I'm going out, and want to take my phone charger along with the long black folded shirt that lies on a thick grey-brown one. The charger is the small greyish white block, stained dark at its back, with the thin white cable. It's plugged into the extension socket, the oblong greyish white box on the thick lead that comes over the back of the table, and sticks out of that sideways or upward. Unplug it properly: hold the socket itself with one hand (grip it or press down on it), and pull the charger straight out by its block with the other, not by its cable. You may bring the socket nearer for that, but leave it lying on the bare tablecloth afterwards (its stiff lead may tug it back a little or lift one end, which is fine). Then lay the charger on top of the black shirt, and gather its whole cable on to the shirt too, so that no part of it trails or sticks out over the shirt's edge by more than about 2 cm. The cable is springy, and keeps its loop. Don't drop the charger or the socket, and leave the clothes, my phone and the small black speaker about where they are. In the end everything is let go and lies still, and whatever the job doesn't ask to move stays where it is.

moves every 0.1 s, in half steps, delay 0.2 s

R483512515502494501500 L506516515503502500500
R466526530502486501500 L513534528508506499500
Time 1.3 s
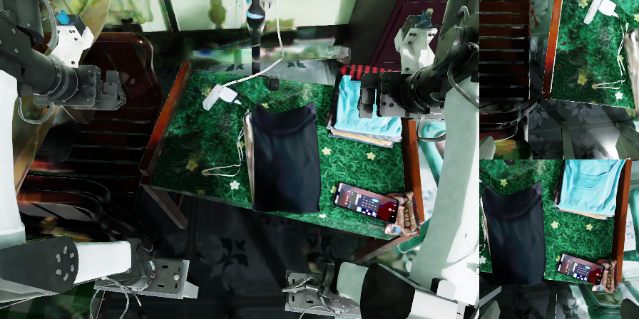C562 R561606332502587549600501494095 L429606340502589546600500494095

R448540543503480502500 L522550543511510499494
R442542551506476502500 L529550554520512498494
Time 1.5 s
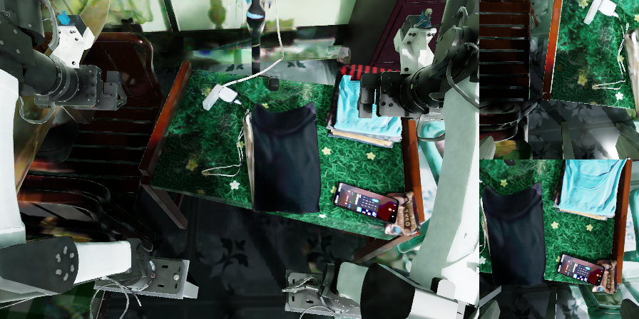C562 R561607333502587549600501495095 L429608341503589546600500494095

R441540558508476503500 L530542565525512497500
R458522546509484502500 L523518551525510497500
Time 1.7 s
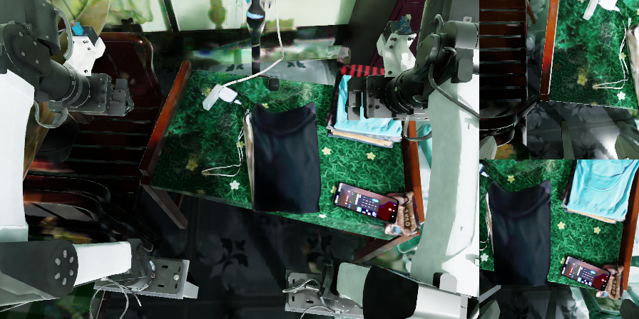C562 R556611336498588548600501502095 L431615343504589545600500492091

R456524549508482503493 L524516557525510497495
R449528552508480503493 L529520561528512497495
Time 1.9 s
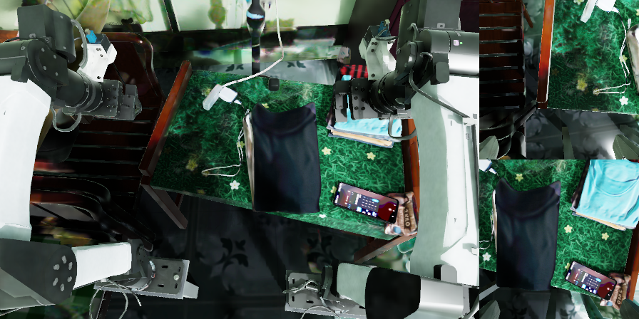C562 R552614339495587548600501508095 L432620346505588547599500489090

R437540557506476505500 L536538564527514495500
R450532544506480505500 L529524551522512495500
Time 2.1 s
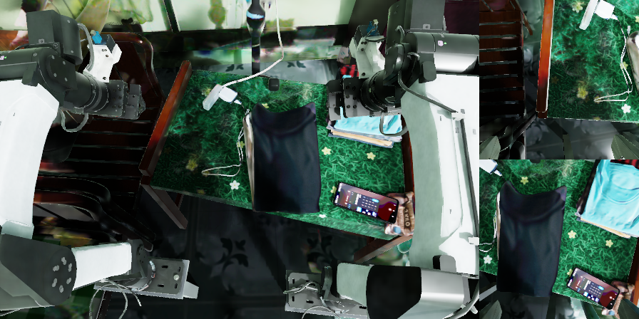C562 R549616342493587550599501511090 L433623350506586551599501488087

R451530546506480505500 L529518556524512496495
R448528550509476505500 L530524565527512495495
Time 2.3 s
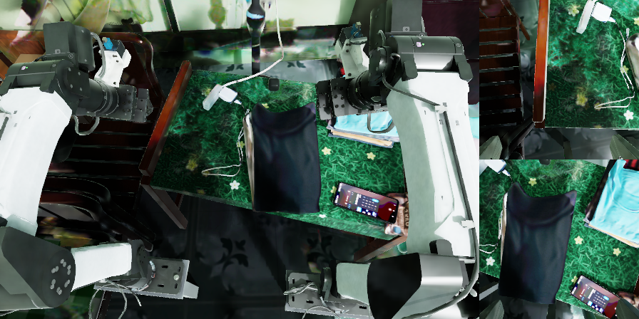C562 R545620346490587549599502517088 L435628353508585553599501485085

R434538558509470505500 L536544567524514496500
R447534545505476504500 L529534554519512495500
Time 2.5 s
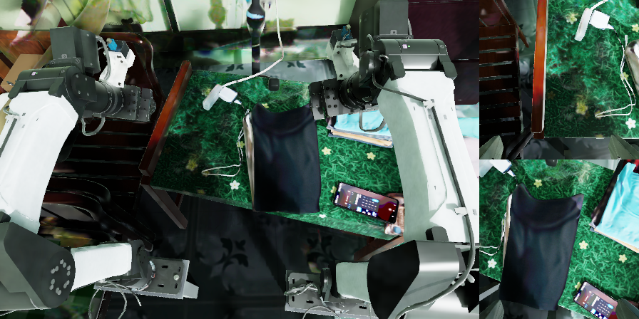C562 R542622349488586550598502521088 L436630356509582557599501483082

R447532545508474503494 L530528559521514496495
R443528547509474505494 L533526564527514495495
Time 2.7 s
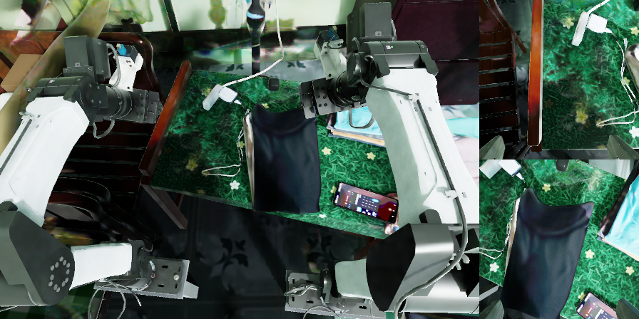C562 R537626353484586549596503527088 L438636359511580558598501481081

R432536554509468505500 L538542568527518495500
R444532542505474504500 L532534553519514495500
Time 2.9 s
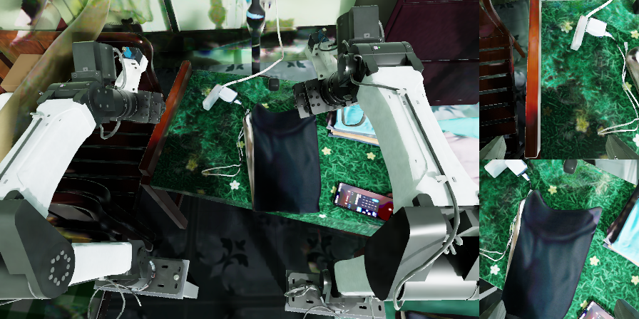C562 R534628356481585549595503531084 L439638363512578561598501479078

R444534542505474504500 L531526558522514497495
R441532545508472503500 L533522564525516497495
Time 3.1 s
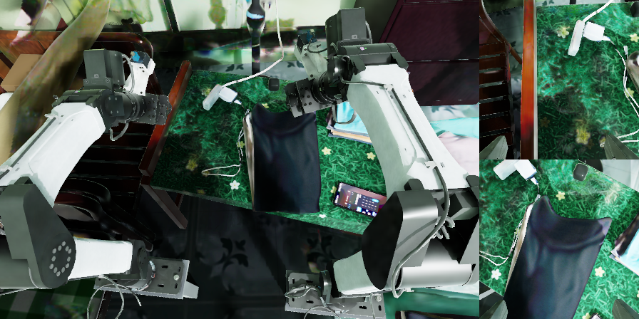C562 R530632360478584549593503537083 L441644366514576563597501477077

R431536552509468505500 L539538567525518497500
R444526542506474505500 L533532552521516496500
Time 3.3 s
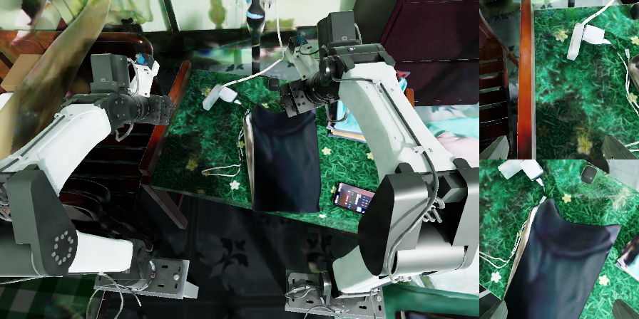C562 R527635362475584548591503542083 L442647370516574565597501475073

R443522544508472506494 L535528553522516497495
R439516551511472506494 L537524560527516495495
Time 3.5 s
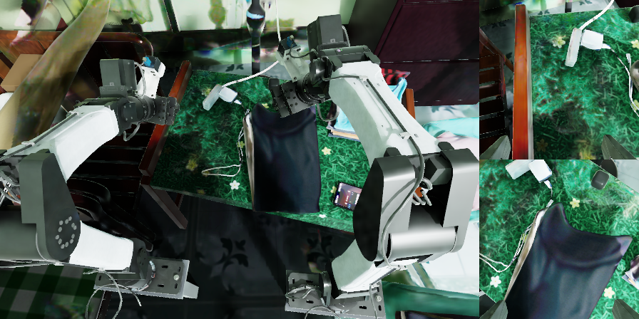C562 R522640366472584546588503548083 L444652374518572567596502472072

R429520561513468506500 L541536568527518495500
R440512547511472506500 L534530550521516496500
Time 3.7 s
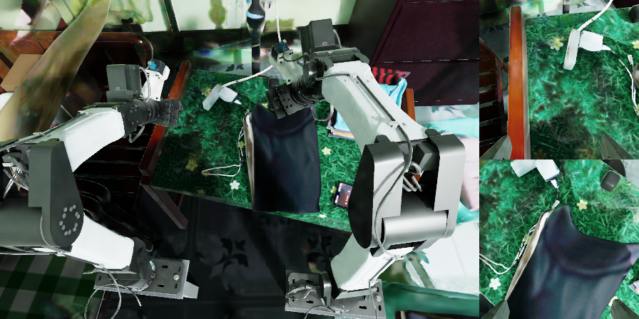C562 R520643368469584544585504552079 L446655377520570569595502470069

R440516544511472506500 L534526550522516497495
R438514550511470506500 L537522557528518497495
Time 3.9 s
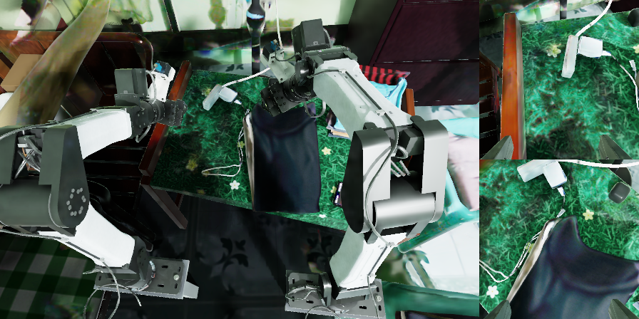C562 R515646372466584543582504557077 L448661381522567570595503468068

R427520560512468507500 L542536563528518497500
R438518546509472507500 L536530548521516496500
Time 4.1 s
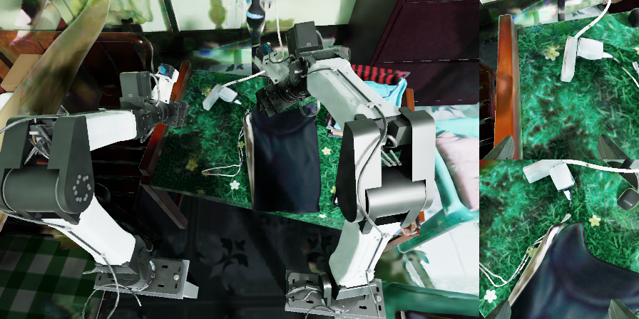C562 R512649375464583542579504561077 L449664384524565572594504466065

R439522539508472506494 L536522548522516497500
R437520542508470506494 L537514557528516497500
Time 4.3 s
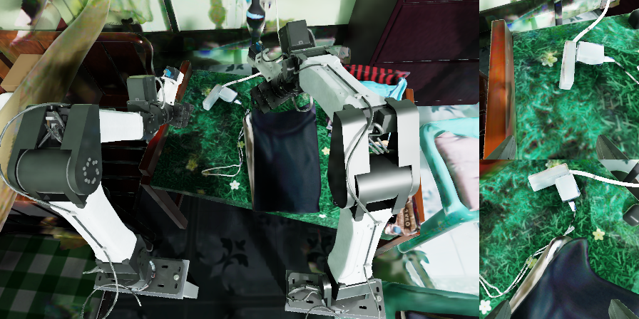C562 R507652379460582541575503566077 L451670387526563573593504463063

R425524556511468506500 L541526568528518497500
R438520540508472506500 L537514557524516496500
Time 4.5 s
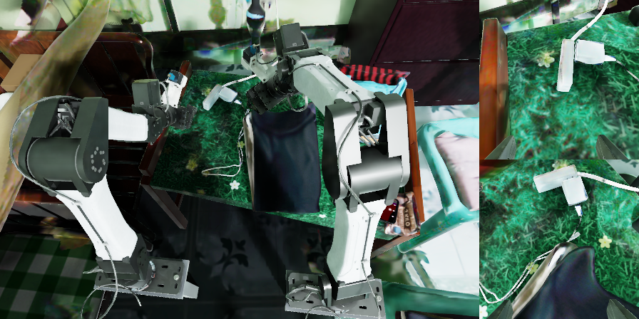C562 R504655382458582539571503570073 L452673390528561574592505461063

R440524534505472507500 L533498549524514496493
R444520532505474507500 L531484545525514497493
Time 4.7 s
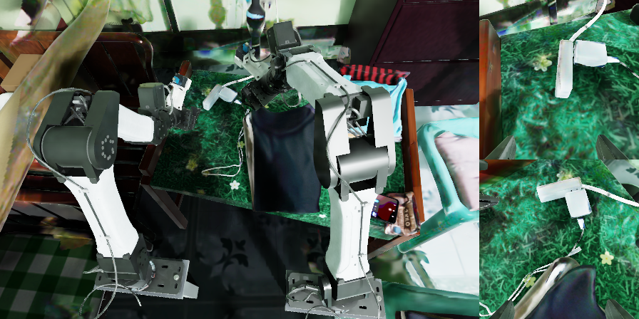C562 R500657386455581538567502574072 L454679393530559575591505459063

R442520535505474507500 L529488544522514497500
R446526523502474504500 L528498535517512498500
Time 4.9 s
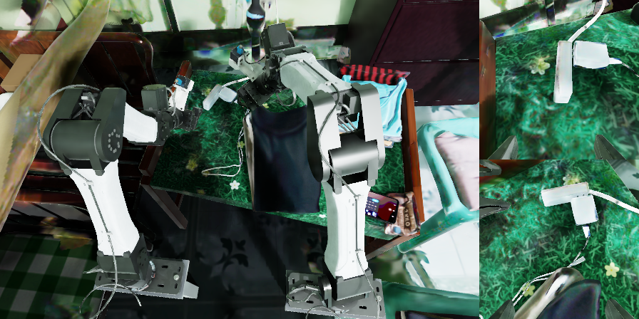C562 R496660389453580537563501578072 L455680396532556577590506458059

R453522511499478504500 L526498525514510498500
R462518506498480503495 L522492520511510499500
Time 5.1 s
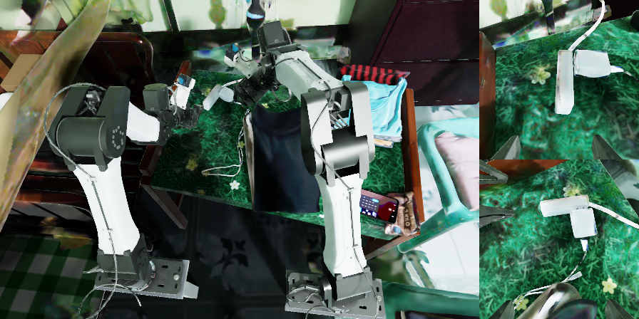C562 R493661393450579537559500581072 L456681398533553578590507457057

R466514504498484503495 L520486516511508499500
R469512504498484503500 L519484515508508499500
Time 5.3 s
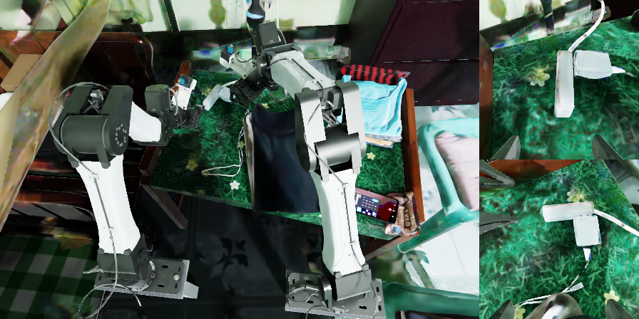C562 R490663395449578535556500583071 L456682399534552578589508456057

R470516499496486505500 L516488512508508499500
R471516498495486503500 L517488511507508498500
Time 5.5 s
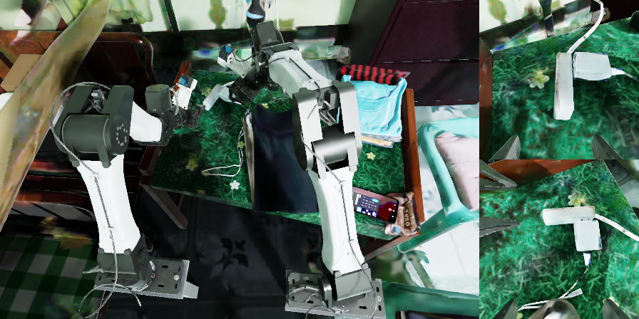C562 R489664397448578535554499584067 L456682400534551579589508456057

R472516496495486503500 L517490511506508499500
R471514498495486503500 L514492508506506499500
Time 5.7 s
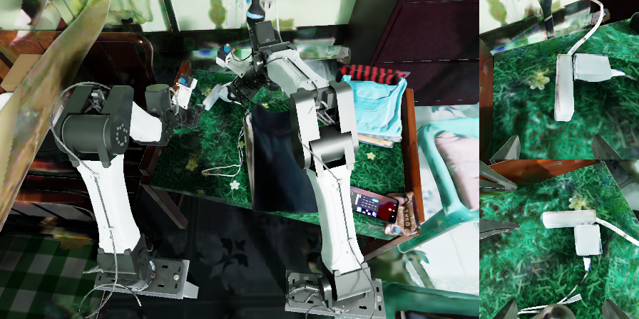C562 R488665398447578534553499585067 L457681400535551579589508455057

R475512493495488503500 L511496506
R477510490495490503500 L504500501
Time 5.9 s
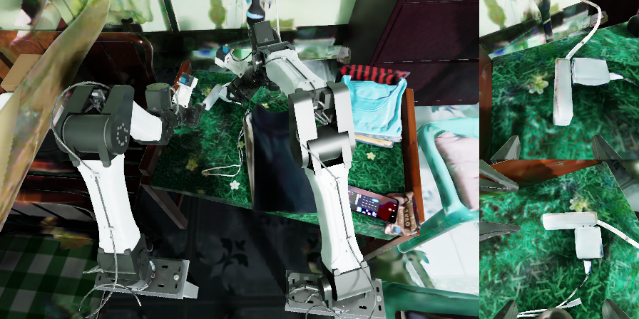C562 R487666399446578533551499586067 L458681401536549579588509454057

R483510486495492503500
R484508488495492503500
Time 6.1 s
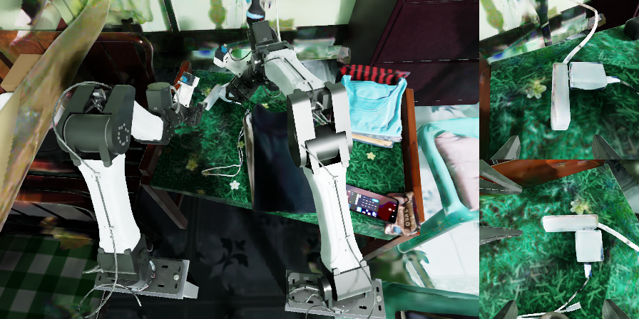C562 R486666399446578533550499586067 L459680401537549579588509453057

R484508488495492503500
R484508488495492503500
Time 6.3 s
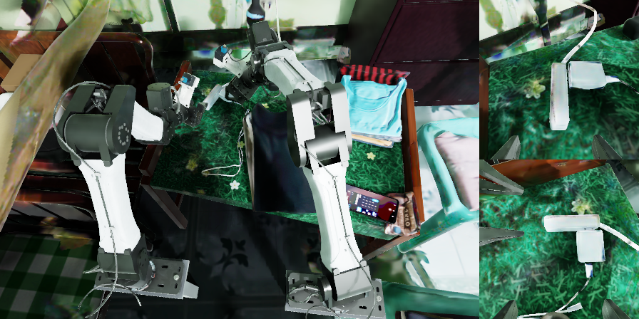C562 R486666399446578532550499587067 L459680401537548579588509453057

R487506490496494502500
R489504494
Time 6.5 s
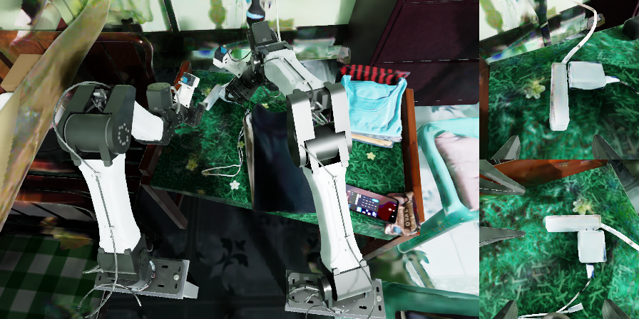C562 R485666399445578531549500587067 L459680401537548579588509453057

R495500496
hold
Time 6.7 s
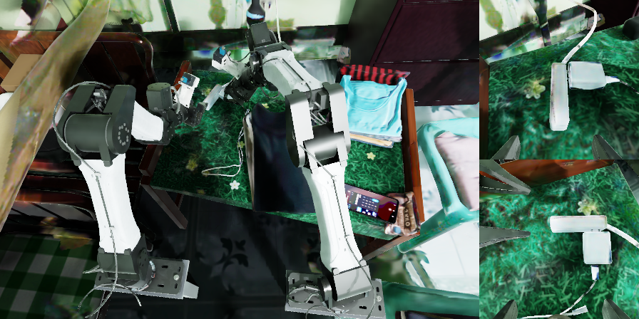C562 R484667398444578529548501588067 L459680401537548579588509453057

hold
hold
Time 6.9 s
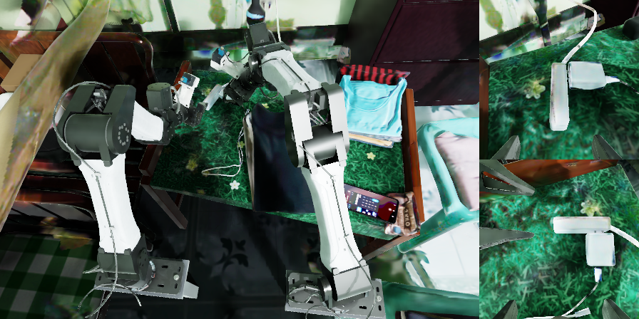C562 R484667397444578529547501588067 L459680401537548579588509453057

L503510510
L508522519499500502500
L515544532496500505494
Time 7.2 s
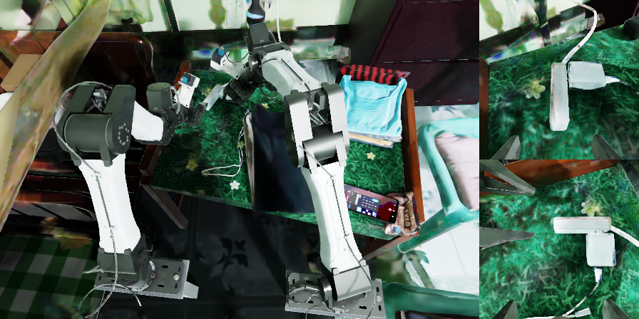C562 R484667397444578529547502588067 L459680401537548579588509453057

L521554535495500506494
L519554530495498506500
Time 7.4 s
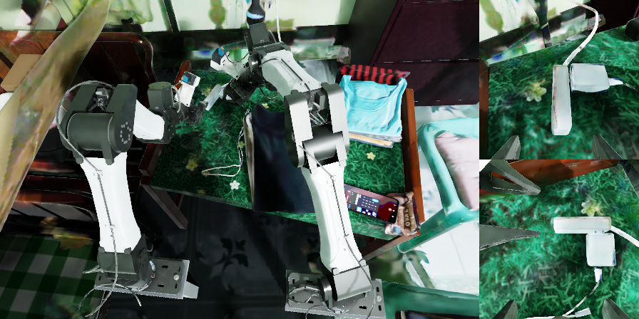C562 R484667397444578529547502588067 L459682403538548579588510453056

L514548524493498505500
L507540521493496505500
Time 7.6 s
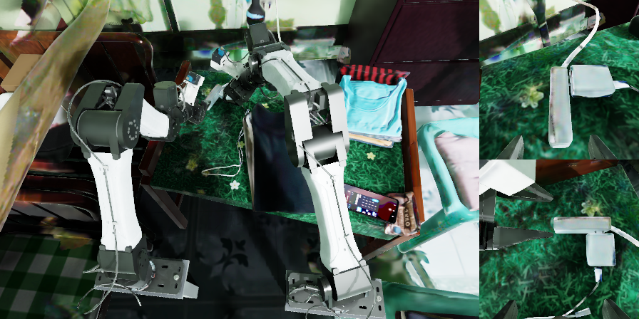C562 R484667397444578529547502588067 L462686407538548579587510452052

L505534519495496503500
L504532514495496503500
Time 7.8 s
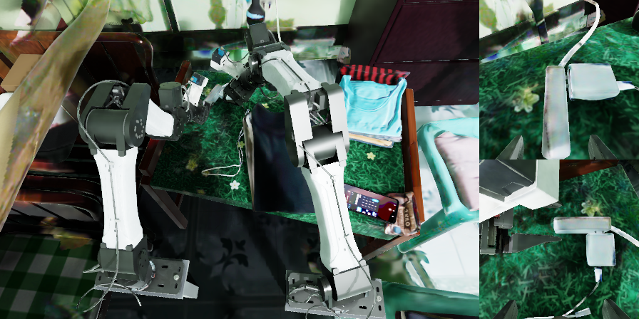C562 R484667397444578529547502588067 L463689409538549578587511451052

L502530507495496503500
L502528504493496502495
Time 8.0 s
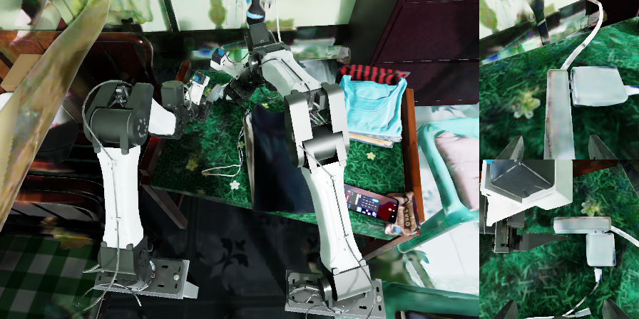C562 R484667397444578529547502588067 L464690411538549579587511451052

L502524504493496502495
L502524507493496502500
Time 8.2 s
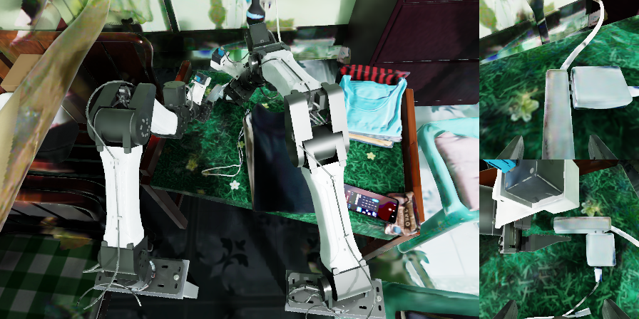C562 R484667397444578529547502588067 L464692412538549579587511451051

L502526507493496502500
L503528505493496502500
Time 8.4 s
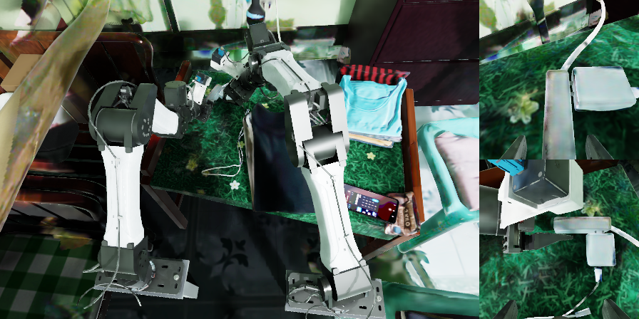C562 R484667397444578529547502588067 L465692413537549579587512452047

L501526498493496502500
L499522494493496502500
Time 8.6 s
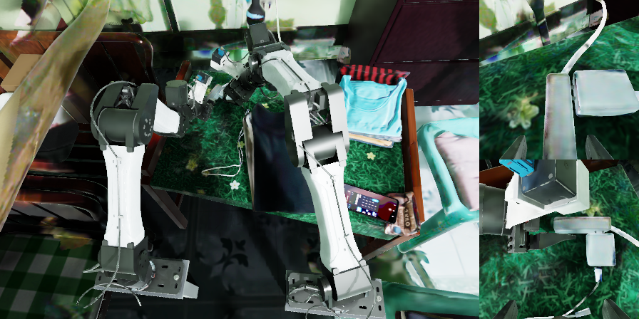C562 R484667397444578529547502588067 L465693415537549579587512452047

L498518493493496502500
L497516495494496501500
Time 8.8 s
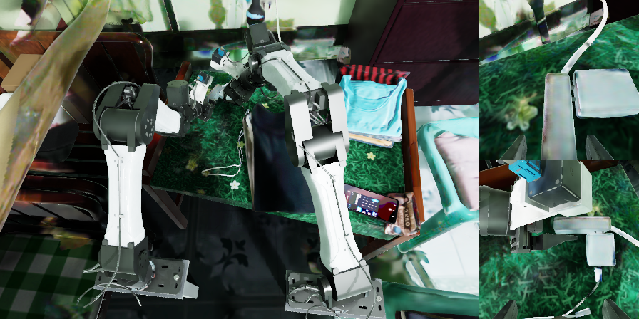C562 R484667397444578529547502588067 L465694415537549579587512452047

L497516495494496501500
L498514493494498501500
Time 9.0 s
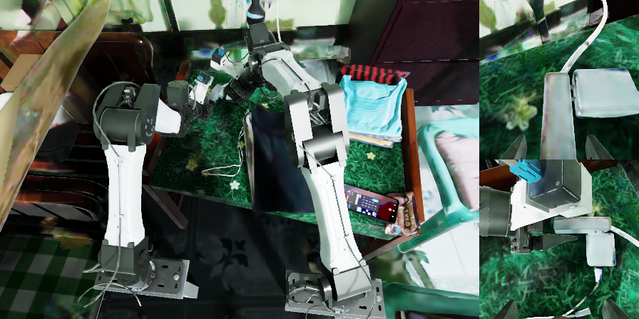C562 R484667397444578529547502588067 L465694415537549579587512452047

L499512494
L500506497
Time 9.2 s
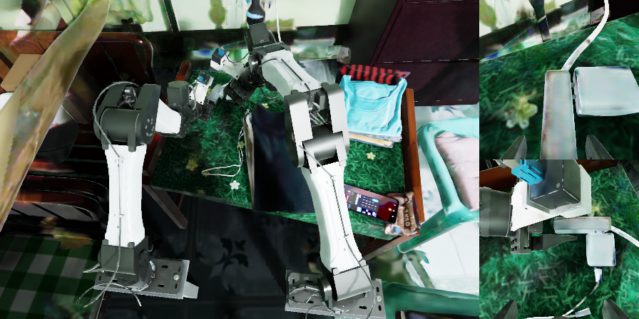C562 R484667397444578528547502588067 L465694415536550579587512452047

L500504497
hold
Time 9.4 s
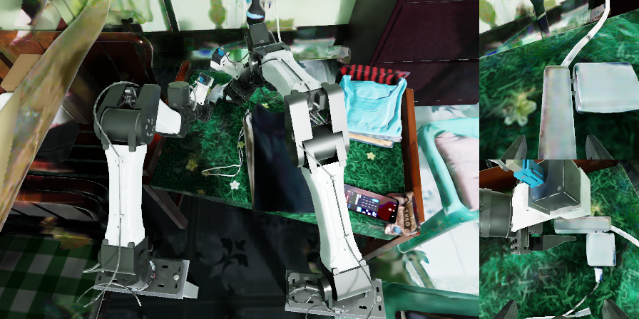C562 R484667397444578528547502588067 L465695414536551578587512452047

hold
hold
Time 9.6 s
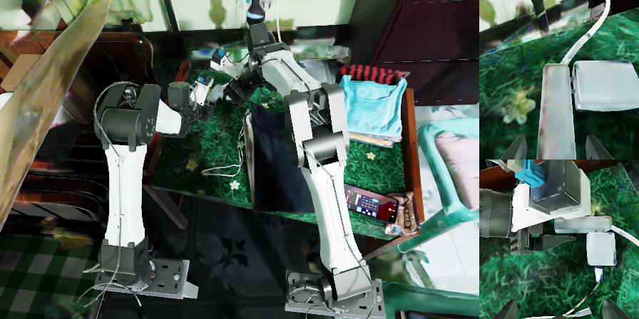C562 R484667397444578528547502588067 L465696414536551578587511452047

L500500500500500500460
L500500500500500500460
L500500500500500500474
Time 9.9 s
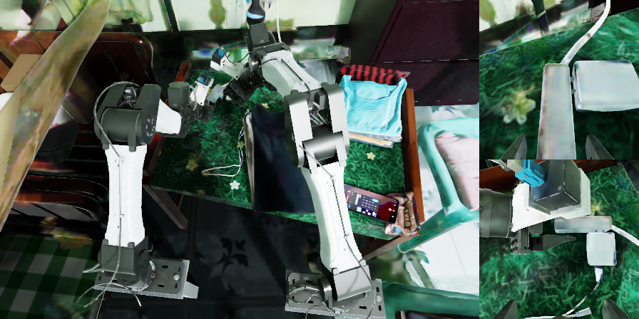C562 R484667397444578528547502588067 L465696414536551578587511452037

L500500500500500500480
L500500500500500500480
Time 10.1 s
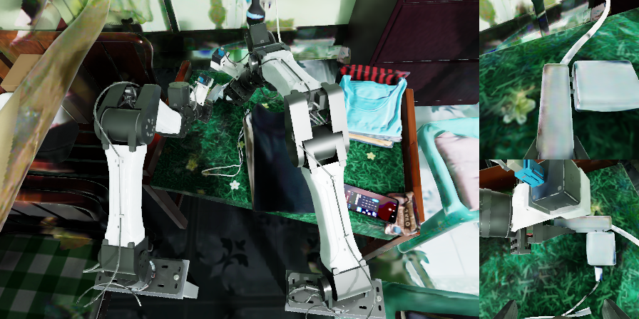C562 R484667397444578528547502588067 L465696414536551578587511452022

L500500500500500500480
L495486491498500493490
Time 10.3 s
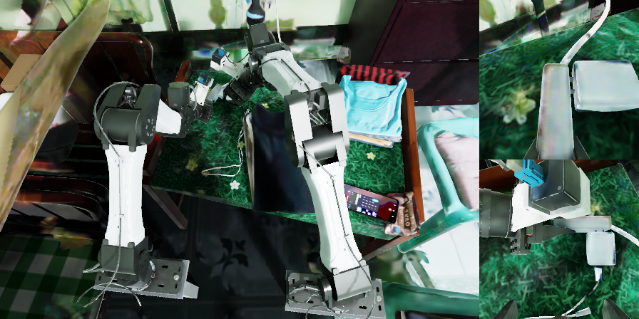C562 R484667397444578528547502588067 L465696414536551578587511452022

L490474480494500488490
L484460462493500479490
L479448445490502474490
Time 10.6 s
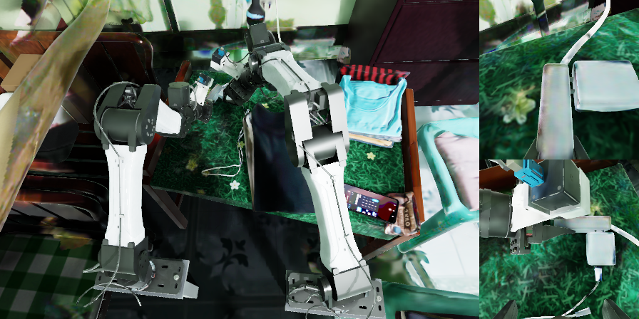C562 R484667397444578528547502588067 L465696414536551578588510453022

L477444446493502474490
L481442460499502476490
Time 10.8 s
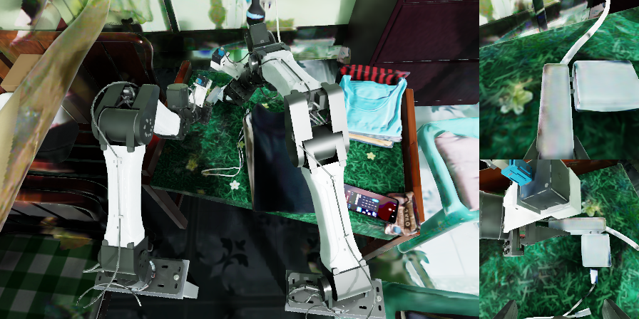C562 R484667397444578529547502588067 L464696410537553576588506453022

L489440471505504481490
L496438482509506482490
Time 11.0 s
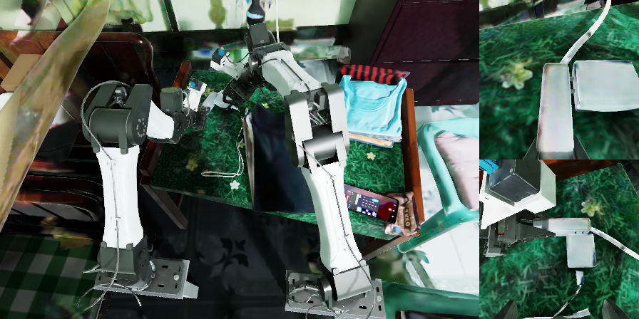C562 R484667397444578529547502588067 L461695405539555574589499455022

L497436488512506484490
L498436493513506487490
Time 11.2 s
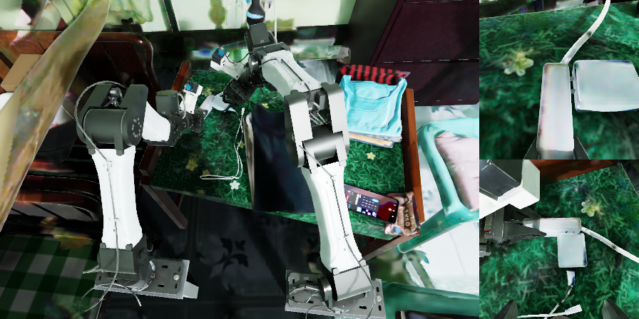C562 R484667397444578529547502588067 L460695402540556573589494455022

L498436496514506488490
L497434498514506488490
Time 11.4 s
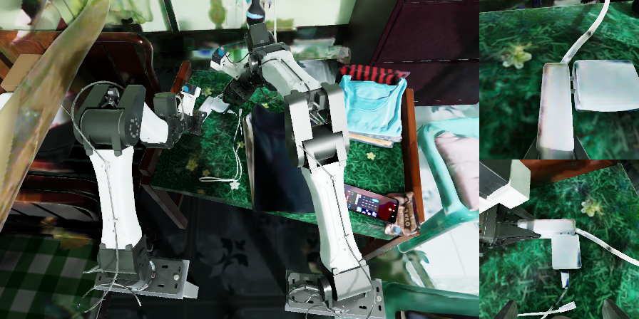C562 R484667397444578529547502588067 L460695400541556572589492456022

L497434498516506487490
L497434500516506490490
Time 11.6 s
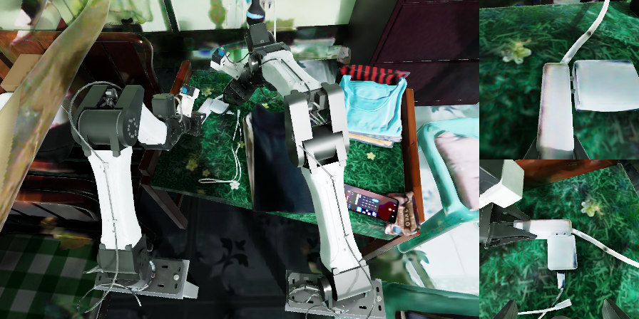C562 R484667397444578529547502588067 L459695398542556572589490456022

L499434507517506491490
L503434512519506492490
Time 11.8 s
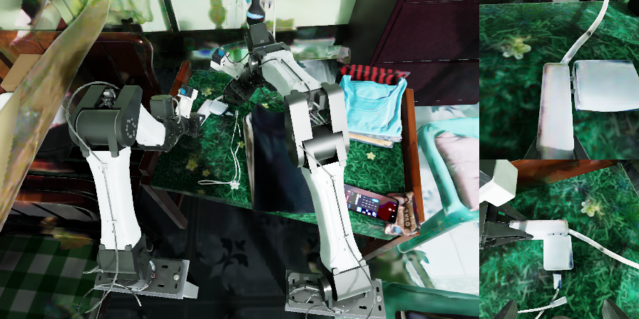C562 R484667397444578529547502588067 L459695397542556571589488456022

L504434514521506493490
L504434514519506495490
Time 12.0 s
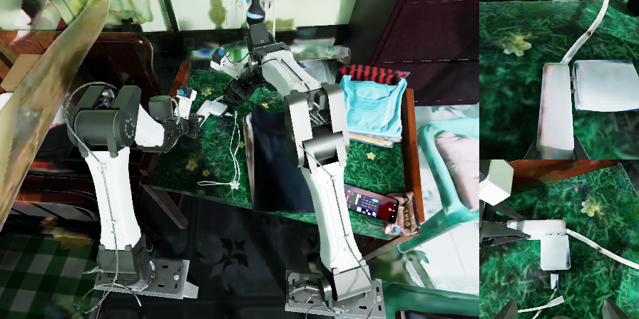C562 R484667397444578529547502588067 L458695396543556571589487456022

L505434517519506495490
L504438518519506495490
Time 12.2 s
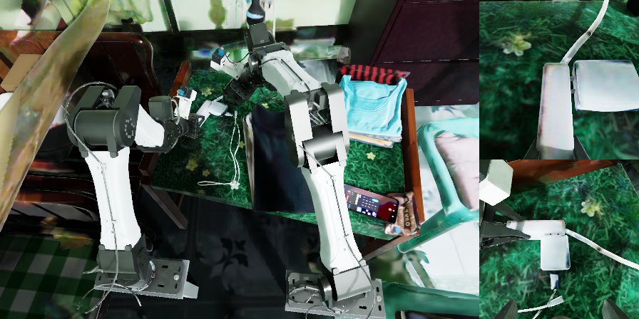C562 R484667397444578529547502588067 L458695396543556571589487456022

L503454515515504497490
L502478507508502499490
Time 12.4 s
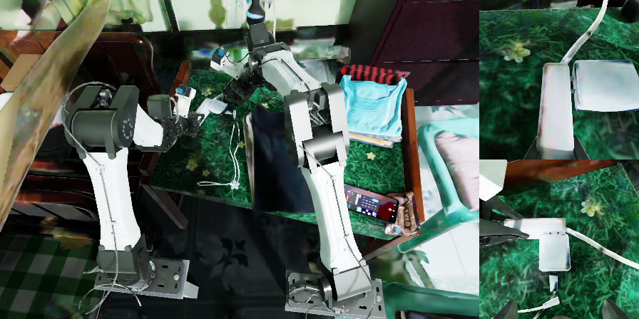C562 R484667397444578529547502588067 L459691396545553572588487455022

hold
L501504498
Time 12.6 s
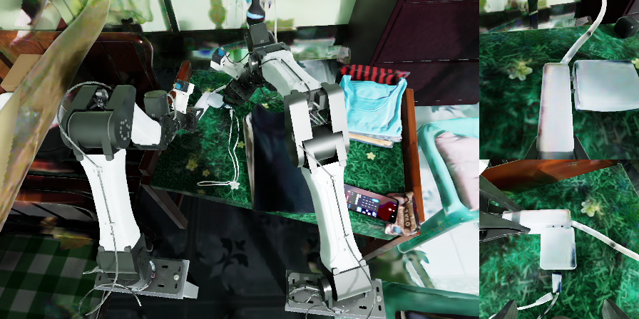C562 R484667397444578529547502588067 L459687398546549574588488453022

L500506497
L501504498
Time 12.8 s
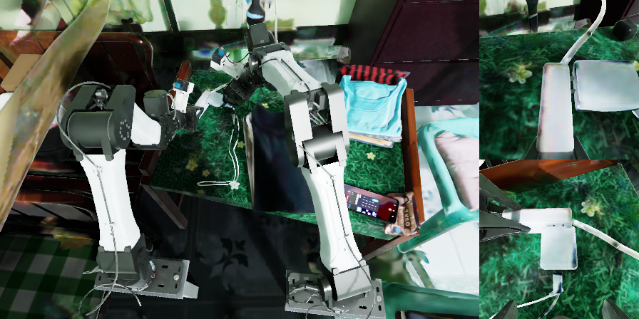C562 R484667397444578529547502588067 L459686398546548575588489453022

L500504497
hold
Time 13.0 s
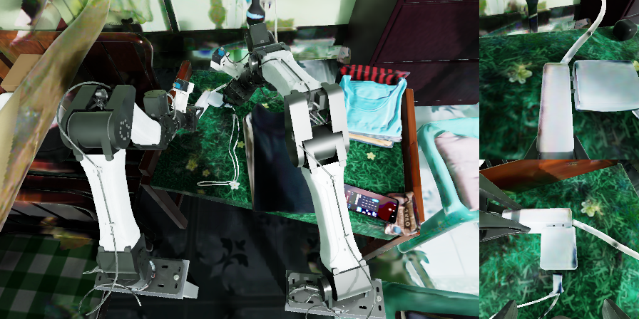C562 R484667397444578529547502588067 L459686398546548574588489453022

L498504499
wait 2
R489510504502500501500
R480524510504500501500
R468542515
R456558517506500499500
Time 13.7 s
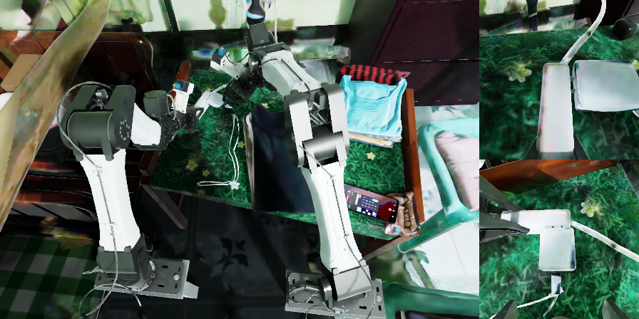C562 R484667398444577529547501588067 L459686398546548574588488453022

R455570515
R460576515
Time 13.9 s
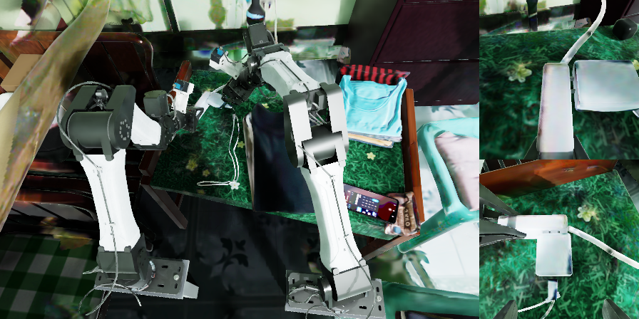C562 R482667399443576532547498588067 L459686398546548574588488453022

R470572515
R477554520
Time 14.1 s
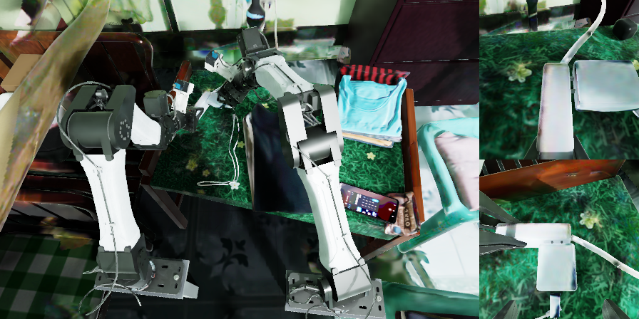C562 R478671399443576532546497589067 L459686398546548574588488453022

R478540521
R480530515
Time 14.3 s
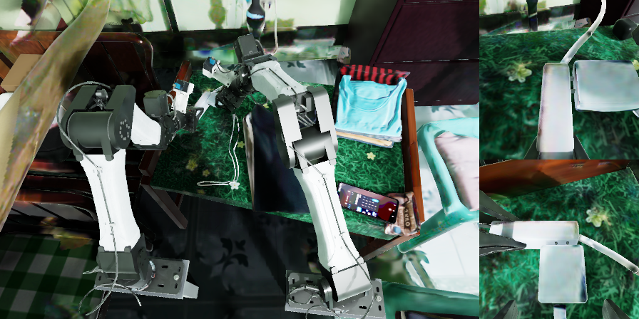C562 R477676400444577531546498589067 L459686398546548574588488453022

R481532511500502500495
R481538508498502499495
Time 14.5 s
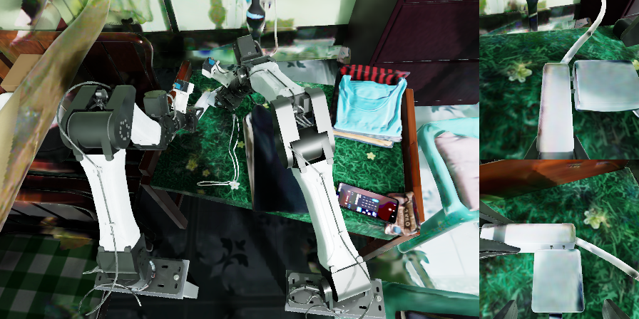C562 R476677401444576532547497588067 L459686398546548574588489453022

R480542510
R480544510
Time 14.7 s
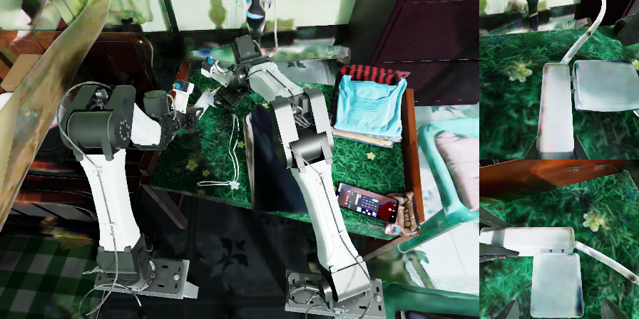C562 R475677402444576533547497588064 L459686398546548575588489453022

R481542508
R486536504
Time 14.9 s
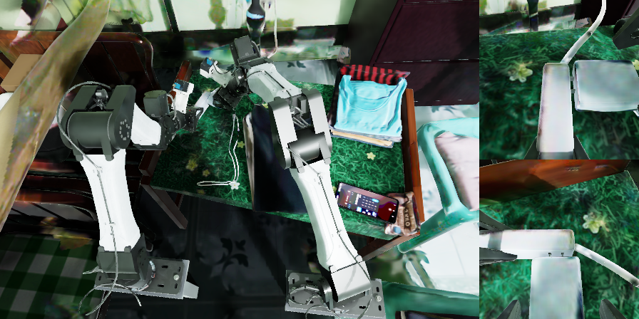C562 R474678402444576533547496588063 L459686398546548575588489453022

R489530504
R492528504
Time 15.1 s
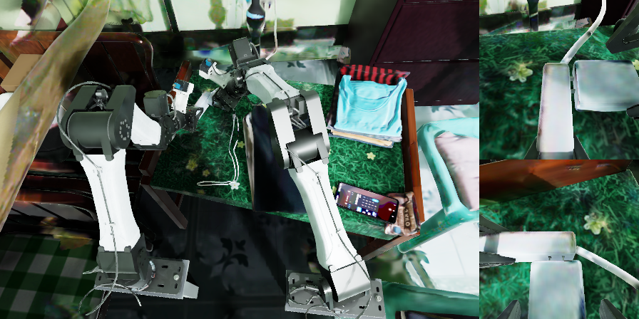C562 R473679403444576533547497588063 L459686398546548575588489453022

R492528504
R492528504
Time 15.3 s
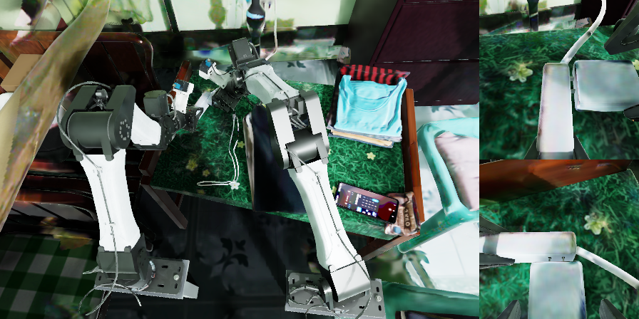C562 R473679403444576533547496588063 L459686398546548575588489453022

R490528503
R493526499
R494518498
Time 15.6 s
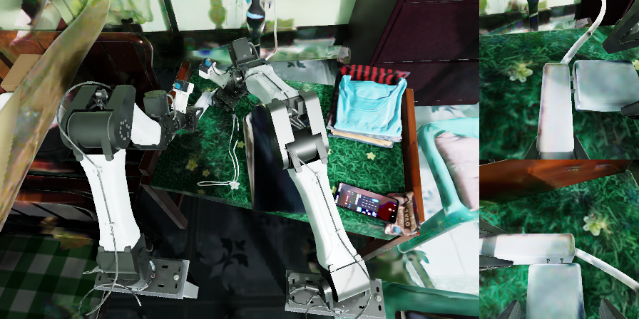C562 R473680403444576533547496588063 L459686398546548575588489453022

R497504500
R499496502
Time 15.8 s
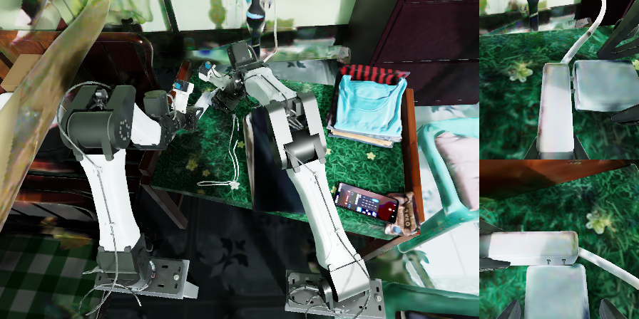C562 R472683403445577532547497588063 L459686398546548575588489453022

R500494503
hold
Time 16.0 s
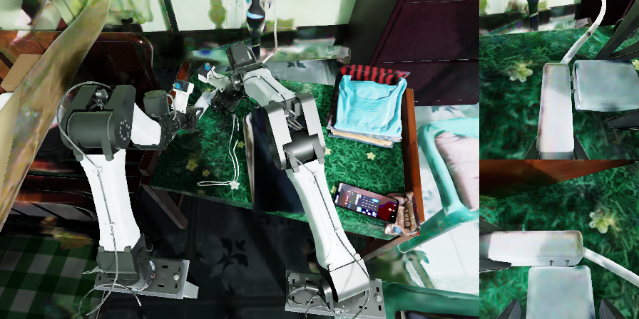C562 R472683403445577532547498588063 L459686398546548575588489453022

hold
R502498501502500501460
R502498501502500501460
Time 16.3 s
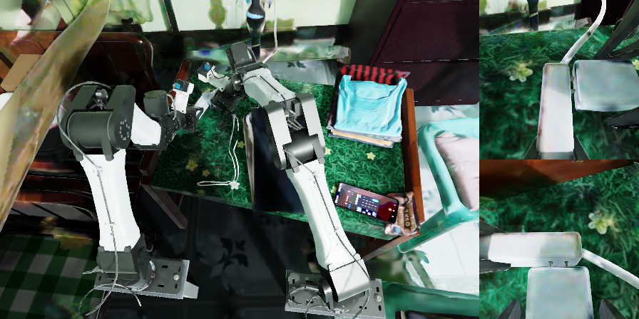C562 R472683403445577532548498588063 L459686398546548575588489454022

R502498501500500500460
R503498502502500501460
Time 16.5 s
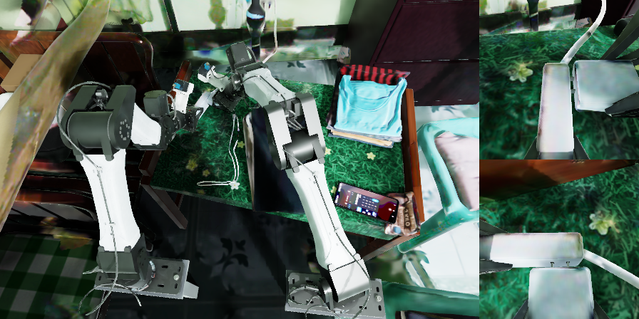C562 R472683403444577532547498588043 L459686398546548575588489454022

R502498501502500501460
R518498494 L499502502
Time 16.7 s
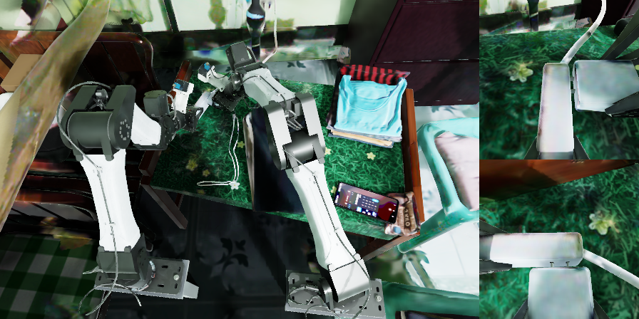C562 R472683403444577532547498588044 L459686398546548575588489454022

R530496485 L495502503
R540490478 L496500505
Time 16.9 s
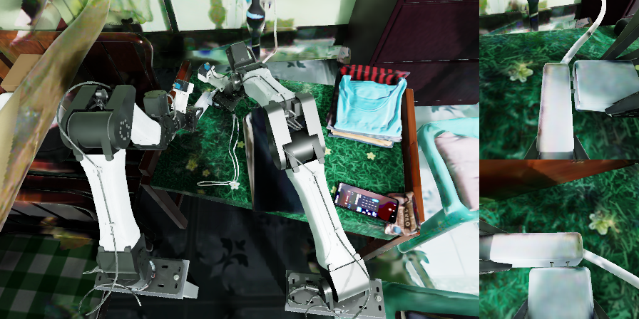C562 R472683403444576532548498588044 L458687398545549575588489454022

R549484477 L494494511
R550484478 L486494514
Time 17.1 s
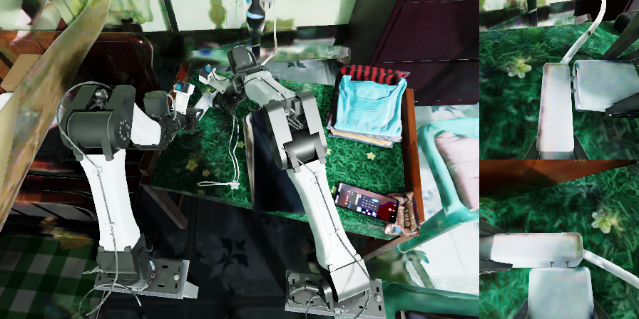C562 R472684402443575532548499588044 L459687397547550573587489452022

R547484479499496494490 L481494518503492500490
R546486480498496493490 L474496520503490500490
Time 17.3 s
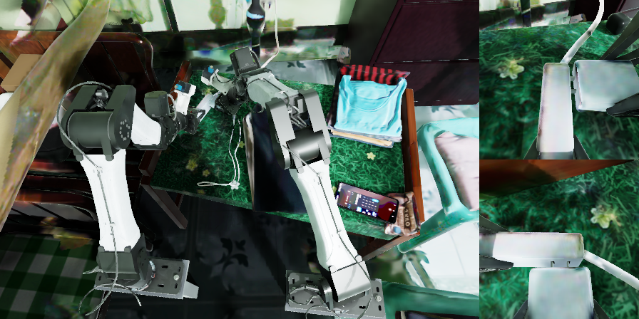C562 R474684401443575533549498587044 L461687396550549572585487450022

R547486479498496493490 L470496522503488502490
R549488480498496493490 L466498524503486502490
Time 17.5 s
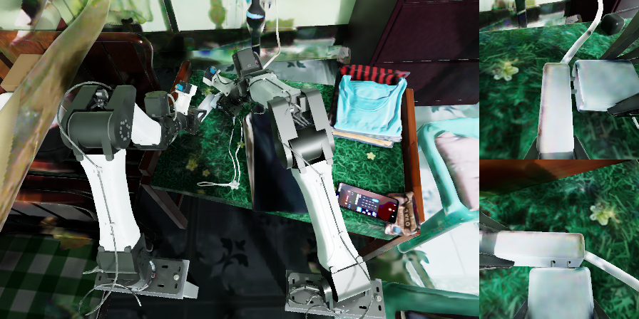C562 R475683400442574534549498587044 L462687396551549571584487448022

R550488478497496495490 L463498524503484502490
R552486480498498493490 L461500527502482504490
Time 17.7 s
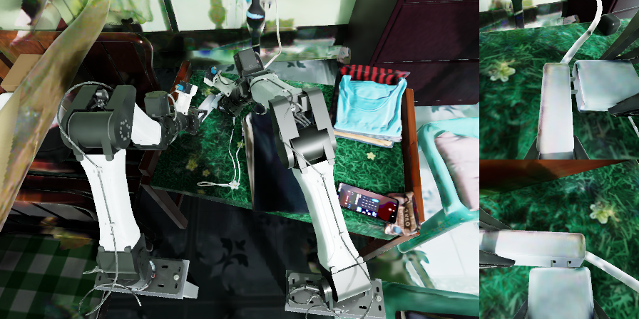C562 R476683399442574534548497588044 L462687395553548570583486446022

R550488481496498492490 L458500528502482504490
R538484487497500495490 L466500524503486502490
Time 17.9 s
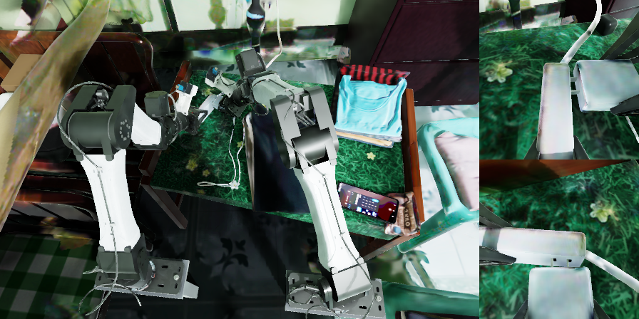C562 R477683398442574534547497588044 L462687396553548570583486447022

R518470494 L488506509500494500490
R508468493 L505512497
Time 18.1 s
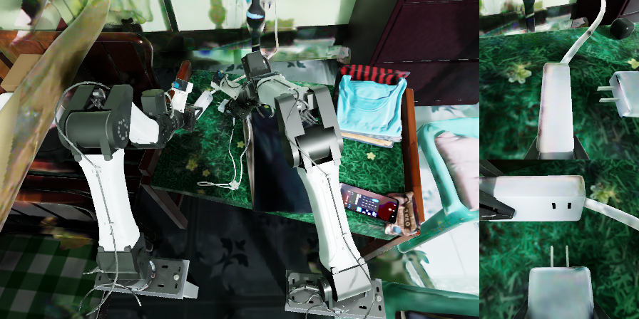C562 R482685397444576532548498588044 L457686399547548574587489452022

R506468492 L512510494
R508468493 L511506496
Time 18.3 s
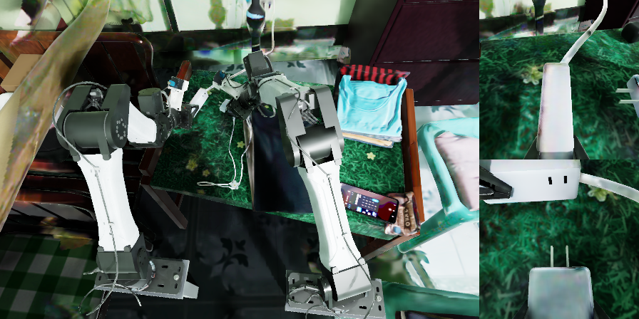C562 R482685397444576532548498588044 L455686400545548576588489455022

R507470495 L511500496
R504478498 L511500496
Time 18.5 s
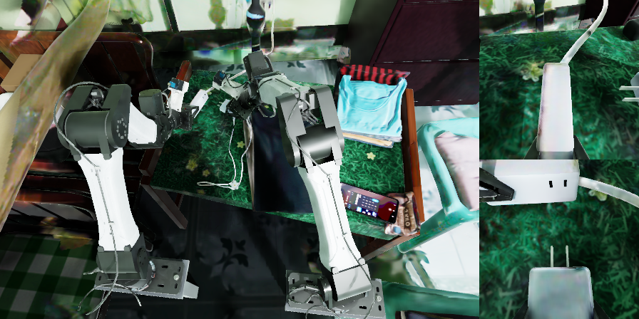C562 R483685397444577532548498588044 L455687400544548575589489455022

R503492500 L510500497
R504504498 L507500498
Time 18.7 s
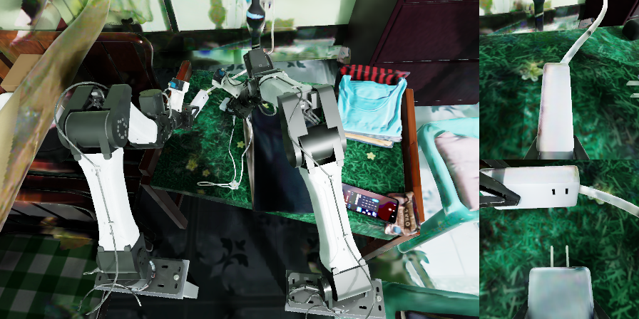C562 R483682396444576532547497588044 L455687400545548575588489455022

R502510497 L504500498
R501508498
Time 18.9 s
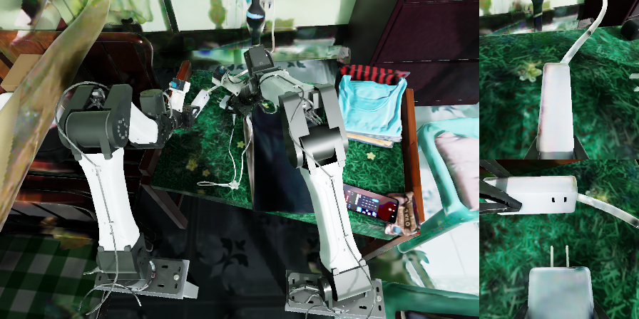C562 R483680397444576533547497588044 L456687400545548575588489454022

R498506499
R497504500
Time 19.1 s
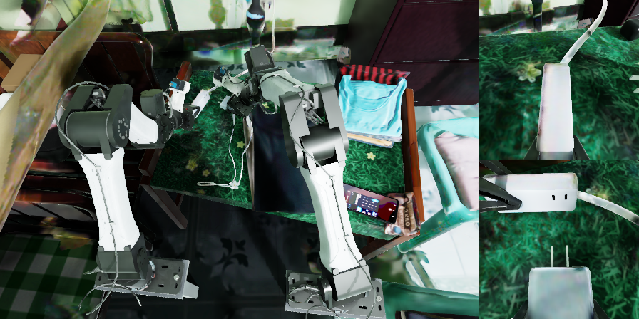C562 R483681396444576533547497588044 L456687400545548575588489454022

R497504500
R497504500
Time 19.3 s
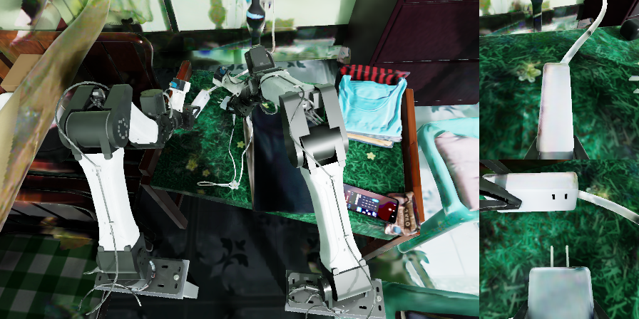C562 R483681396444576533547497588044 L456687400545548575588489454022

R497504500
R497504500
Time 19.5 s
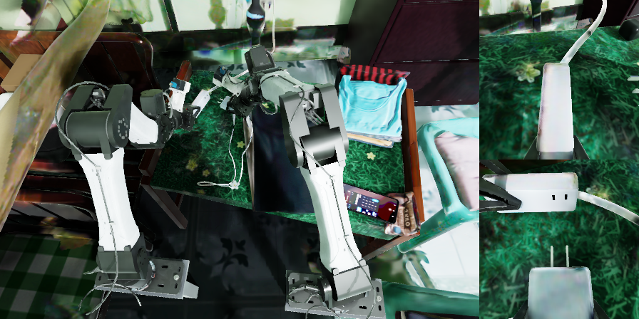C562 R483681396444576533547497588044 L456687399546548575588489454022

R497504500
R497504500 L505512504501500506490
R497504500 L511524509503500510490
R497504500 L517540514503500515490
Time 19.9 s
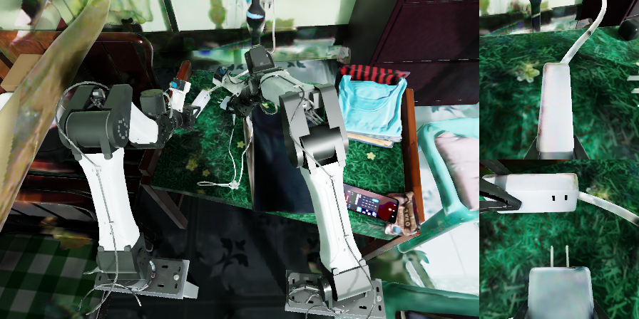C562 R483681396444576533547497588044 L456687399546548575588488453022

R497504500 L517546521505498522490
L507538521507496521490
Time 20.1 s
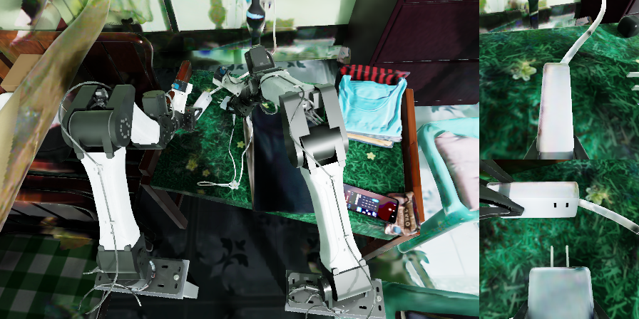C562 R483681396444576533547497588044 L458689399547549574587489452022

R497504500 L495530519508494516490
R496484489501498506490 L488514516509494512530
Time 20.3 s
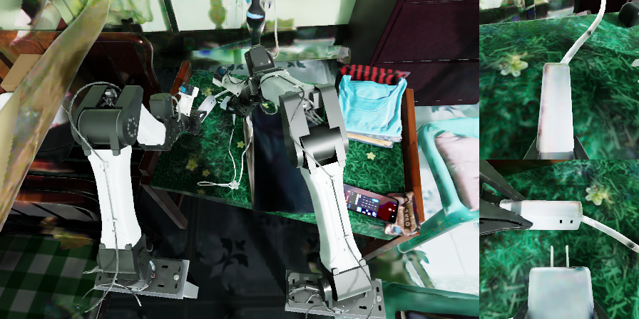C562 R483681396444576533547497588044 L461694400546551573587492451022

R495464478503498510490 L486508512505494509530
R491440463504496514490 L485508506501494508525
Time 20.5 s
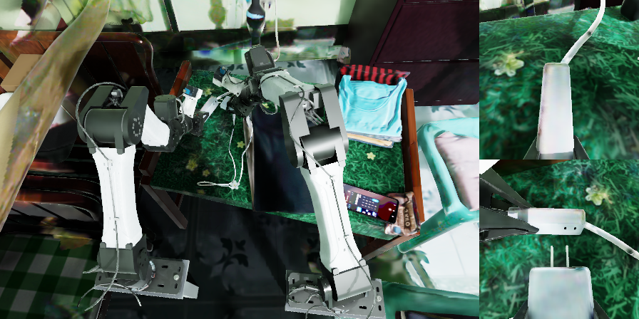C562 R483681396444576532547497588044 L462695401545550574587495451024

R489406456508496519490 L485508503498494509500
R483374464517496524490 L486512502497492508500
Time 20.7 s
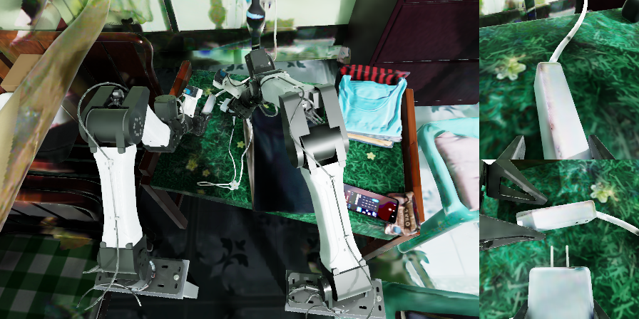C562 R484682394443577530546500589044 L462695402545549575587496450050

R480362467520496526490 L486512502497492508500
R480368467517496526490 L486512502497494508500
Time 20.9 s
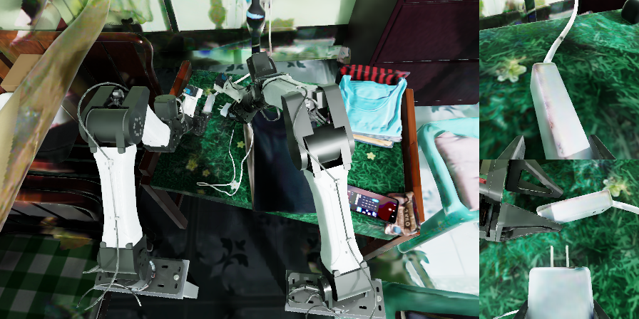C562 R484679389441575529546502589044 L461695402545549575587497450050

R483382461515496527490 L488510499496496505500
R487414472510498520490 L491510498
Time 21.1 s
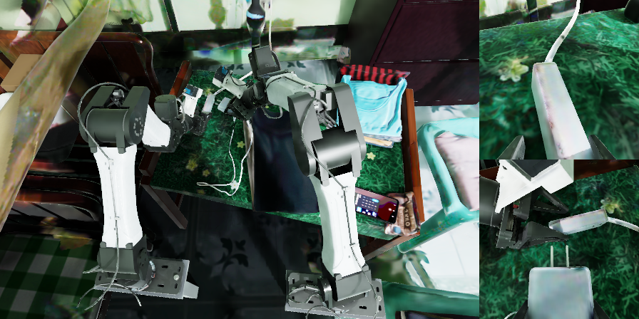C562 R483669386437570532545500589044 L461695402543549576587498451050

R488416470510498520490 L490500490
R489408471511498521490 L488488483
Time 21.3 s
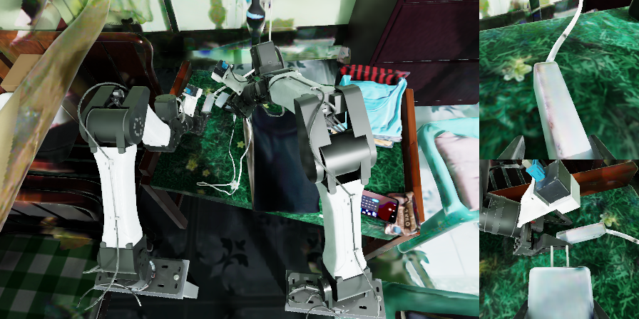C562 R482662384433566533544500590044 L460695402542550576588499452050

R491396463511498521490 L486476476
R490404474512498520490 L490470477
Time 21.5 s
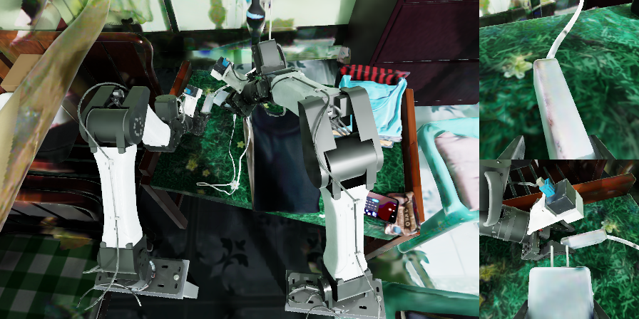C562 R482658382430563534544501590044 L460696402541551576588499453050

R491382475515500522490 L479432465504502498509
R492368471516500528490 L468402450507504498509
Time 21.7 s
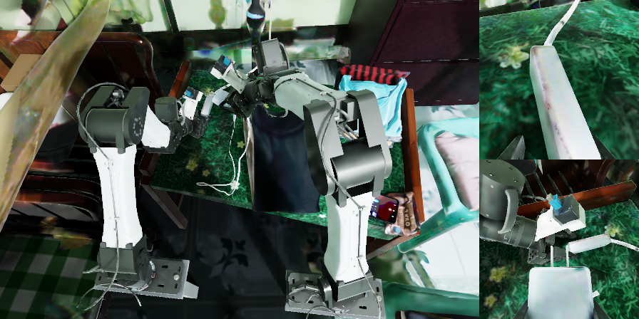C562 R481653379428560534544502590044 L460697399541553574588498453050

R499348469516502531490 L461384426508510496506
R501328473520504533490 L466378417509516495500
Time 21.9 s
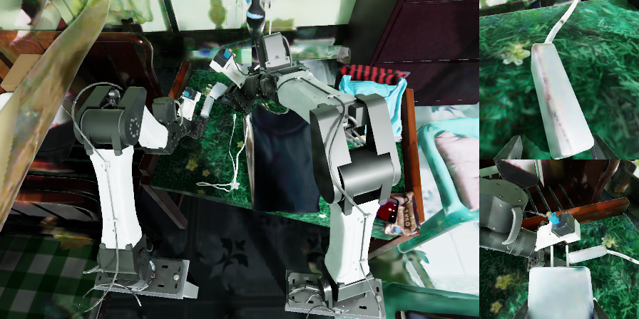C562 R481646378425556536544501590044 L458694397540554574588499453056

R503320480521504535490 L473388408508524493500
R506326482521506535490 L479400397503528492500
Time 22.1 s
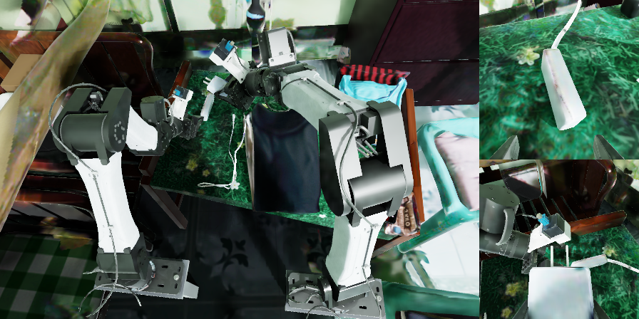C562 R480636375422549538544501590044 L454685391540552575588500453059

R511330486518508535490 L481408391502532491500
R511324489520508536490 L485410386500534490500
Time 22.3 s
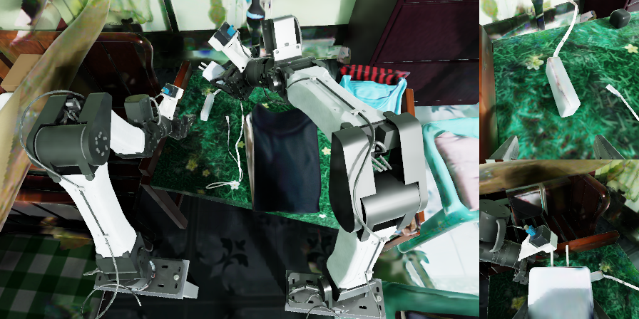C562 R480623374418541540545501589044 L450676385542550576587501451060

R513312490523508536490 L486414382500534490500
R512348491522506527490 L503446408497530490500
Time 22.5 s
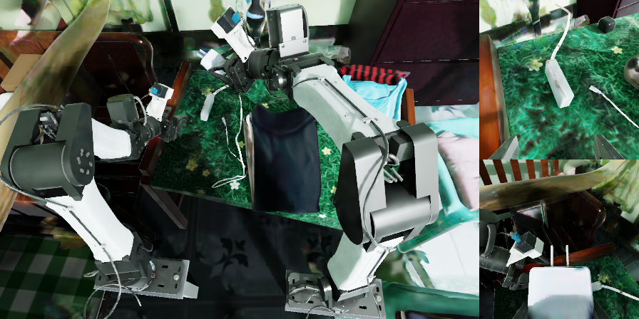C562 R480614373416534543546502589044 L446668379546548575585502447060

R511346489522506527490 L506452405495530491500
R514342486522506527490 L503450396491532488500
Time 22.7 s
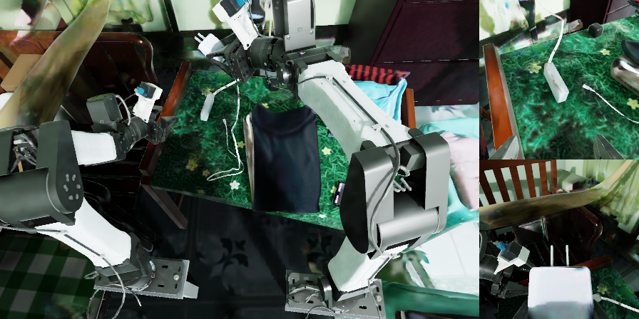C562 R481603373415527545548503588044 L443660373549546574582503443060

R517324485524508531490 L492426381494532488500
R517352485523508526490 L498434409499526489500
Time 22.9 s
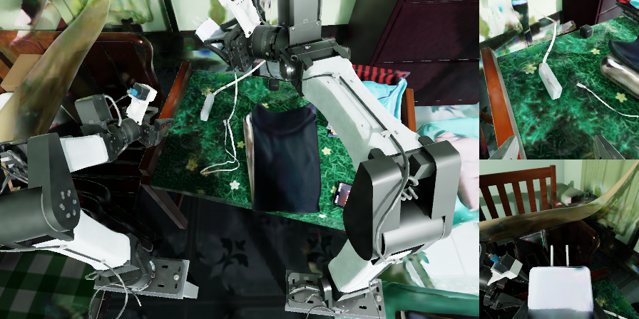C562 R481595372414521547548503588044 L442657367553547570579502438060

R518342481525508527490 L507430411500530487500
R517336478523508529490 L508432399497532485500
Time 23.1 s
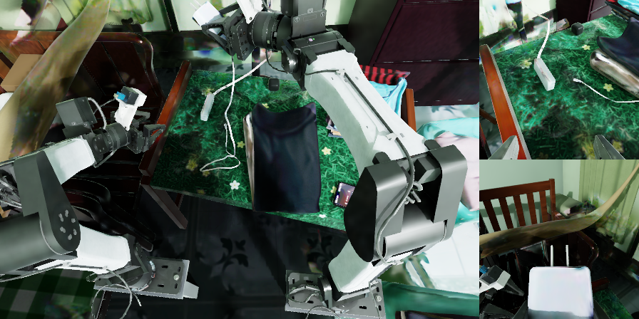C562 R481586372414514548549503587044 L438651360556547568577503436060

R519320479524510531490 L496414385500532484500
R519356482520510526490 L506426408502526484500
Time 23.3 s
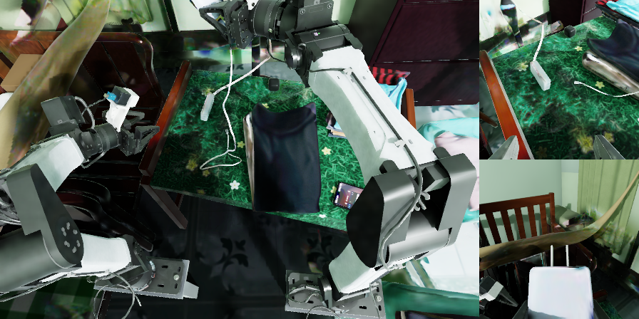C562 R482578372413508549550503587044 L437647355559548565573502432060

R519358482520510526490 L518426402502528481500
R518378486514510524490 L525436407500526480500
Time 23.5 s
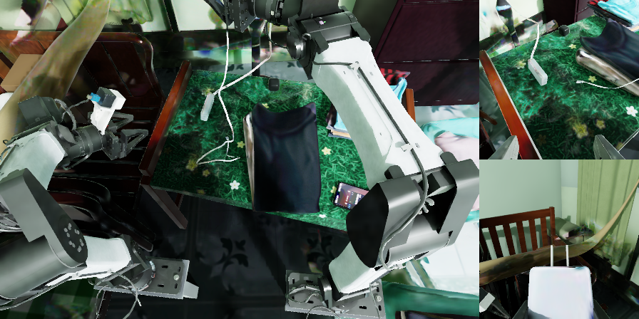C562 R482566371413500550550502587044 L432641350561548563570503429060

R520376488515512522490 L514430414500522480500
R517412495512512517490 L521448438500516480500
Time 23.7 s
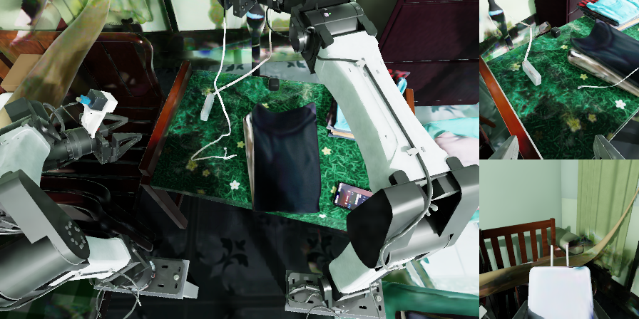C562 R483559369414494550550502587044 L432638344565548559566504425060

R512454504506510512490 L530464455500512480500
R509484512501510508490 L531472474500506480500
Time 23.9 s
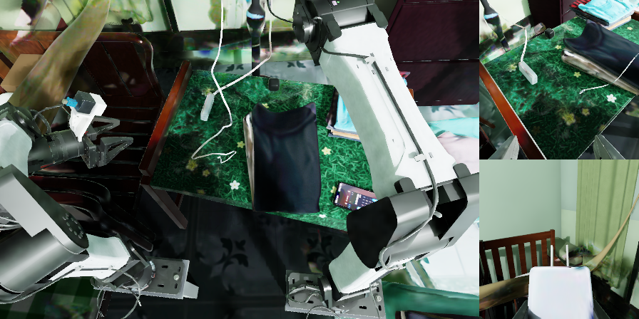C562 R484549367414488550551500586044 L430634340567548556563504422060

R507488513501508506490 L522474485502502481500
R509488512502508507490 L519474492502498481500
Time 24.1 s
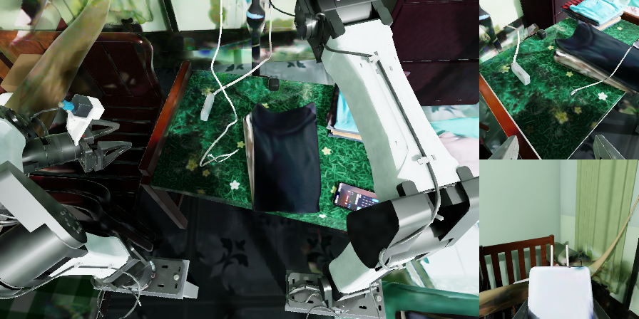C562 R484547367415486551551500586044 L431633337570548554560503420060

R509488512503508505490 L517474495502498481500
R507486508503508505490 L514478496502496484500
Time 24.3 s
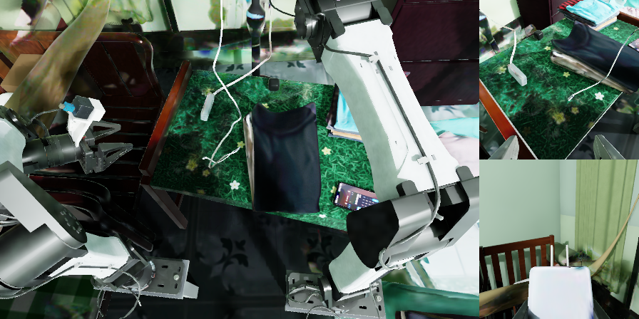C562 R484547367415486551551501586044 L432633336571547553559503419060

R505490504503506502490 L508482496501498488500
R503494502 L504490498501498493500
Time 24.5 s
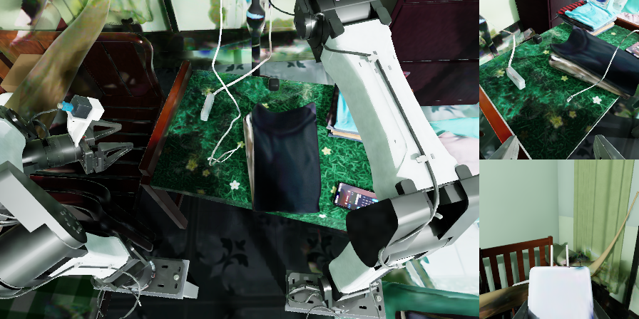C562 R484546368416485552553501585044 L433631336572545553559501419060

L501494498
hold
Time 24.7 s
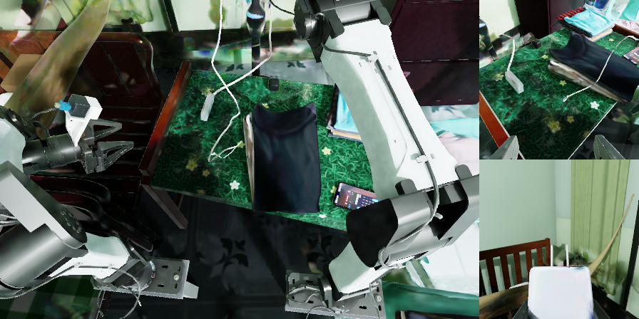C562 R485545369417484554554501584044 L434630335573542553559499419060

hold
hold
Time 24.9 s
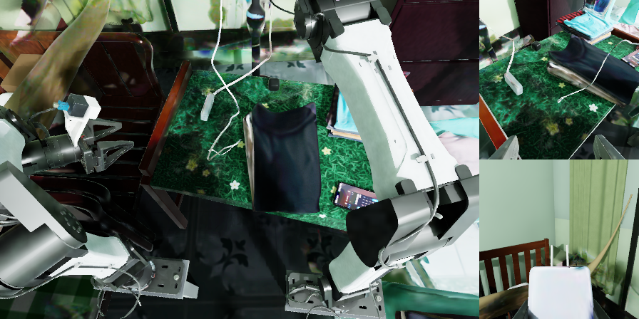C562 R485545369418484554555501584044 L434630335574541554559498420060

hold
hold
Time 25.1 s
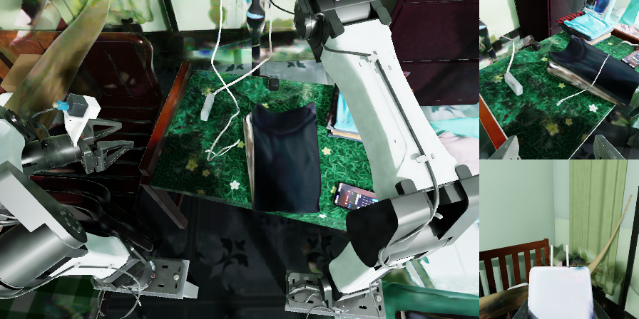C562 R485545369418484554555501584044 L434630335574541554560498420060

hold
hold
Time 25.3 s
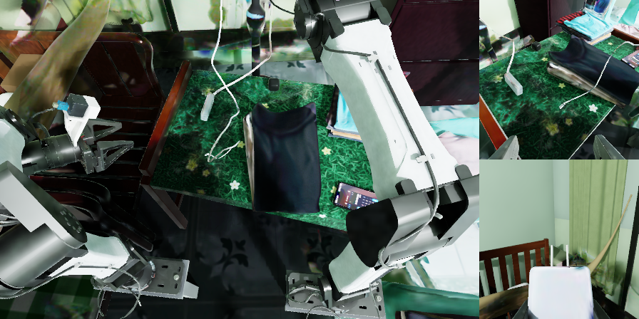C562 R485545369418484554555501584044 L434630335574541554560498420060

hold
hold
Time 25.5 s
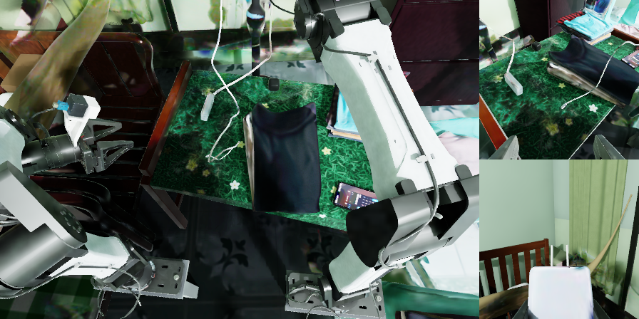C562 R485545369418484554555501584044 L434630335574541554560498420060

hold
hold
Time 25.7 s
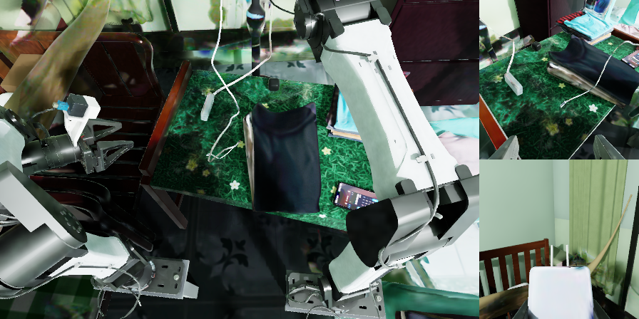C562 R485545369418484554555501584044 L434630335574541554560498420060

hold
hold
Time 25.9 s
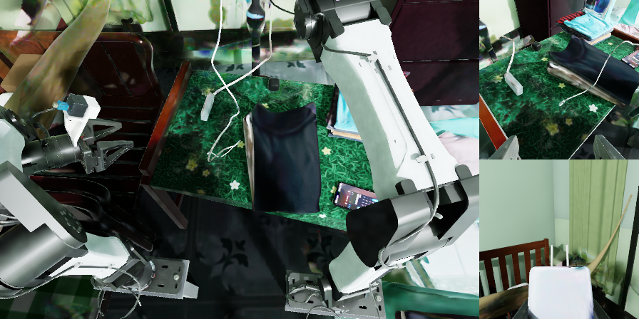C562 R485545369418484554555501584044 L434630335574541554560498420060

hold
hold
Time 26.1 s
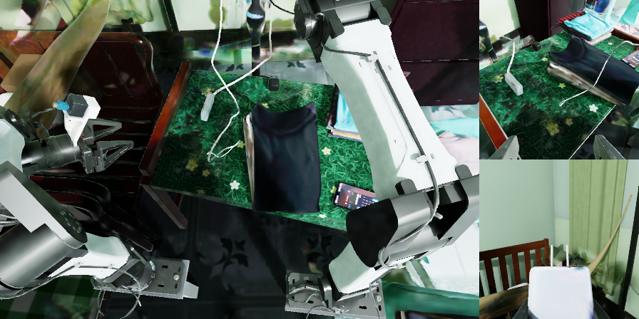C562 R485545369418484554555501584044 L434629335574541554560498420060

hold
hold
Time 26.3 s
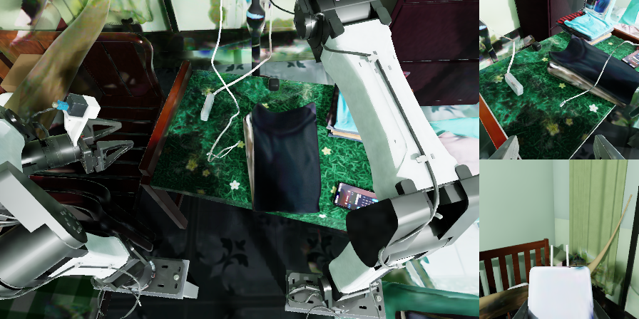C562 R485545369418484554555501584044 L434629335574541554560498420060

hold
R518488504500504500490
R534476512500510500490
R567452522502522501490
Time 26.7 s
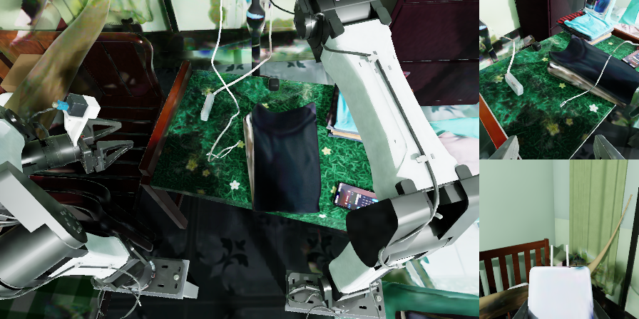C562 R485545369418484554555501584044 L434629335574541554560498420060

R593442537499532502490
R601458544494536501490
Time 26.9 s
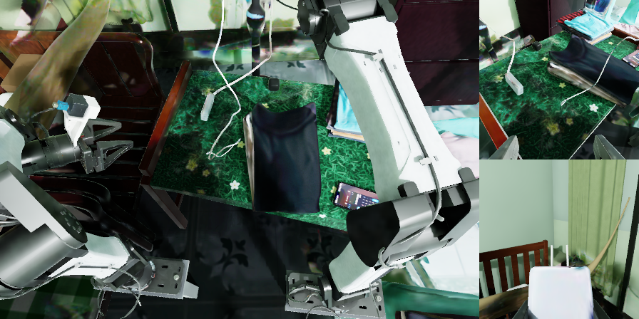C562 R488541368419482555556500583044 L434630335574541554560499420060

R595480547490538500490
R587502548484536500490
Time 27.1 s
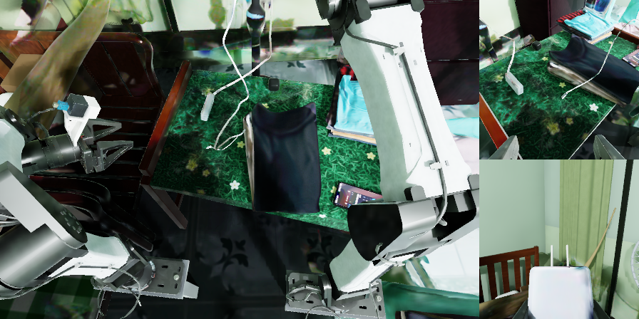C562 R495533369423479561562497578044 L434630335574541554560499420060

R559518544484526500490
R565522541487528500490
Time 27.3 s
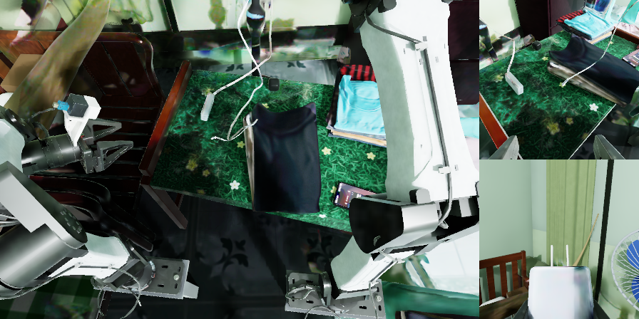C562 R503528370429478567569497572044 L434630335574541554560499420060

R576522537487534500490
R584514533490536500490
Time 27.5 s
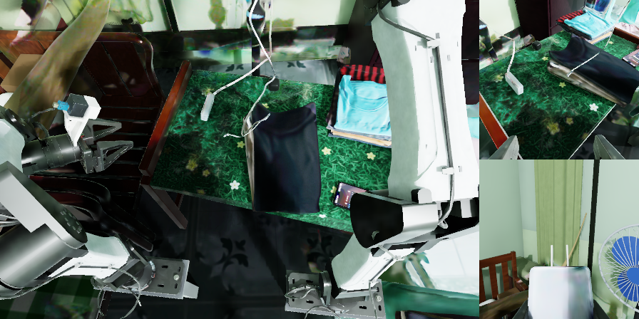C562 R508528372433479572573499568044 L434630335574541554560499420060

R595508524493542499490
R598502514496542499490
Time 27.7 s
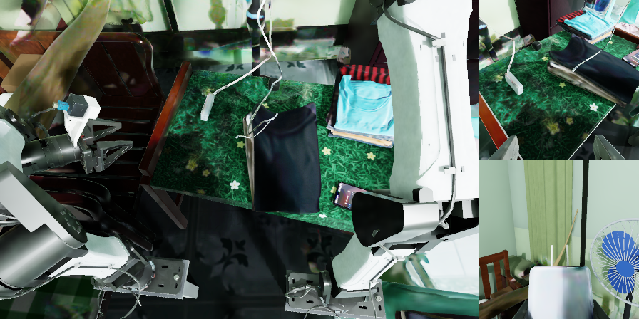C562 R513529375439481577578500563044 L434630335574541554560499420060

R588502508497540498490
R591498501498540499490
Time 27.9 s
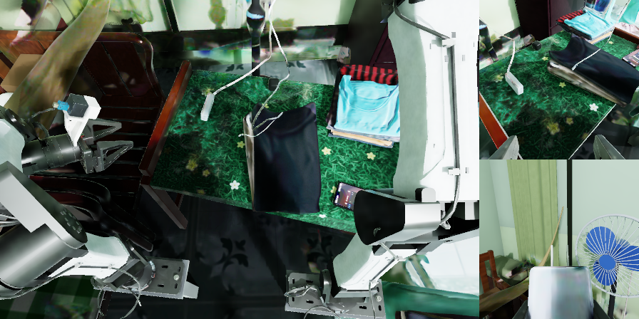C562 R520530377446483582583502555044 L434630335574541554560499420060

R594496497498542499490
R587496497498538499490
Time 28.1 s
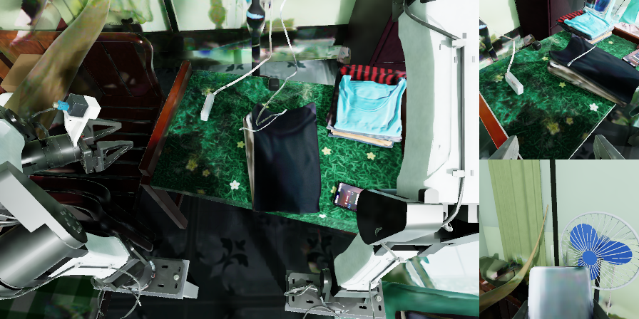C562 R526530379454484587588502547044 L434630335574541554560499420060

R591508498497540498490
R592516499495540496490
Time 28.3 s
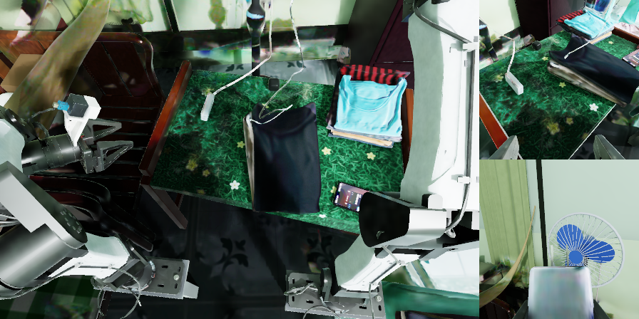C562 R533529378462484591592501539044 L434630335574541554560499420060

R592518496495538496490
R571544490489526494490
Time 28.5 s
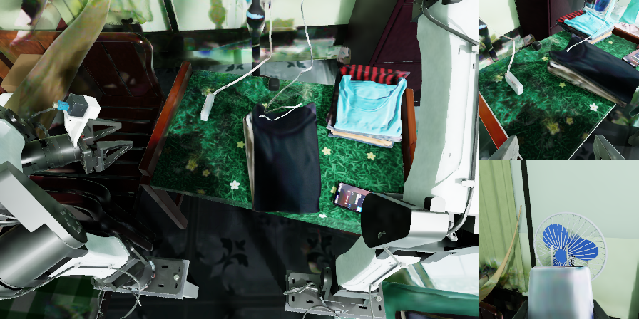C562 R539530379470485594595501530044 L434630335574541554560499420060

R548572487483514492490
R530588485479504491490
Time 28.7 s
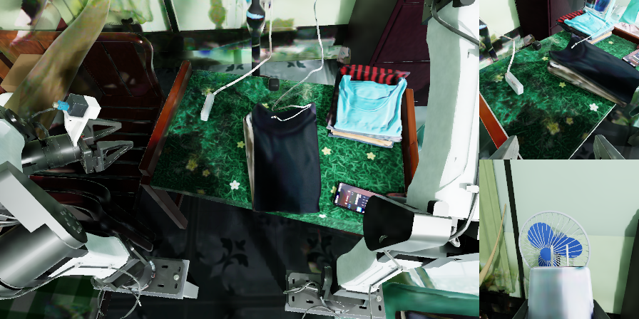C562 R546531378478486597598501522044 L434630335574541554560499420060

R506586482482492491490
R486584479483484489490
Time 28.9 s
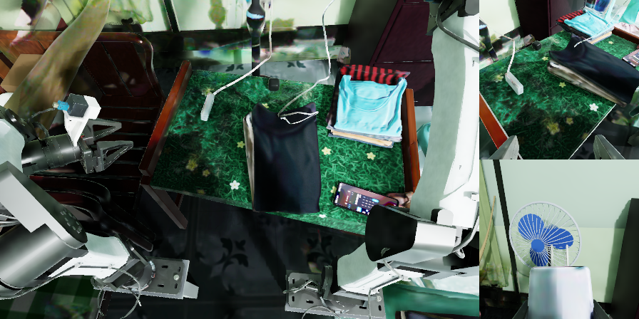C562 R550537378482491598598501518044 L434630335574541554560499420060

R472586478483476489490
R475556480492480491490
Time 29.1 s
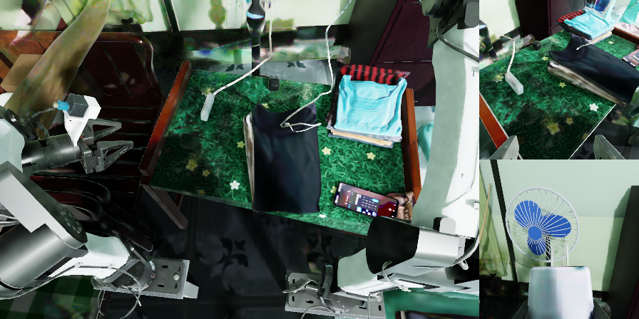C562 R551544377481498598598500519044 L434630335574541554560499420060

R475556480491478493490
R473564479489478491490
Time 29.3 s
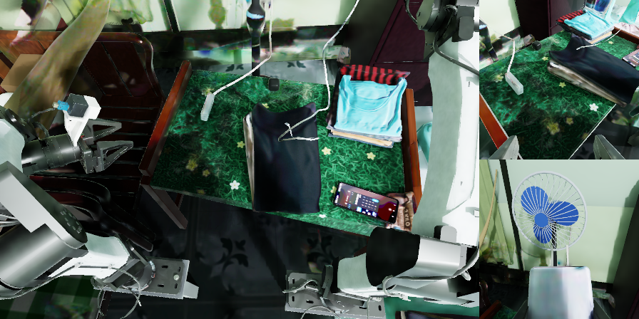C562 R549551375476503597597500524044 L434630335574541554560499420060

R469580475485474490490
R476562479489480491490
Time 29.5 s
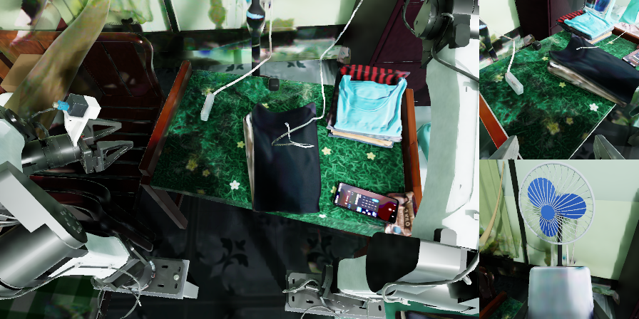C562 R547555374471506596596499529044 L434630335574541554560499420060

R476566479488478493490
R473572476486476492490
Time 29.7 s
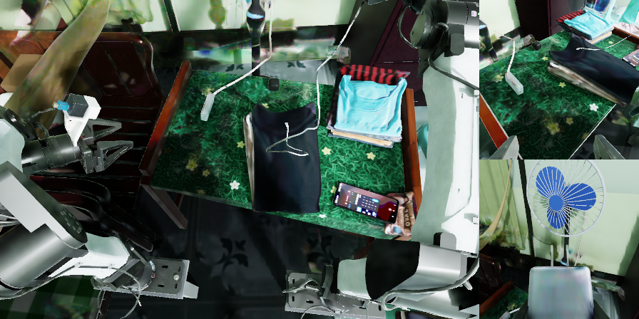C562 R545561373466510593594499534044 L434630335574541554560499420060

R468588472482474491490
R475568477485480493490
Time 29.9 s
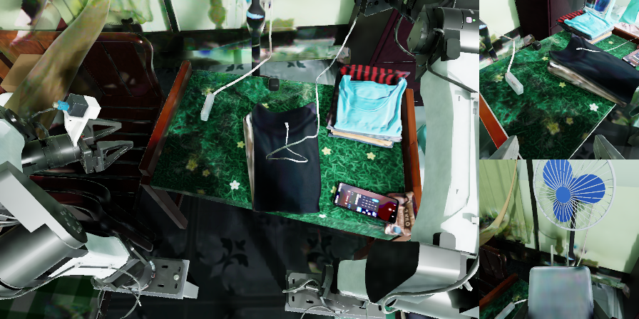C562 R543565372462514591592499539044 L434630335574541554560499420060

R475572480485478493490
R472578481486476492490
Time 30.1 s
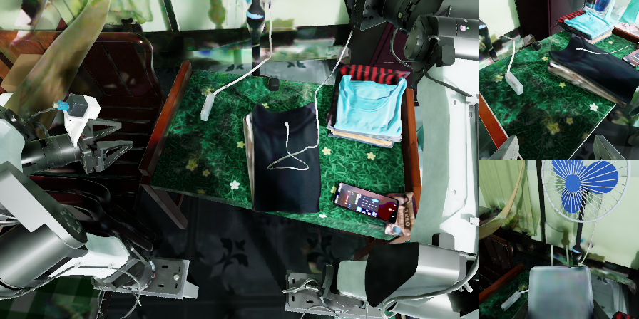C562 R541571371457518588590499544044 L434630335574541554560499420060

R466594478483472492490
R474576482487478494490
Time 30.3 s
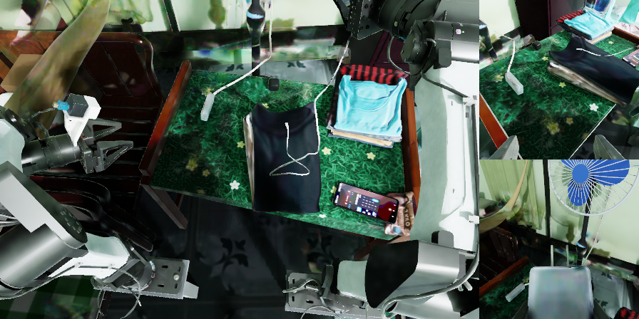C562 R540575370454522586588499548044 L434630335574541554560499420060

R471574488488478496490
R468578495489478494490
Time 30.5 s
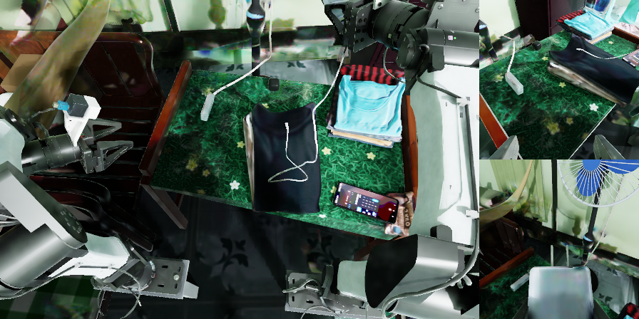C562 R538582369450526582585499552044 L434630335574541554560499420060

R464598500487476494490
R470582502488480496490
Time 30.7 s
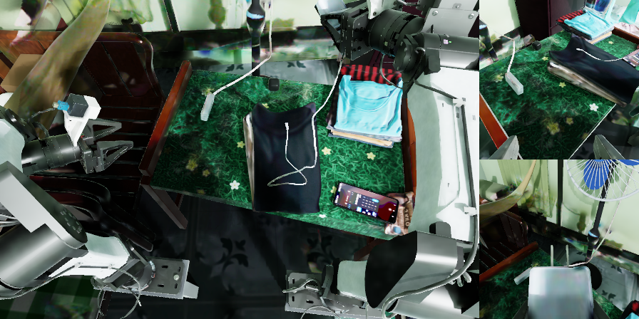C562 R537585368447528580583499555044 L434630335574541554560499420060

R470586512490478497490
R470586519492478497490
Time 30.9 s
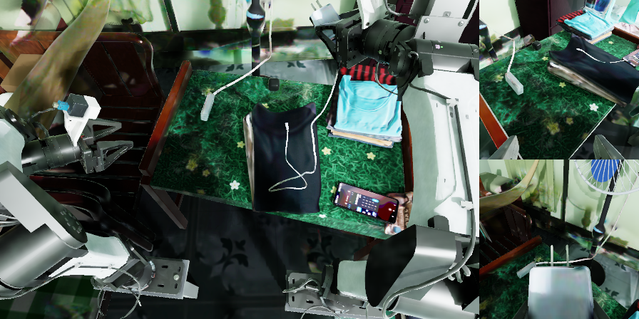C562 R535591368444532577581499559044 L434630335574541554560499420060

R463598524491476495490
R468580518492480497490
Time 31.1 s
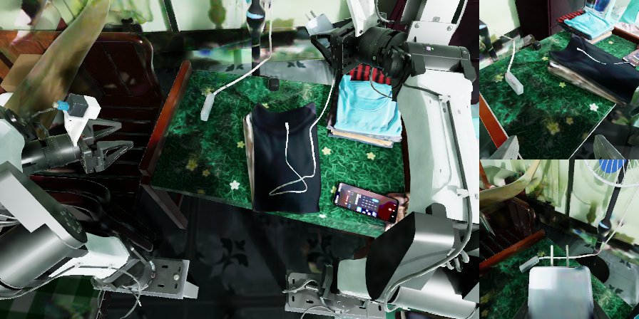C562 R534596370442534574579500562044 L434630335574541554560499420060

R470576519495480496490
R470576519498480496490
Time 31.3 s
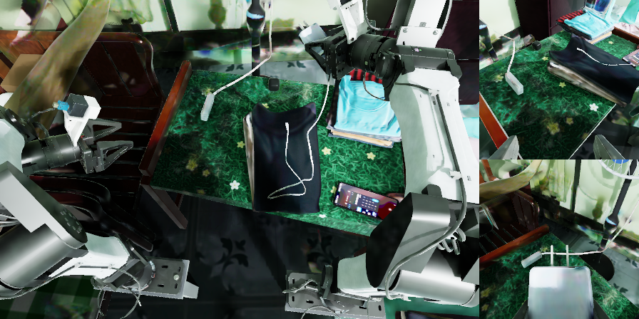C562 R532603372439537570576501565044 L434630335574541554560499420060

R465588526498476496490
R469578516494480498490
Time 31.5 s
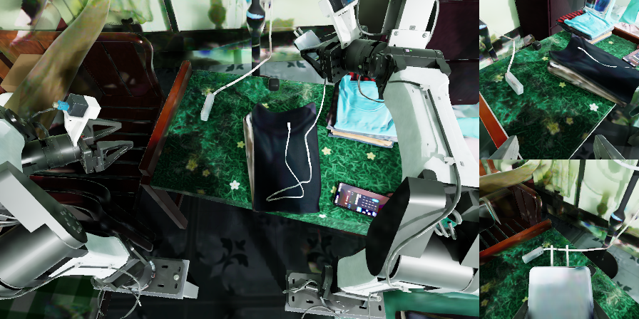C562 R531607374438539568574500567044 L434630335574541554560499420060

R469580516494480498490
R469578516497480498490
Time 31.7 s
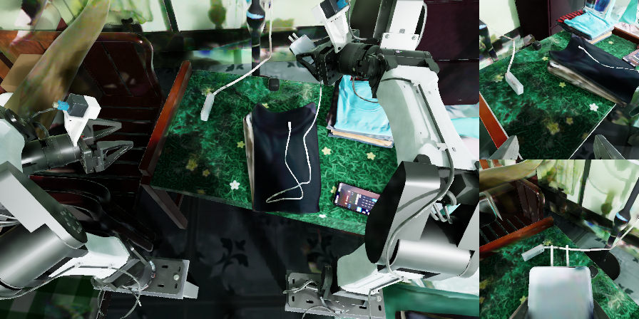C562 R529613376436540565571500570044 L434630335574541554560499420060

R463590521497476498490
R469576514496480499490
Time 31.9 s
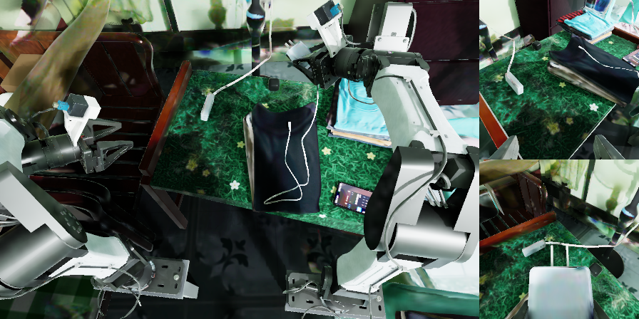C562 R528618378435542563569500572044 L434630335574541554560499420060

R469576514496480499490
R468570515497480498490
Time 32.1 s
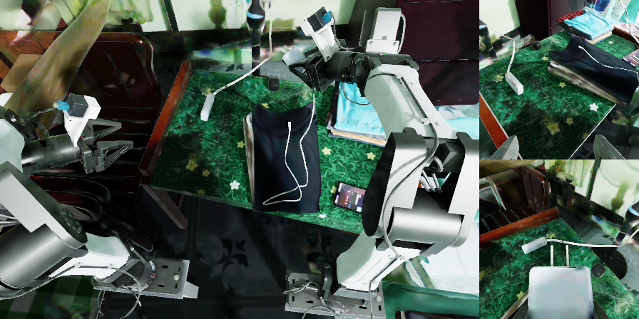C562 R526624380433544560566500575044 L434630335574541554560499420060

R464580523497476498490
R469564516498480499490
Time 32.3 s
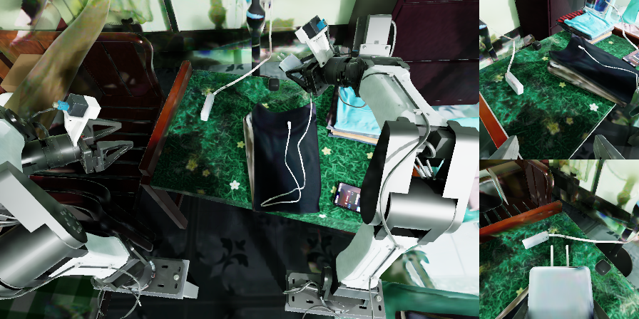C562 R525630382432546557564501577044 L434630335574541554560499420060

R469562514498478499490
R469562511498476496490
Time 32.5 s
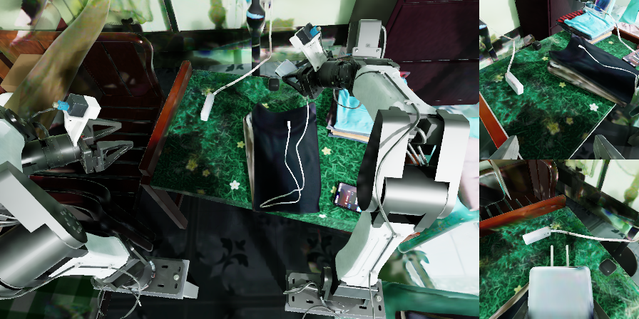C562 R523636384430548553561501579044 L434630335574541554560499420060

R465574516497472495490
R466594501490466487490
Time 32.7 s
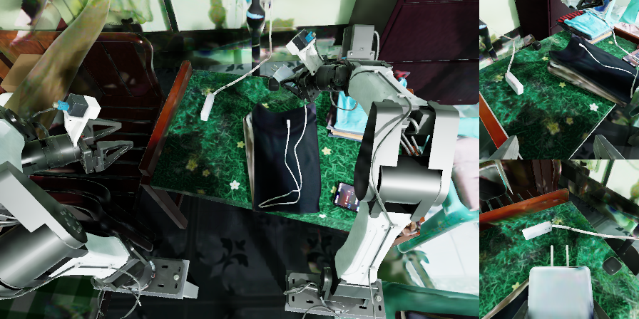C562 R522641386429549551558500581044 L434630335574541554560499420060

R470606484484462482490
R474580475486468486490
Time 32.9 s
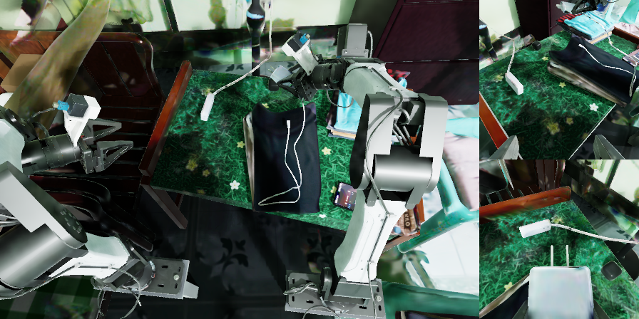C562 R520645389428551547554498584044 L434630335574541554560499420060

R480580464484466482490
R482582458482464478490
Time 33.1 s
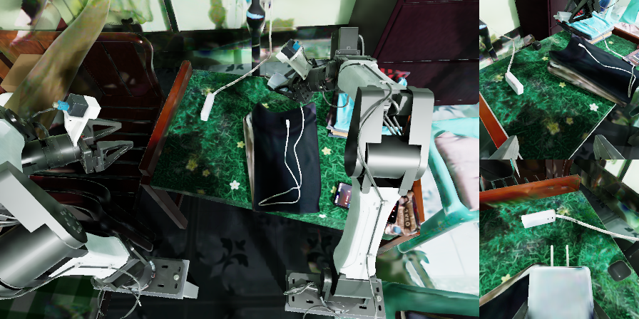C562 R519652390427555541547497588044 L434630335574541554560499420060

R486570463484470482490
R486576456481472482490
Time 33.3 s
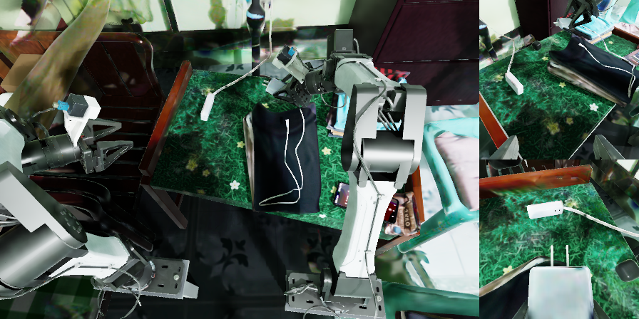C562 R518656389427559535540496591044 L434630335574541554560499420060

R489572453478474485490
R488566460481476485490
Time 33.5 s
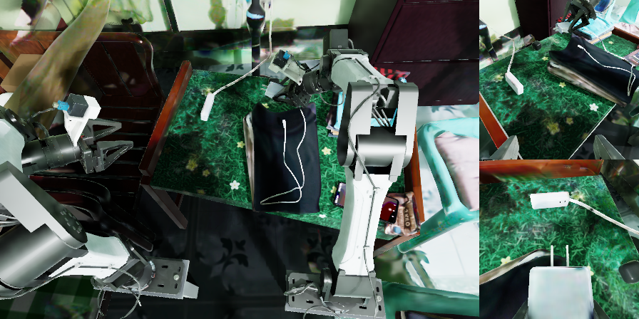C562 R517660389428563530534494594044 L434630335574541554560499420060

R489562463481480488490
R488554460482484491490
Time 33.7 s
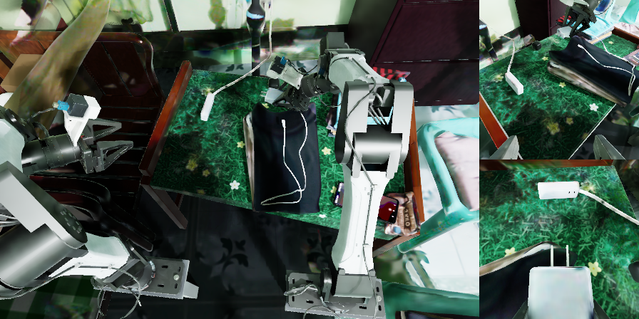C562 R517664388430567525528494596044 L434630335574541554560499420060

R490546464481488495490
R490542467484490498490
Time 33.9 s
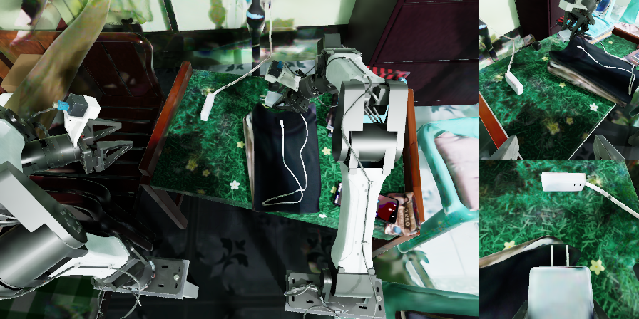C562 R517667387431569521524494597044 L434630335574541554560499420060

R491542470484492500490
R491544470484494500490
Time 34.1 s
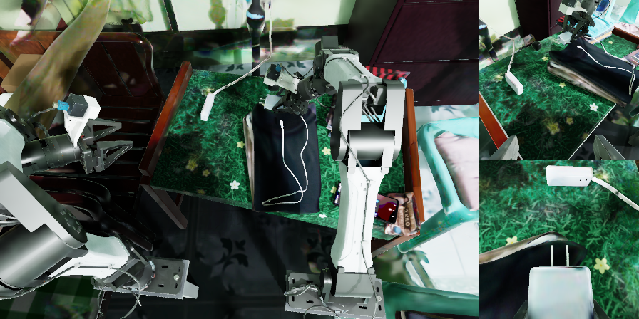C562 R517668387432571519522495597044 L434630335574541554560499420060

R491546470483496502490
R489542471483496502490
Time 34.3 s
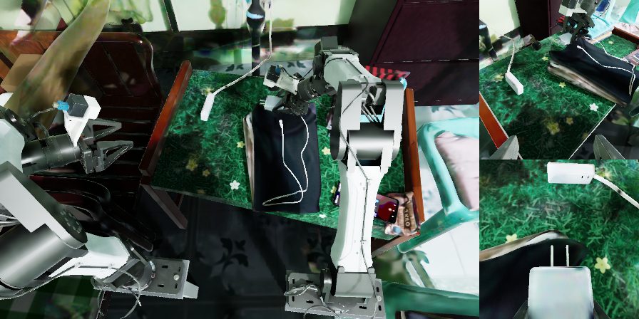C562 R517669386433571519521494598044 L434630335574541554560499420060

R489538471485496503490
R489534471485496503490
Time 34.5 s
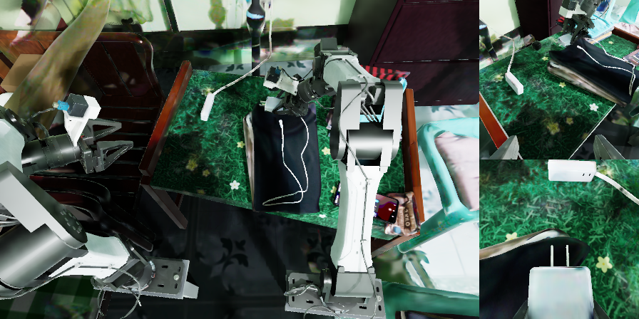C562 R517671386433572518521495598044 L434630335574541554560499420060

R489530471486496502490
R489530471485496503490
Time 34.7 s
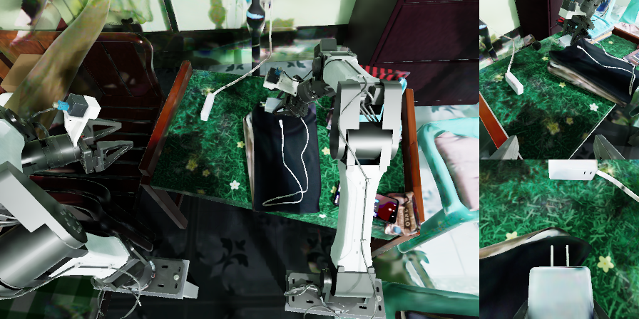C562 R517671386433572518521495598044 L434630335574541554560499420060

R489530471485496503490
R489528471485496503490
R491520475488498503490
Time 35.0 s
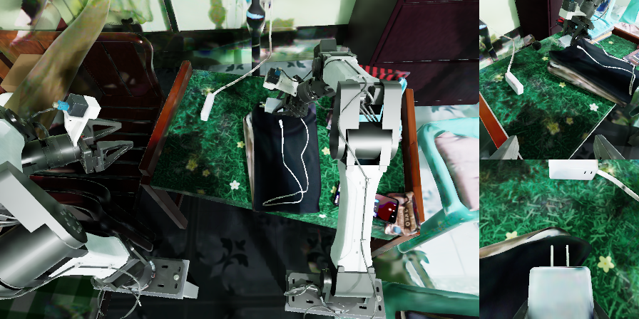C562 R517672386433572517520495598044 L434630335574541554560499420060

R492510481492498504490
R496502489
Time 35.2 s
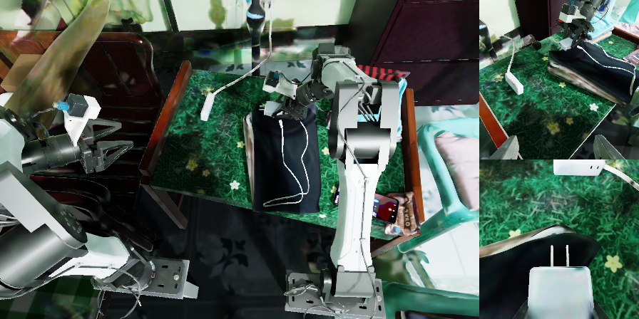C562 R516674385433573515520498598044 L434630335574541554560499420060

R498496496
R498496499
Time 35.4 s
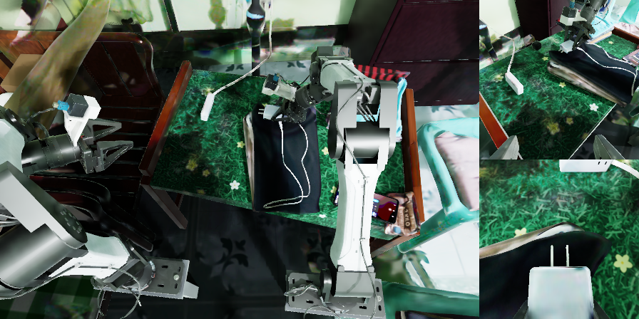C562 R516676383433573512519501598044 L434630335574541554560499420060

R499496502
hold
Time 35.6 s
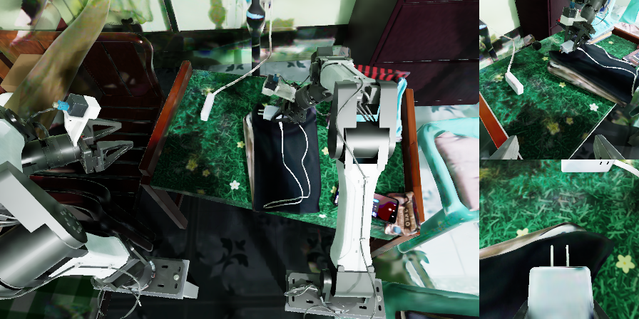C562 R516675383432572512519501598044 L434630335574541554560499420060

hold
hold
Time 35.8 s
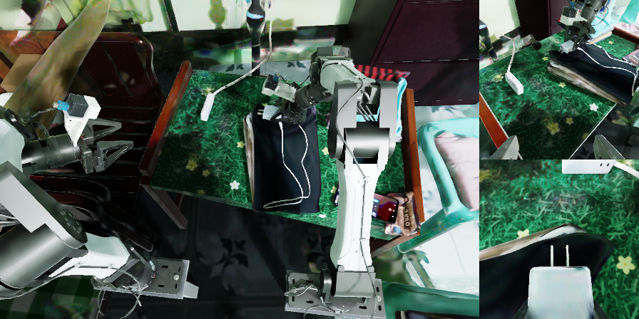C562 R516675383432572512519502598044 L434630335574541554560499420060

hold
R500508503
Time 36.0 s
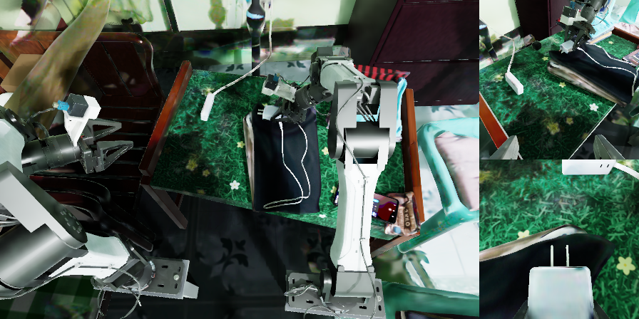C562 R516675382431572512519502598044 L434630335574541554560499420060

R502516504
R502516504501502498514
R502514504501502498512
R502510504501502498511
R502506507
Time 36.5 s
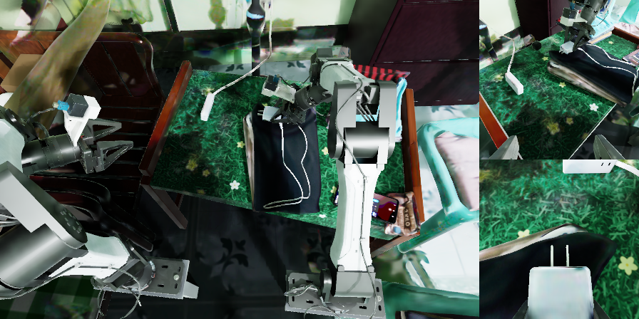C562 R515676382431572511519502598049 L434630335574541554560499420060

R503506505
R502506504
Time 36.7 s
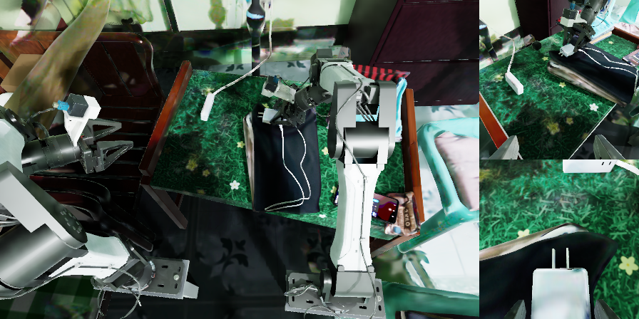C562 R515676382431572512519502598055 L434630335574541554560499420060

R505486504
R509466502
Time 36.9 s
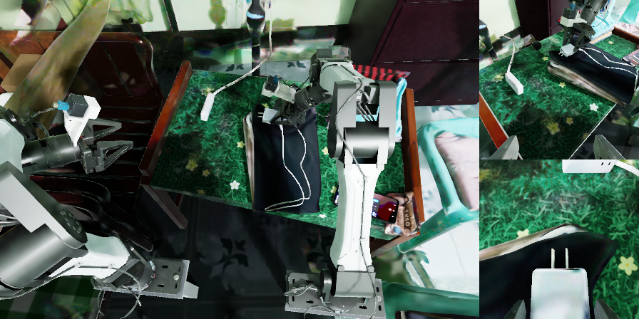C562 R515676383431572512519502598055 L434630335574541554560499420060

R521426493498500496507
R531386486501498493507
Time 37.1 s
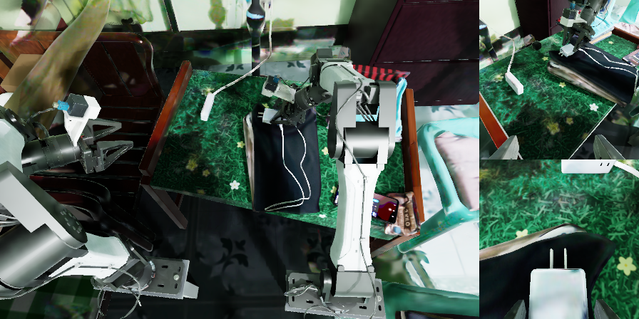C562 R515676383431572512519501598055 L434630335574541554560499420060

R547364466501496483505
R566354442503494474500
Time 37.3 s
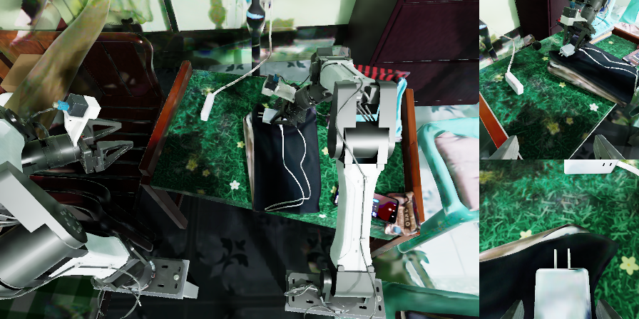C562 R516674382431572510518504598059 L434630335574541554560499420060

R579356422502490466500
R582364412500488462500
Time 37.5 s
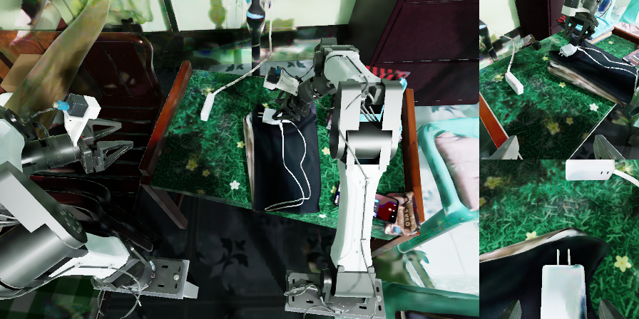C562 R518666381433573509517504598062 L434630335574541554560499420060

R582376406497488459500
R581386401492486458500
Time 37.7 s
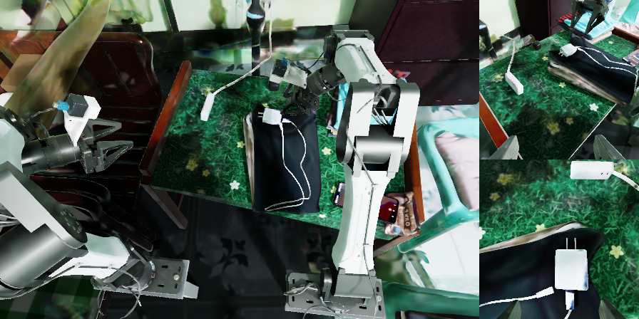C562 R523656376437577509516501599062 L434630335574541554560499420060

R571402411491488463500
R562416419493490467500
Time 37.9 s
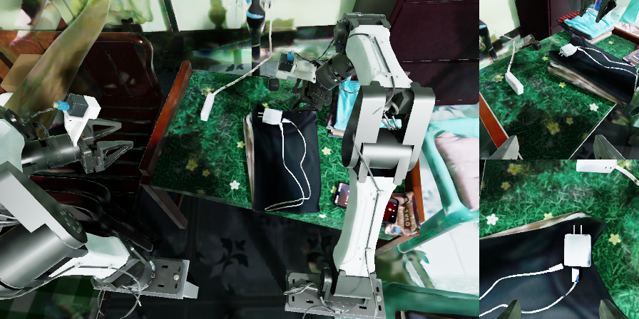C562 R528648371444582507513500599062 L434630335574541554560499420060

R542444437494492475500
R530460452495494483500
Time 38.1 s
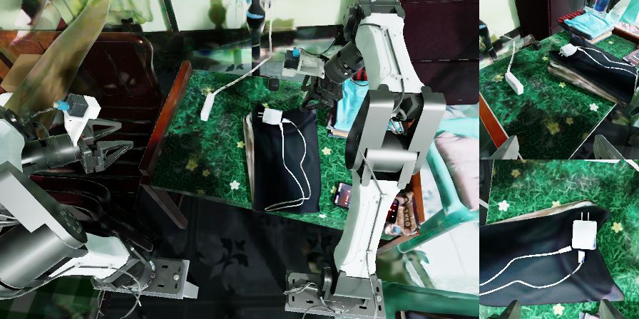C562 R532641367450586505511500599062 L434630335574541554560499420060

R522470469499496489500
R519472476500498490500
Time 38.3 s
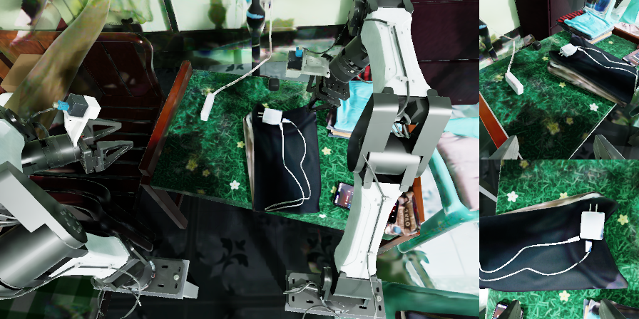C562 R534639364453588503509502600062 L434630335574541554560499420060

R517472478502500491500
R516472480502500491500
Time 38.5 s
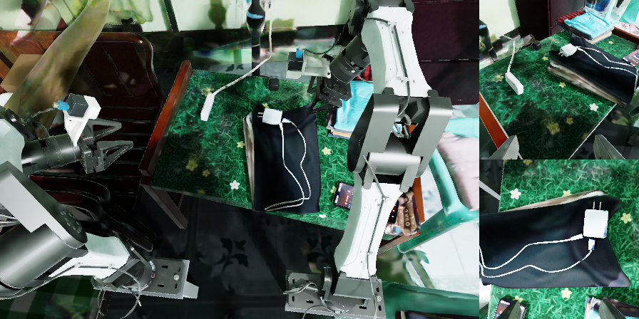C562 R535639363454589502508502600062 L434630335574541554560499420060

R513472480502500494500
R509478482
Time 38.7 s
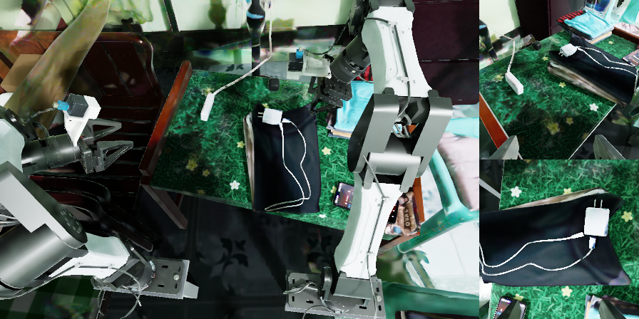C562 R536639363456590502508502600062 L434630335574541554560499420060

R502488484
R500498484492500501500
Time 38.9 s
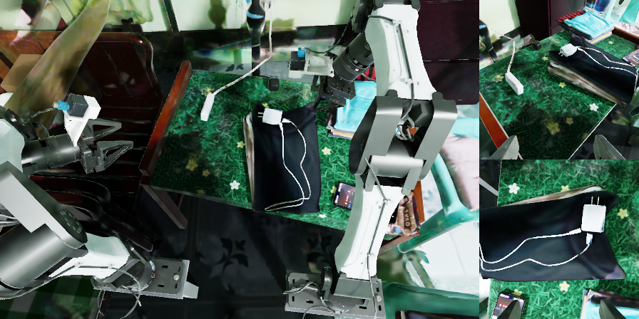C562 R537636362457590504508499600062 L434630335574541554560499420060

R497504485492500501500
R495506483489500501500
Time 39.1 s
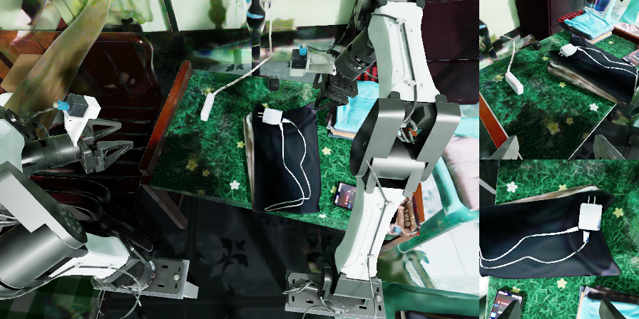C562 R537635362458591506508497600062 L434630335574541554560499420060

R496506482489500501500
R496506482489500501500
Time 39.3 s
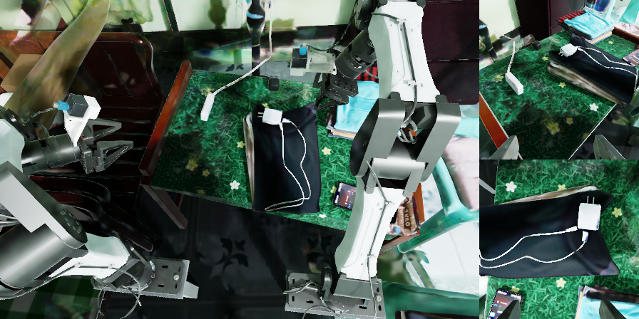C562 R538634362458591506508497600062 L434630335574541554560499420060

R496506482489500501500
R496506482489500501500
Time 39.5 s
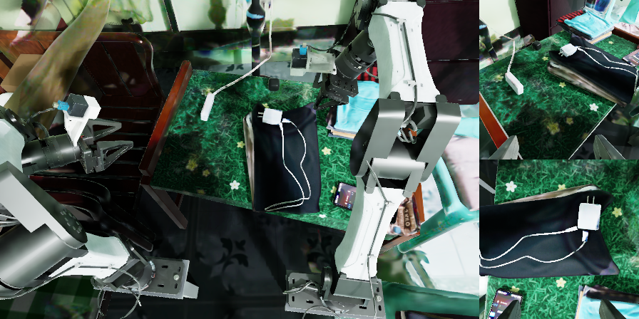C562 R538634362458591506508497600062 L434630335574541554560499420060

R496506482489500501500
R496506482489500501500
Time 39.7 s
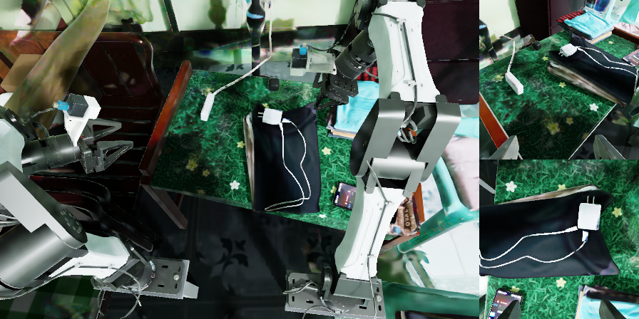C562 R538634362458591506508497600062 L434630335574541554560499420060

R496506482489500501500
R496506482490500503500
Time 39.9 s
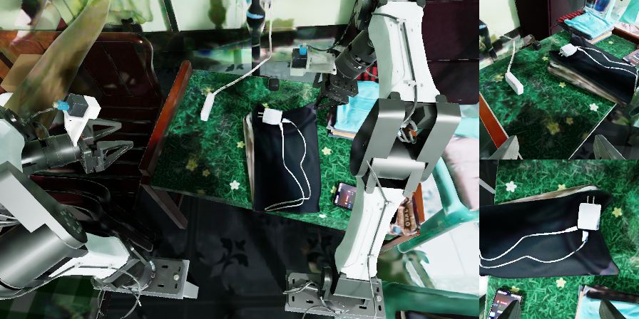C562 R538634362458591506508497600062 L434630335574541554560499420060

R496506482489500501500
R496506482490500503500
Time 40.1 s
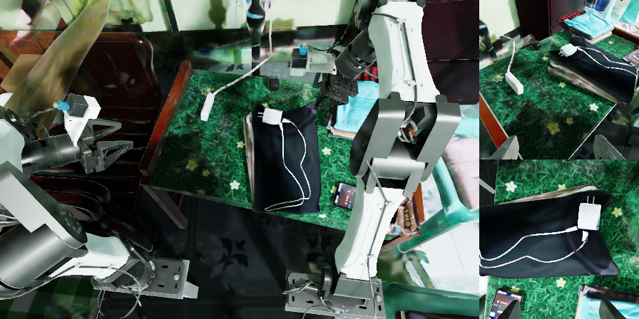C562 R538634362458591506508497600062 L434630335574541554560499420060

R496506482490500503500
R496504482490500503500
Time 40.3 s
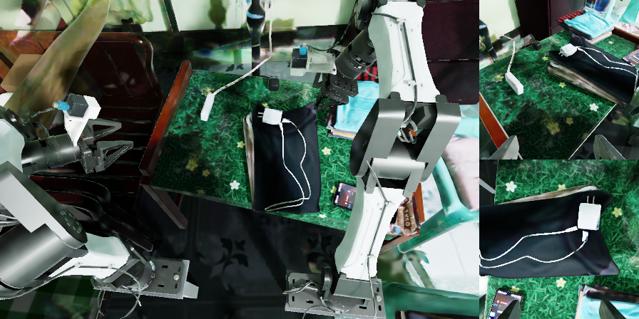C562 R538634362458591506508497600062 L434630335574541554560499420060

R496504482490500503500
R496504482490500503500
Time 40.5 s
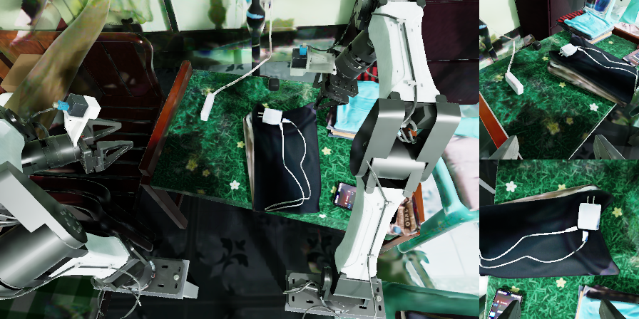C562 R538634362458591506508497600062 L434630335574541554560499420060

R496504482490500503500
R496504482490500503500
R496504482490500503500
done
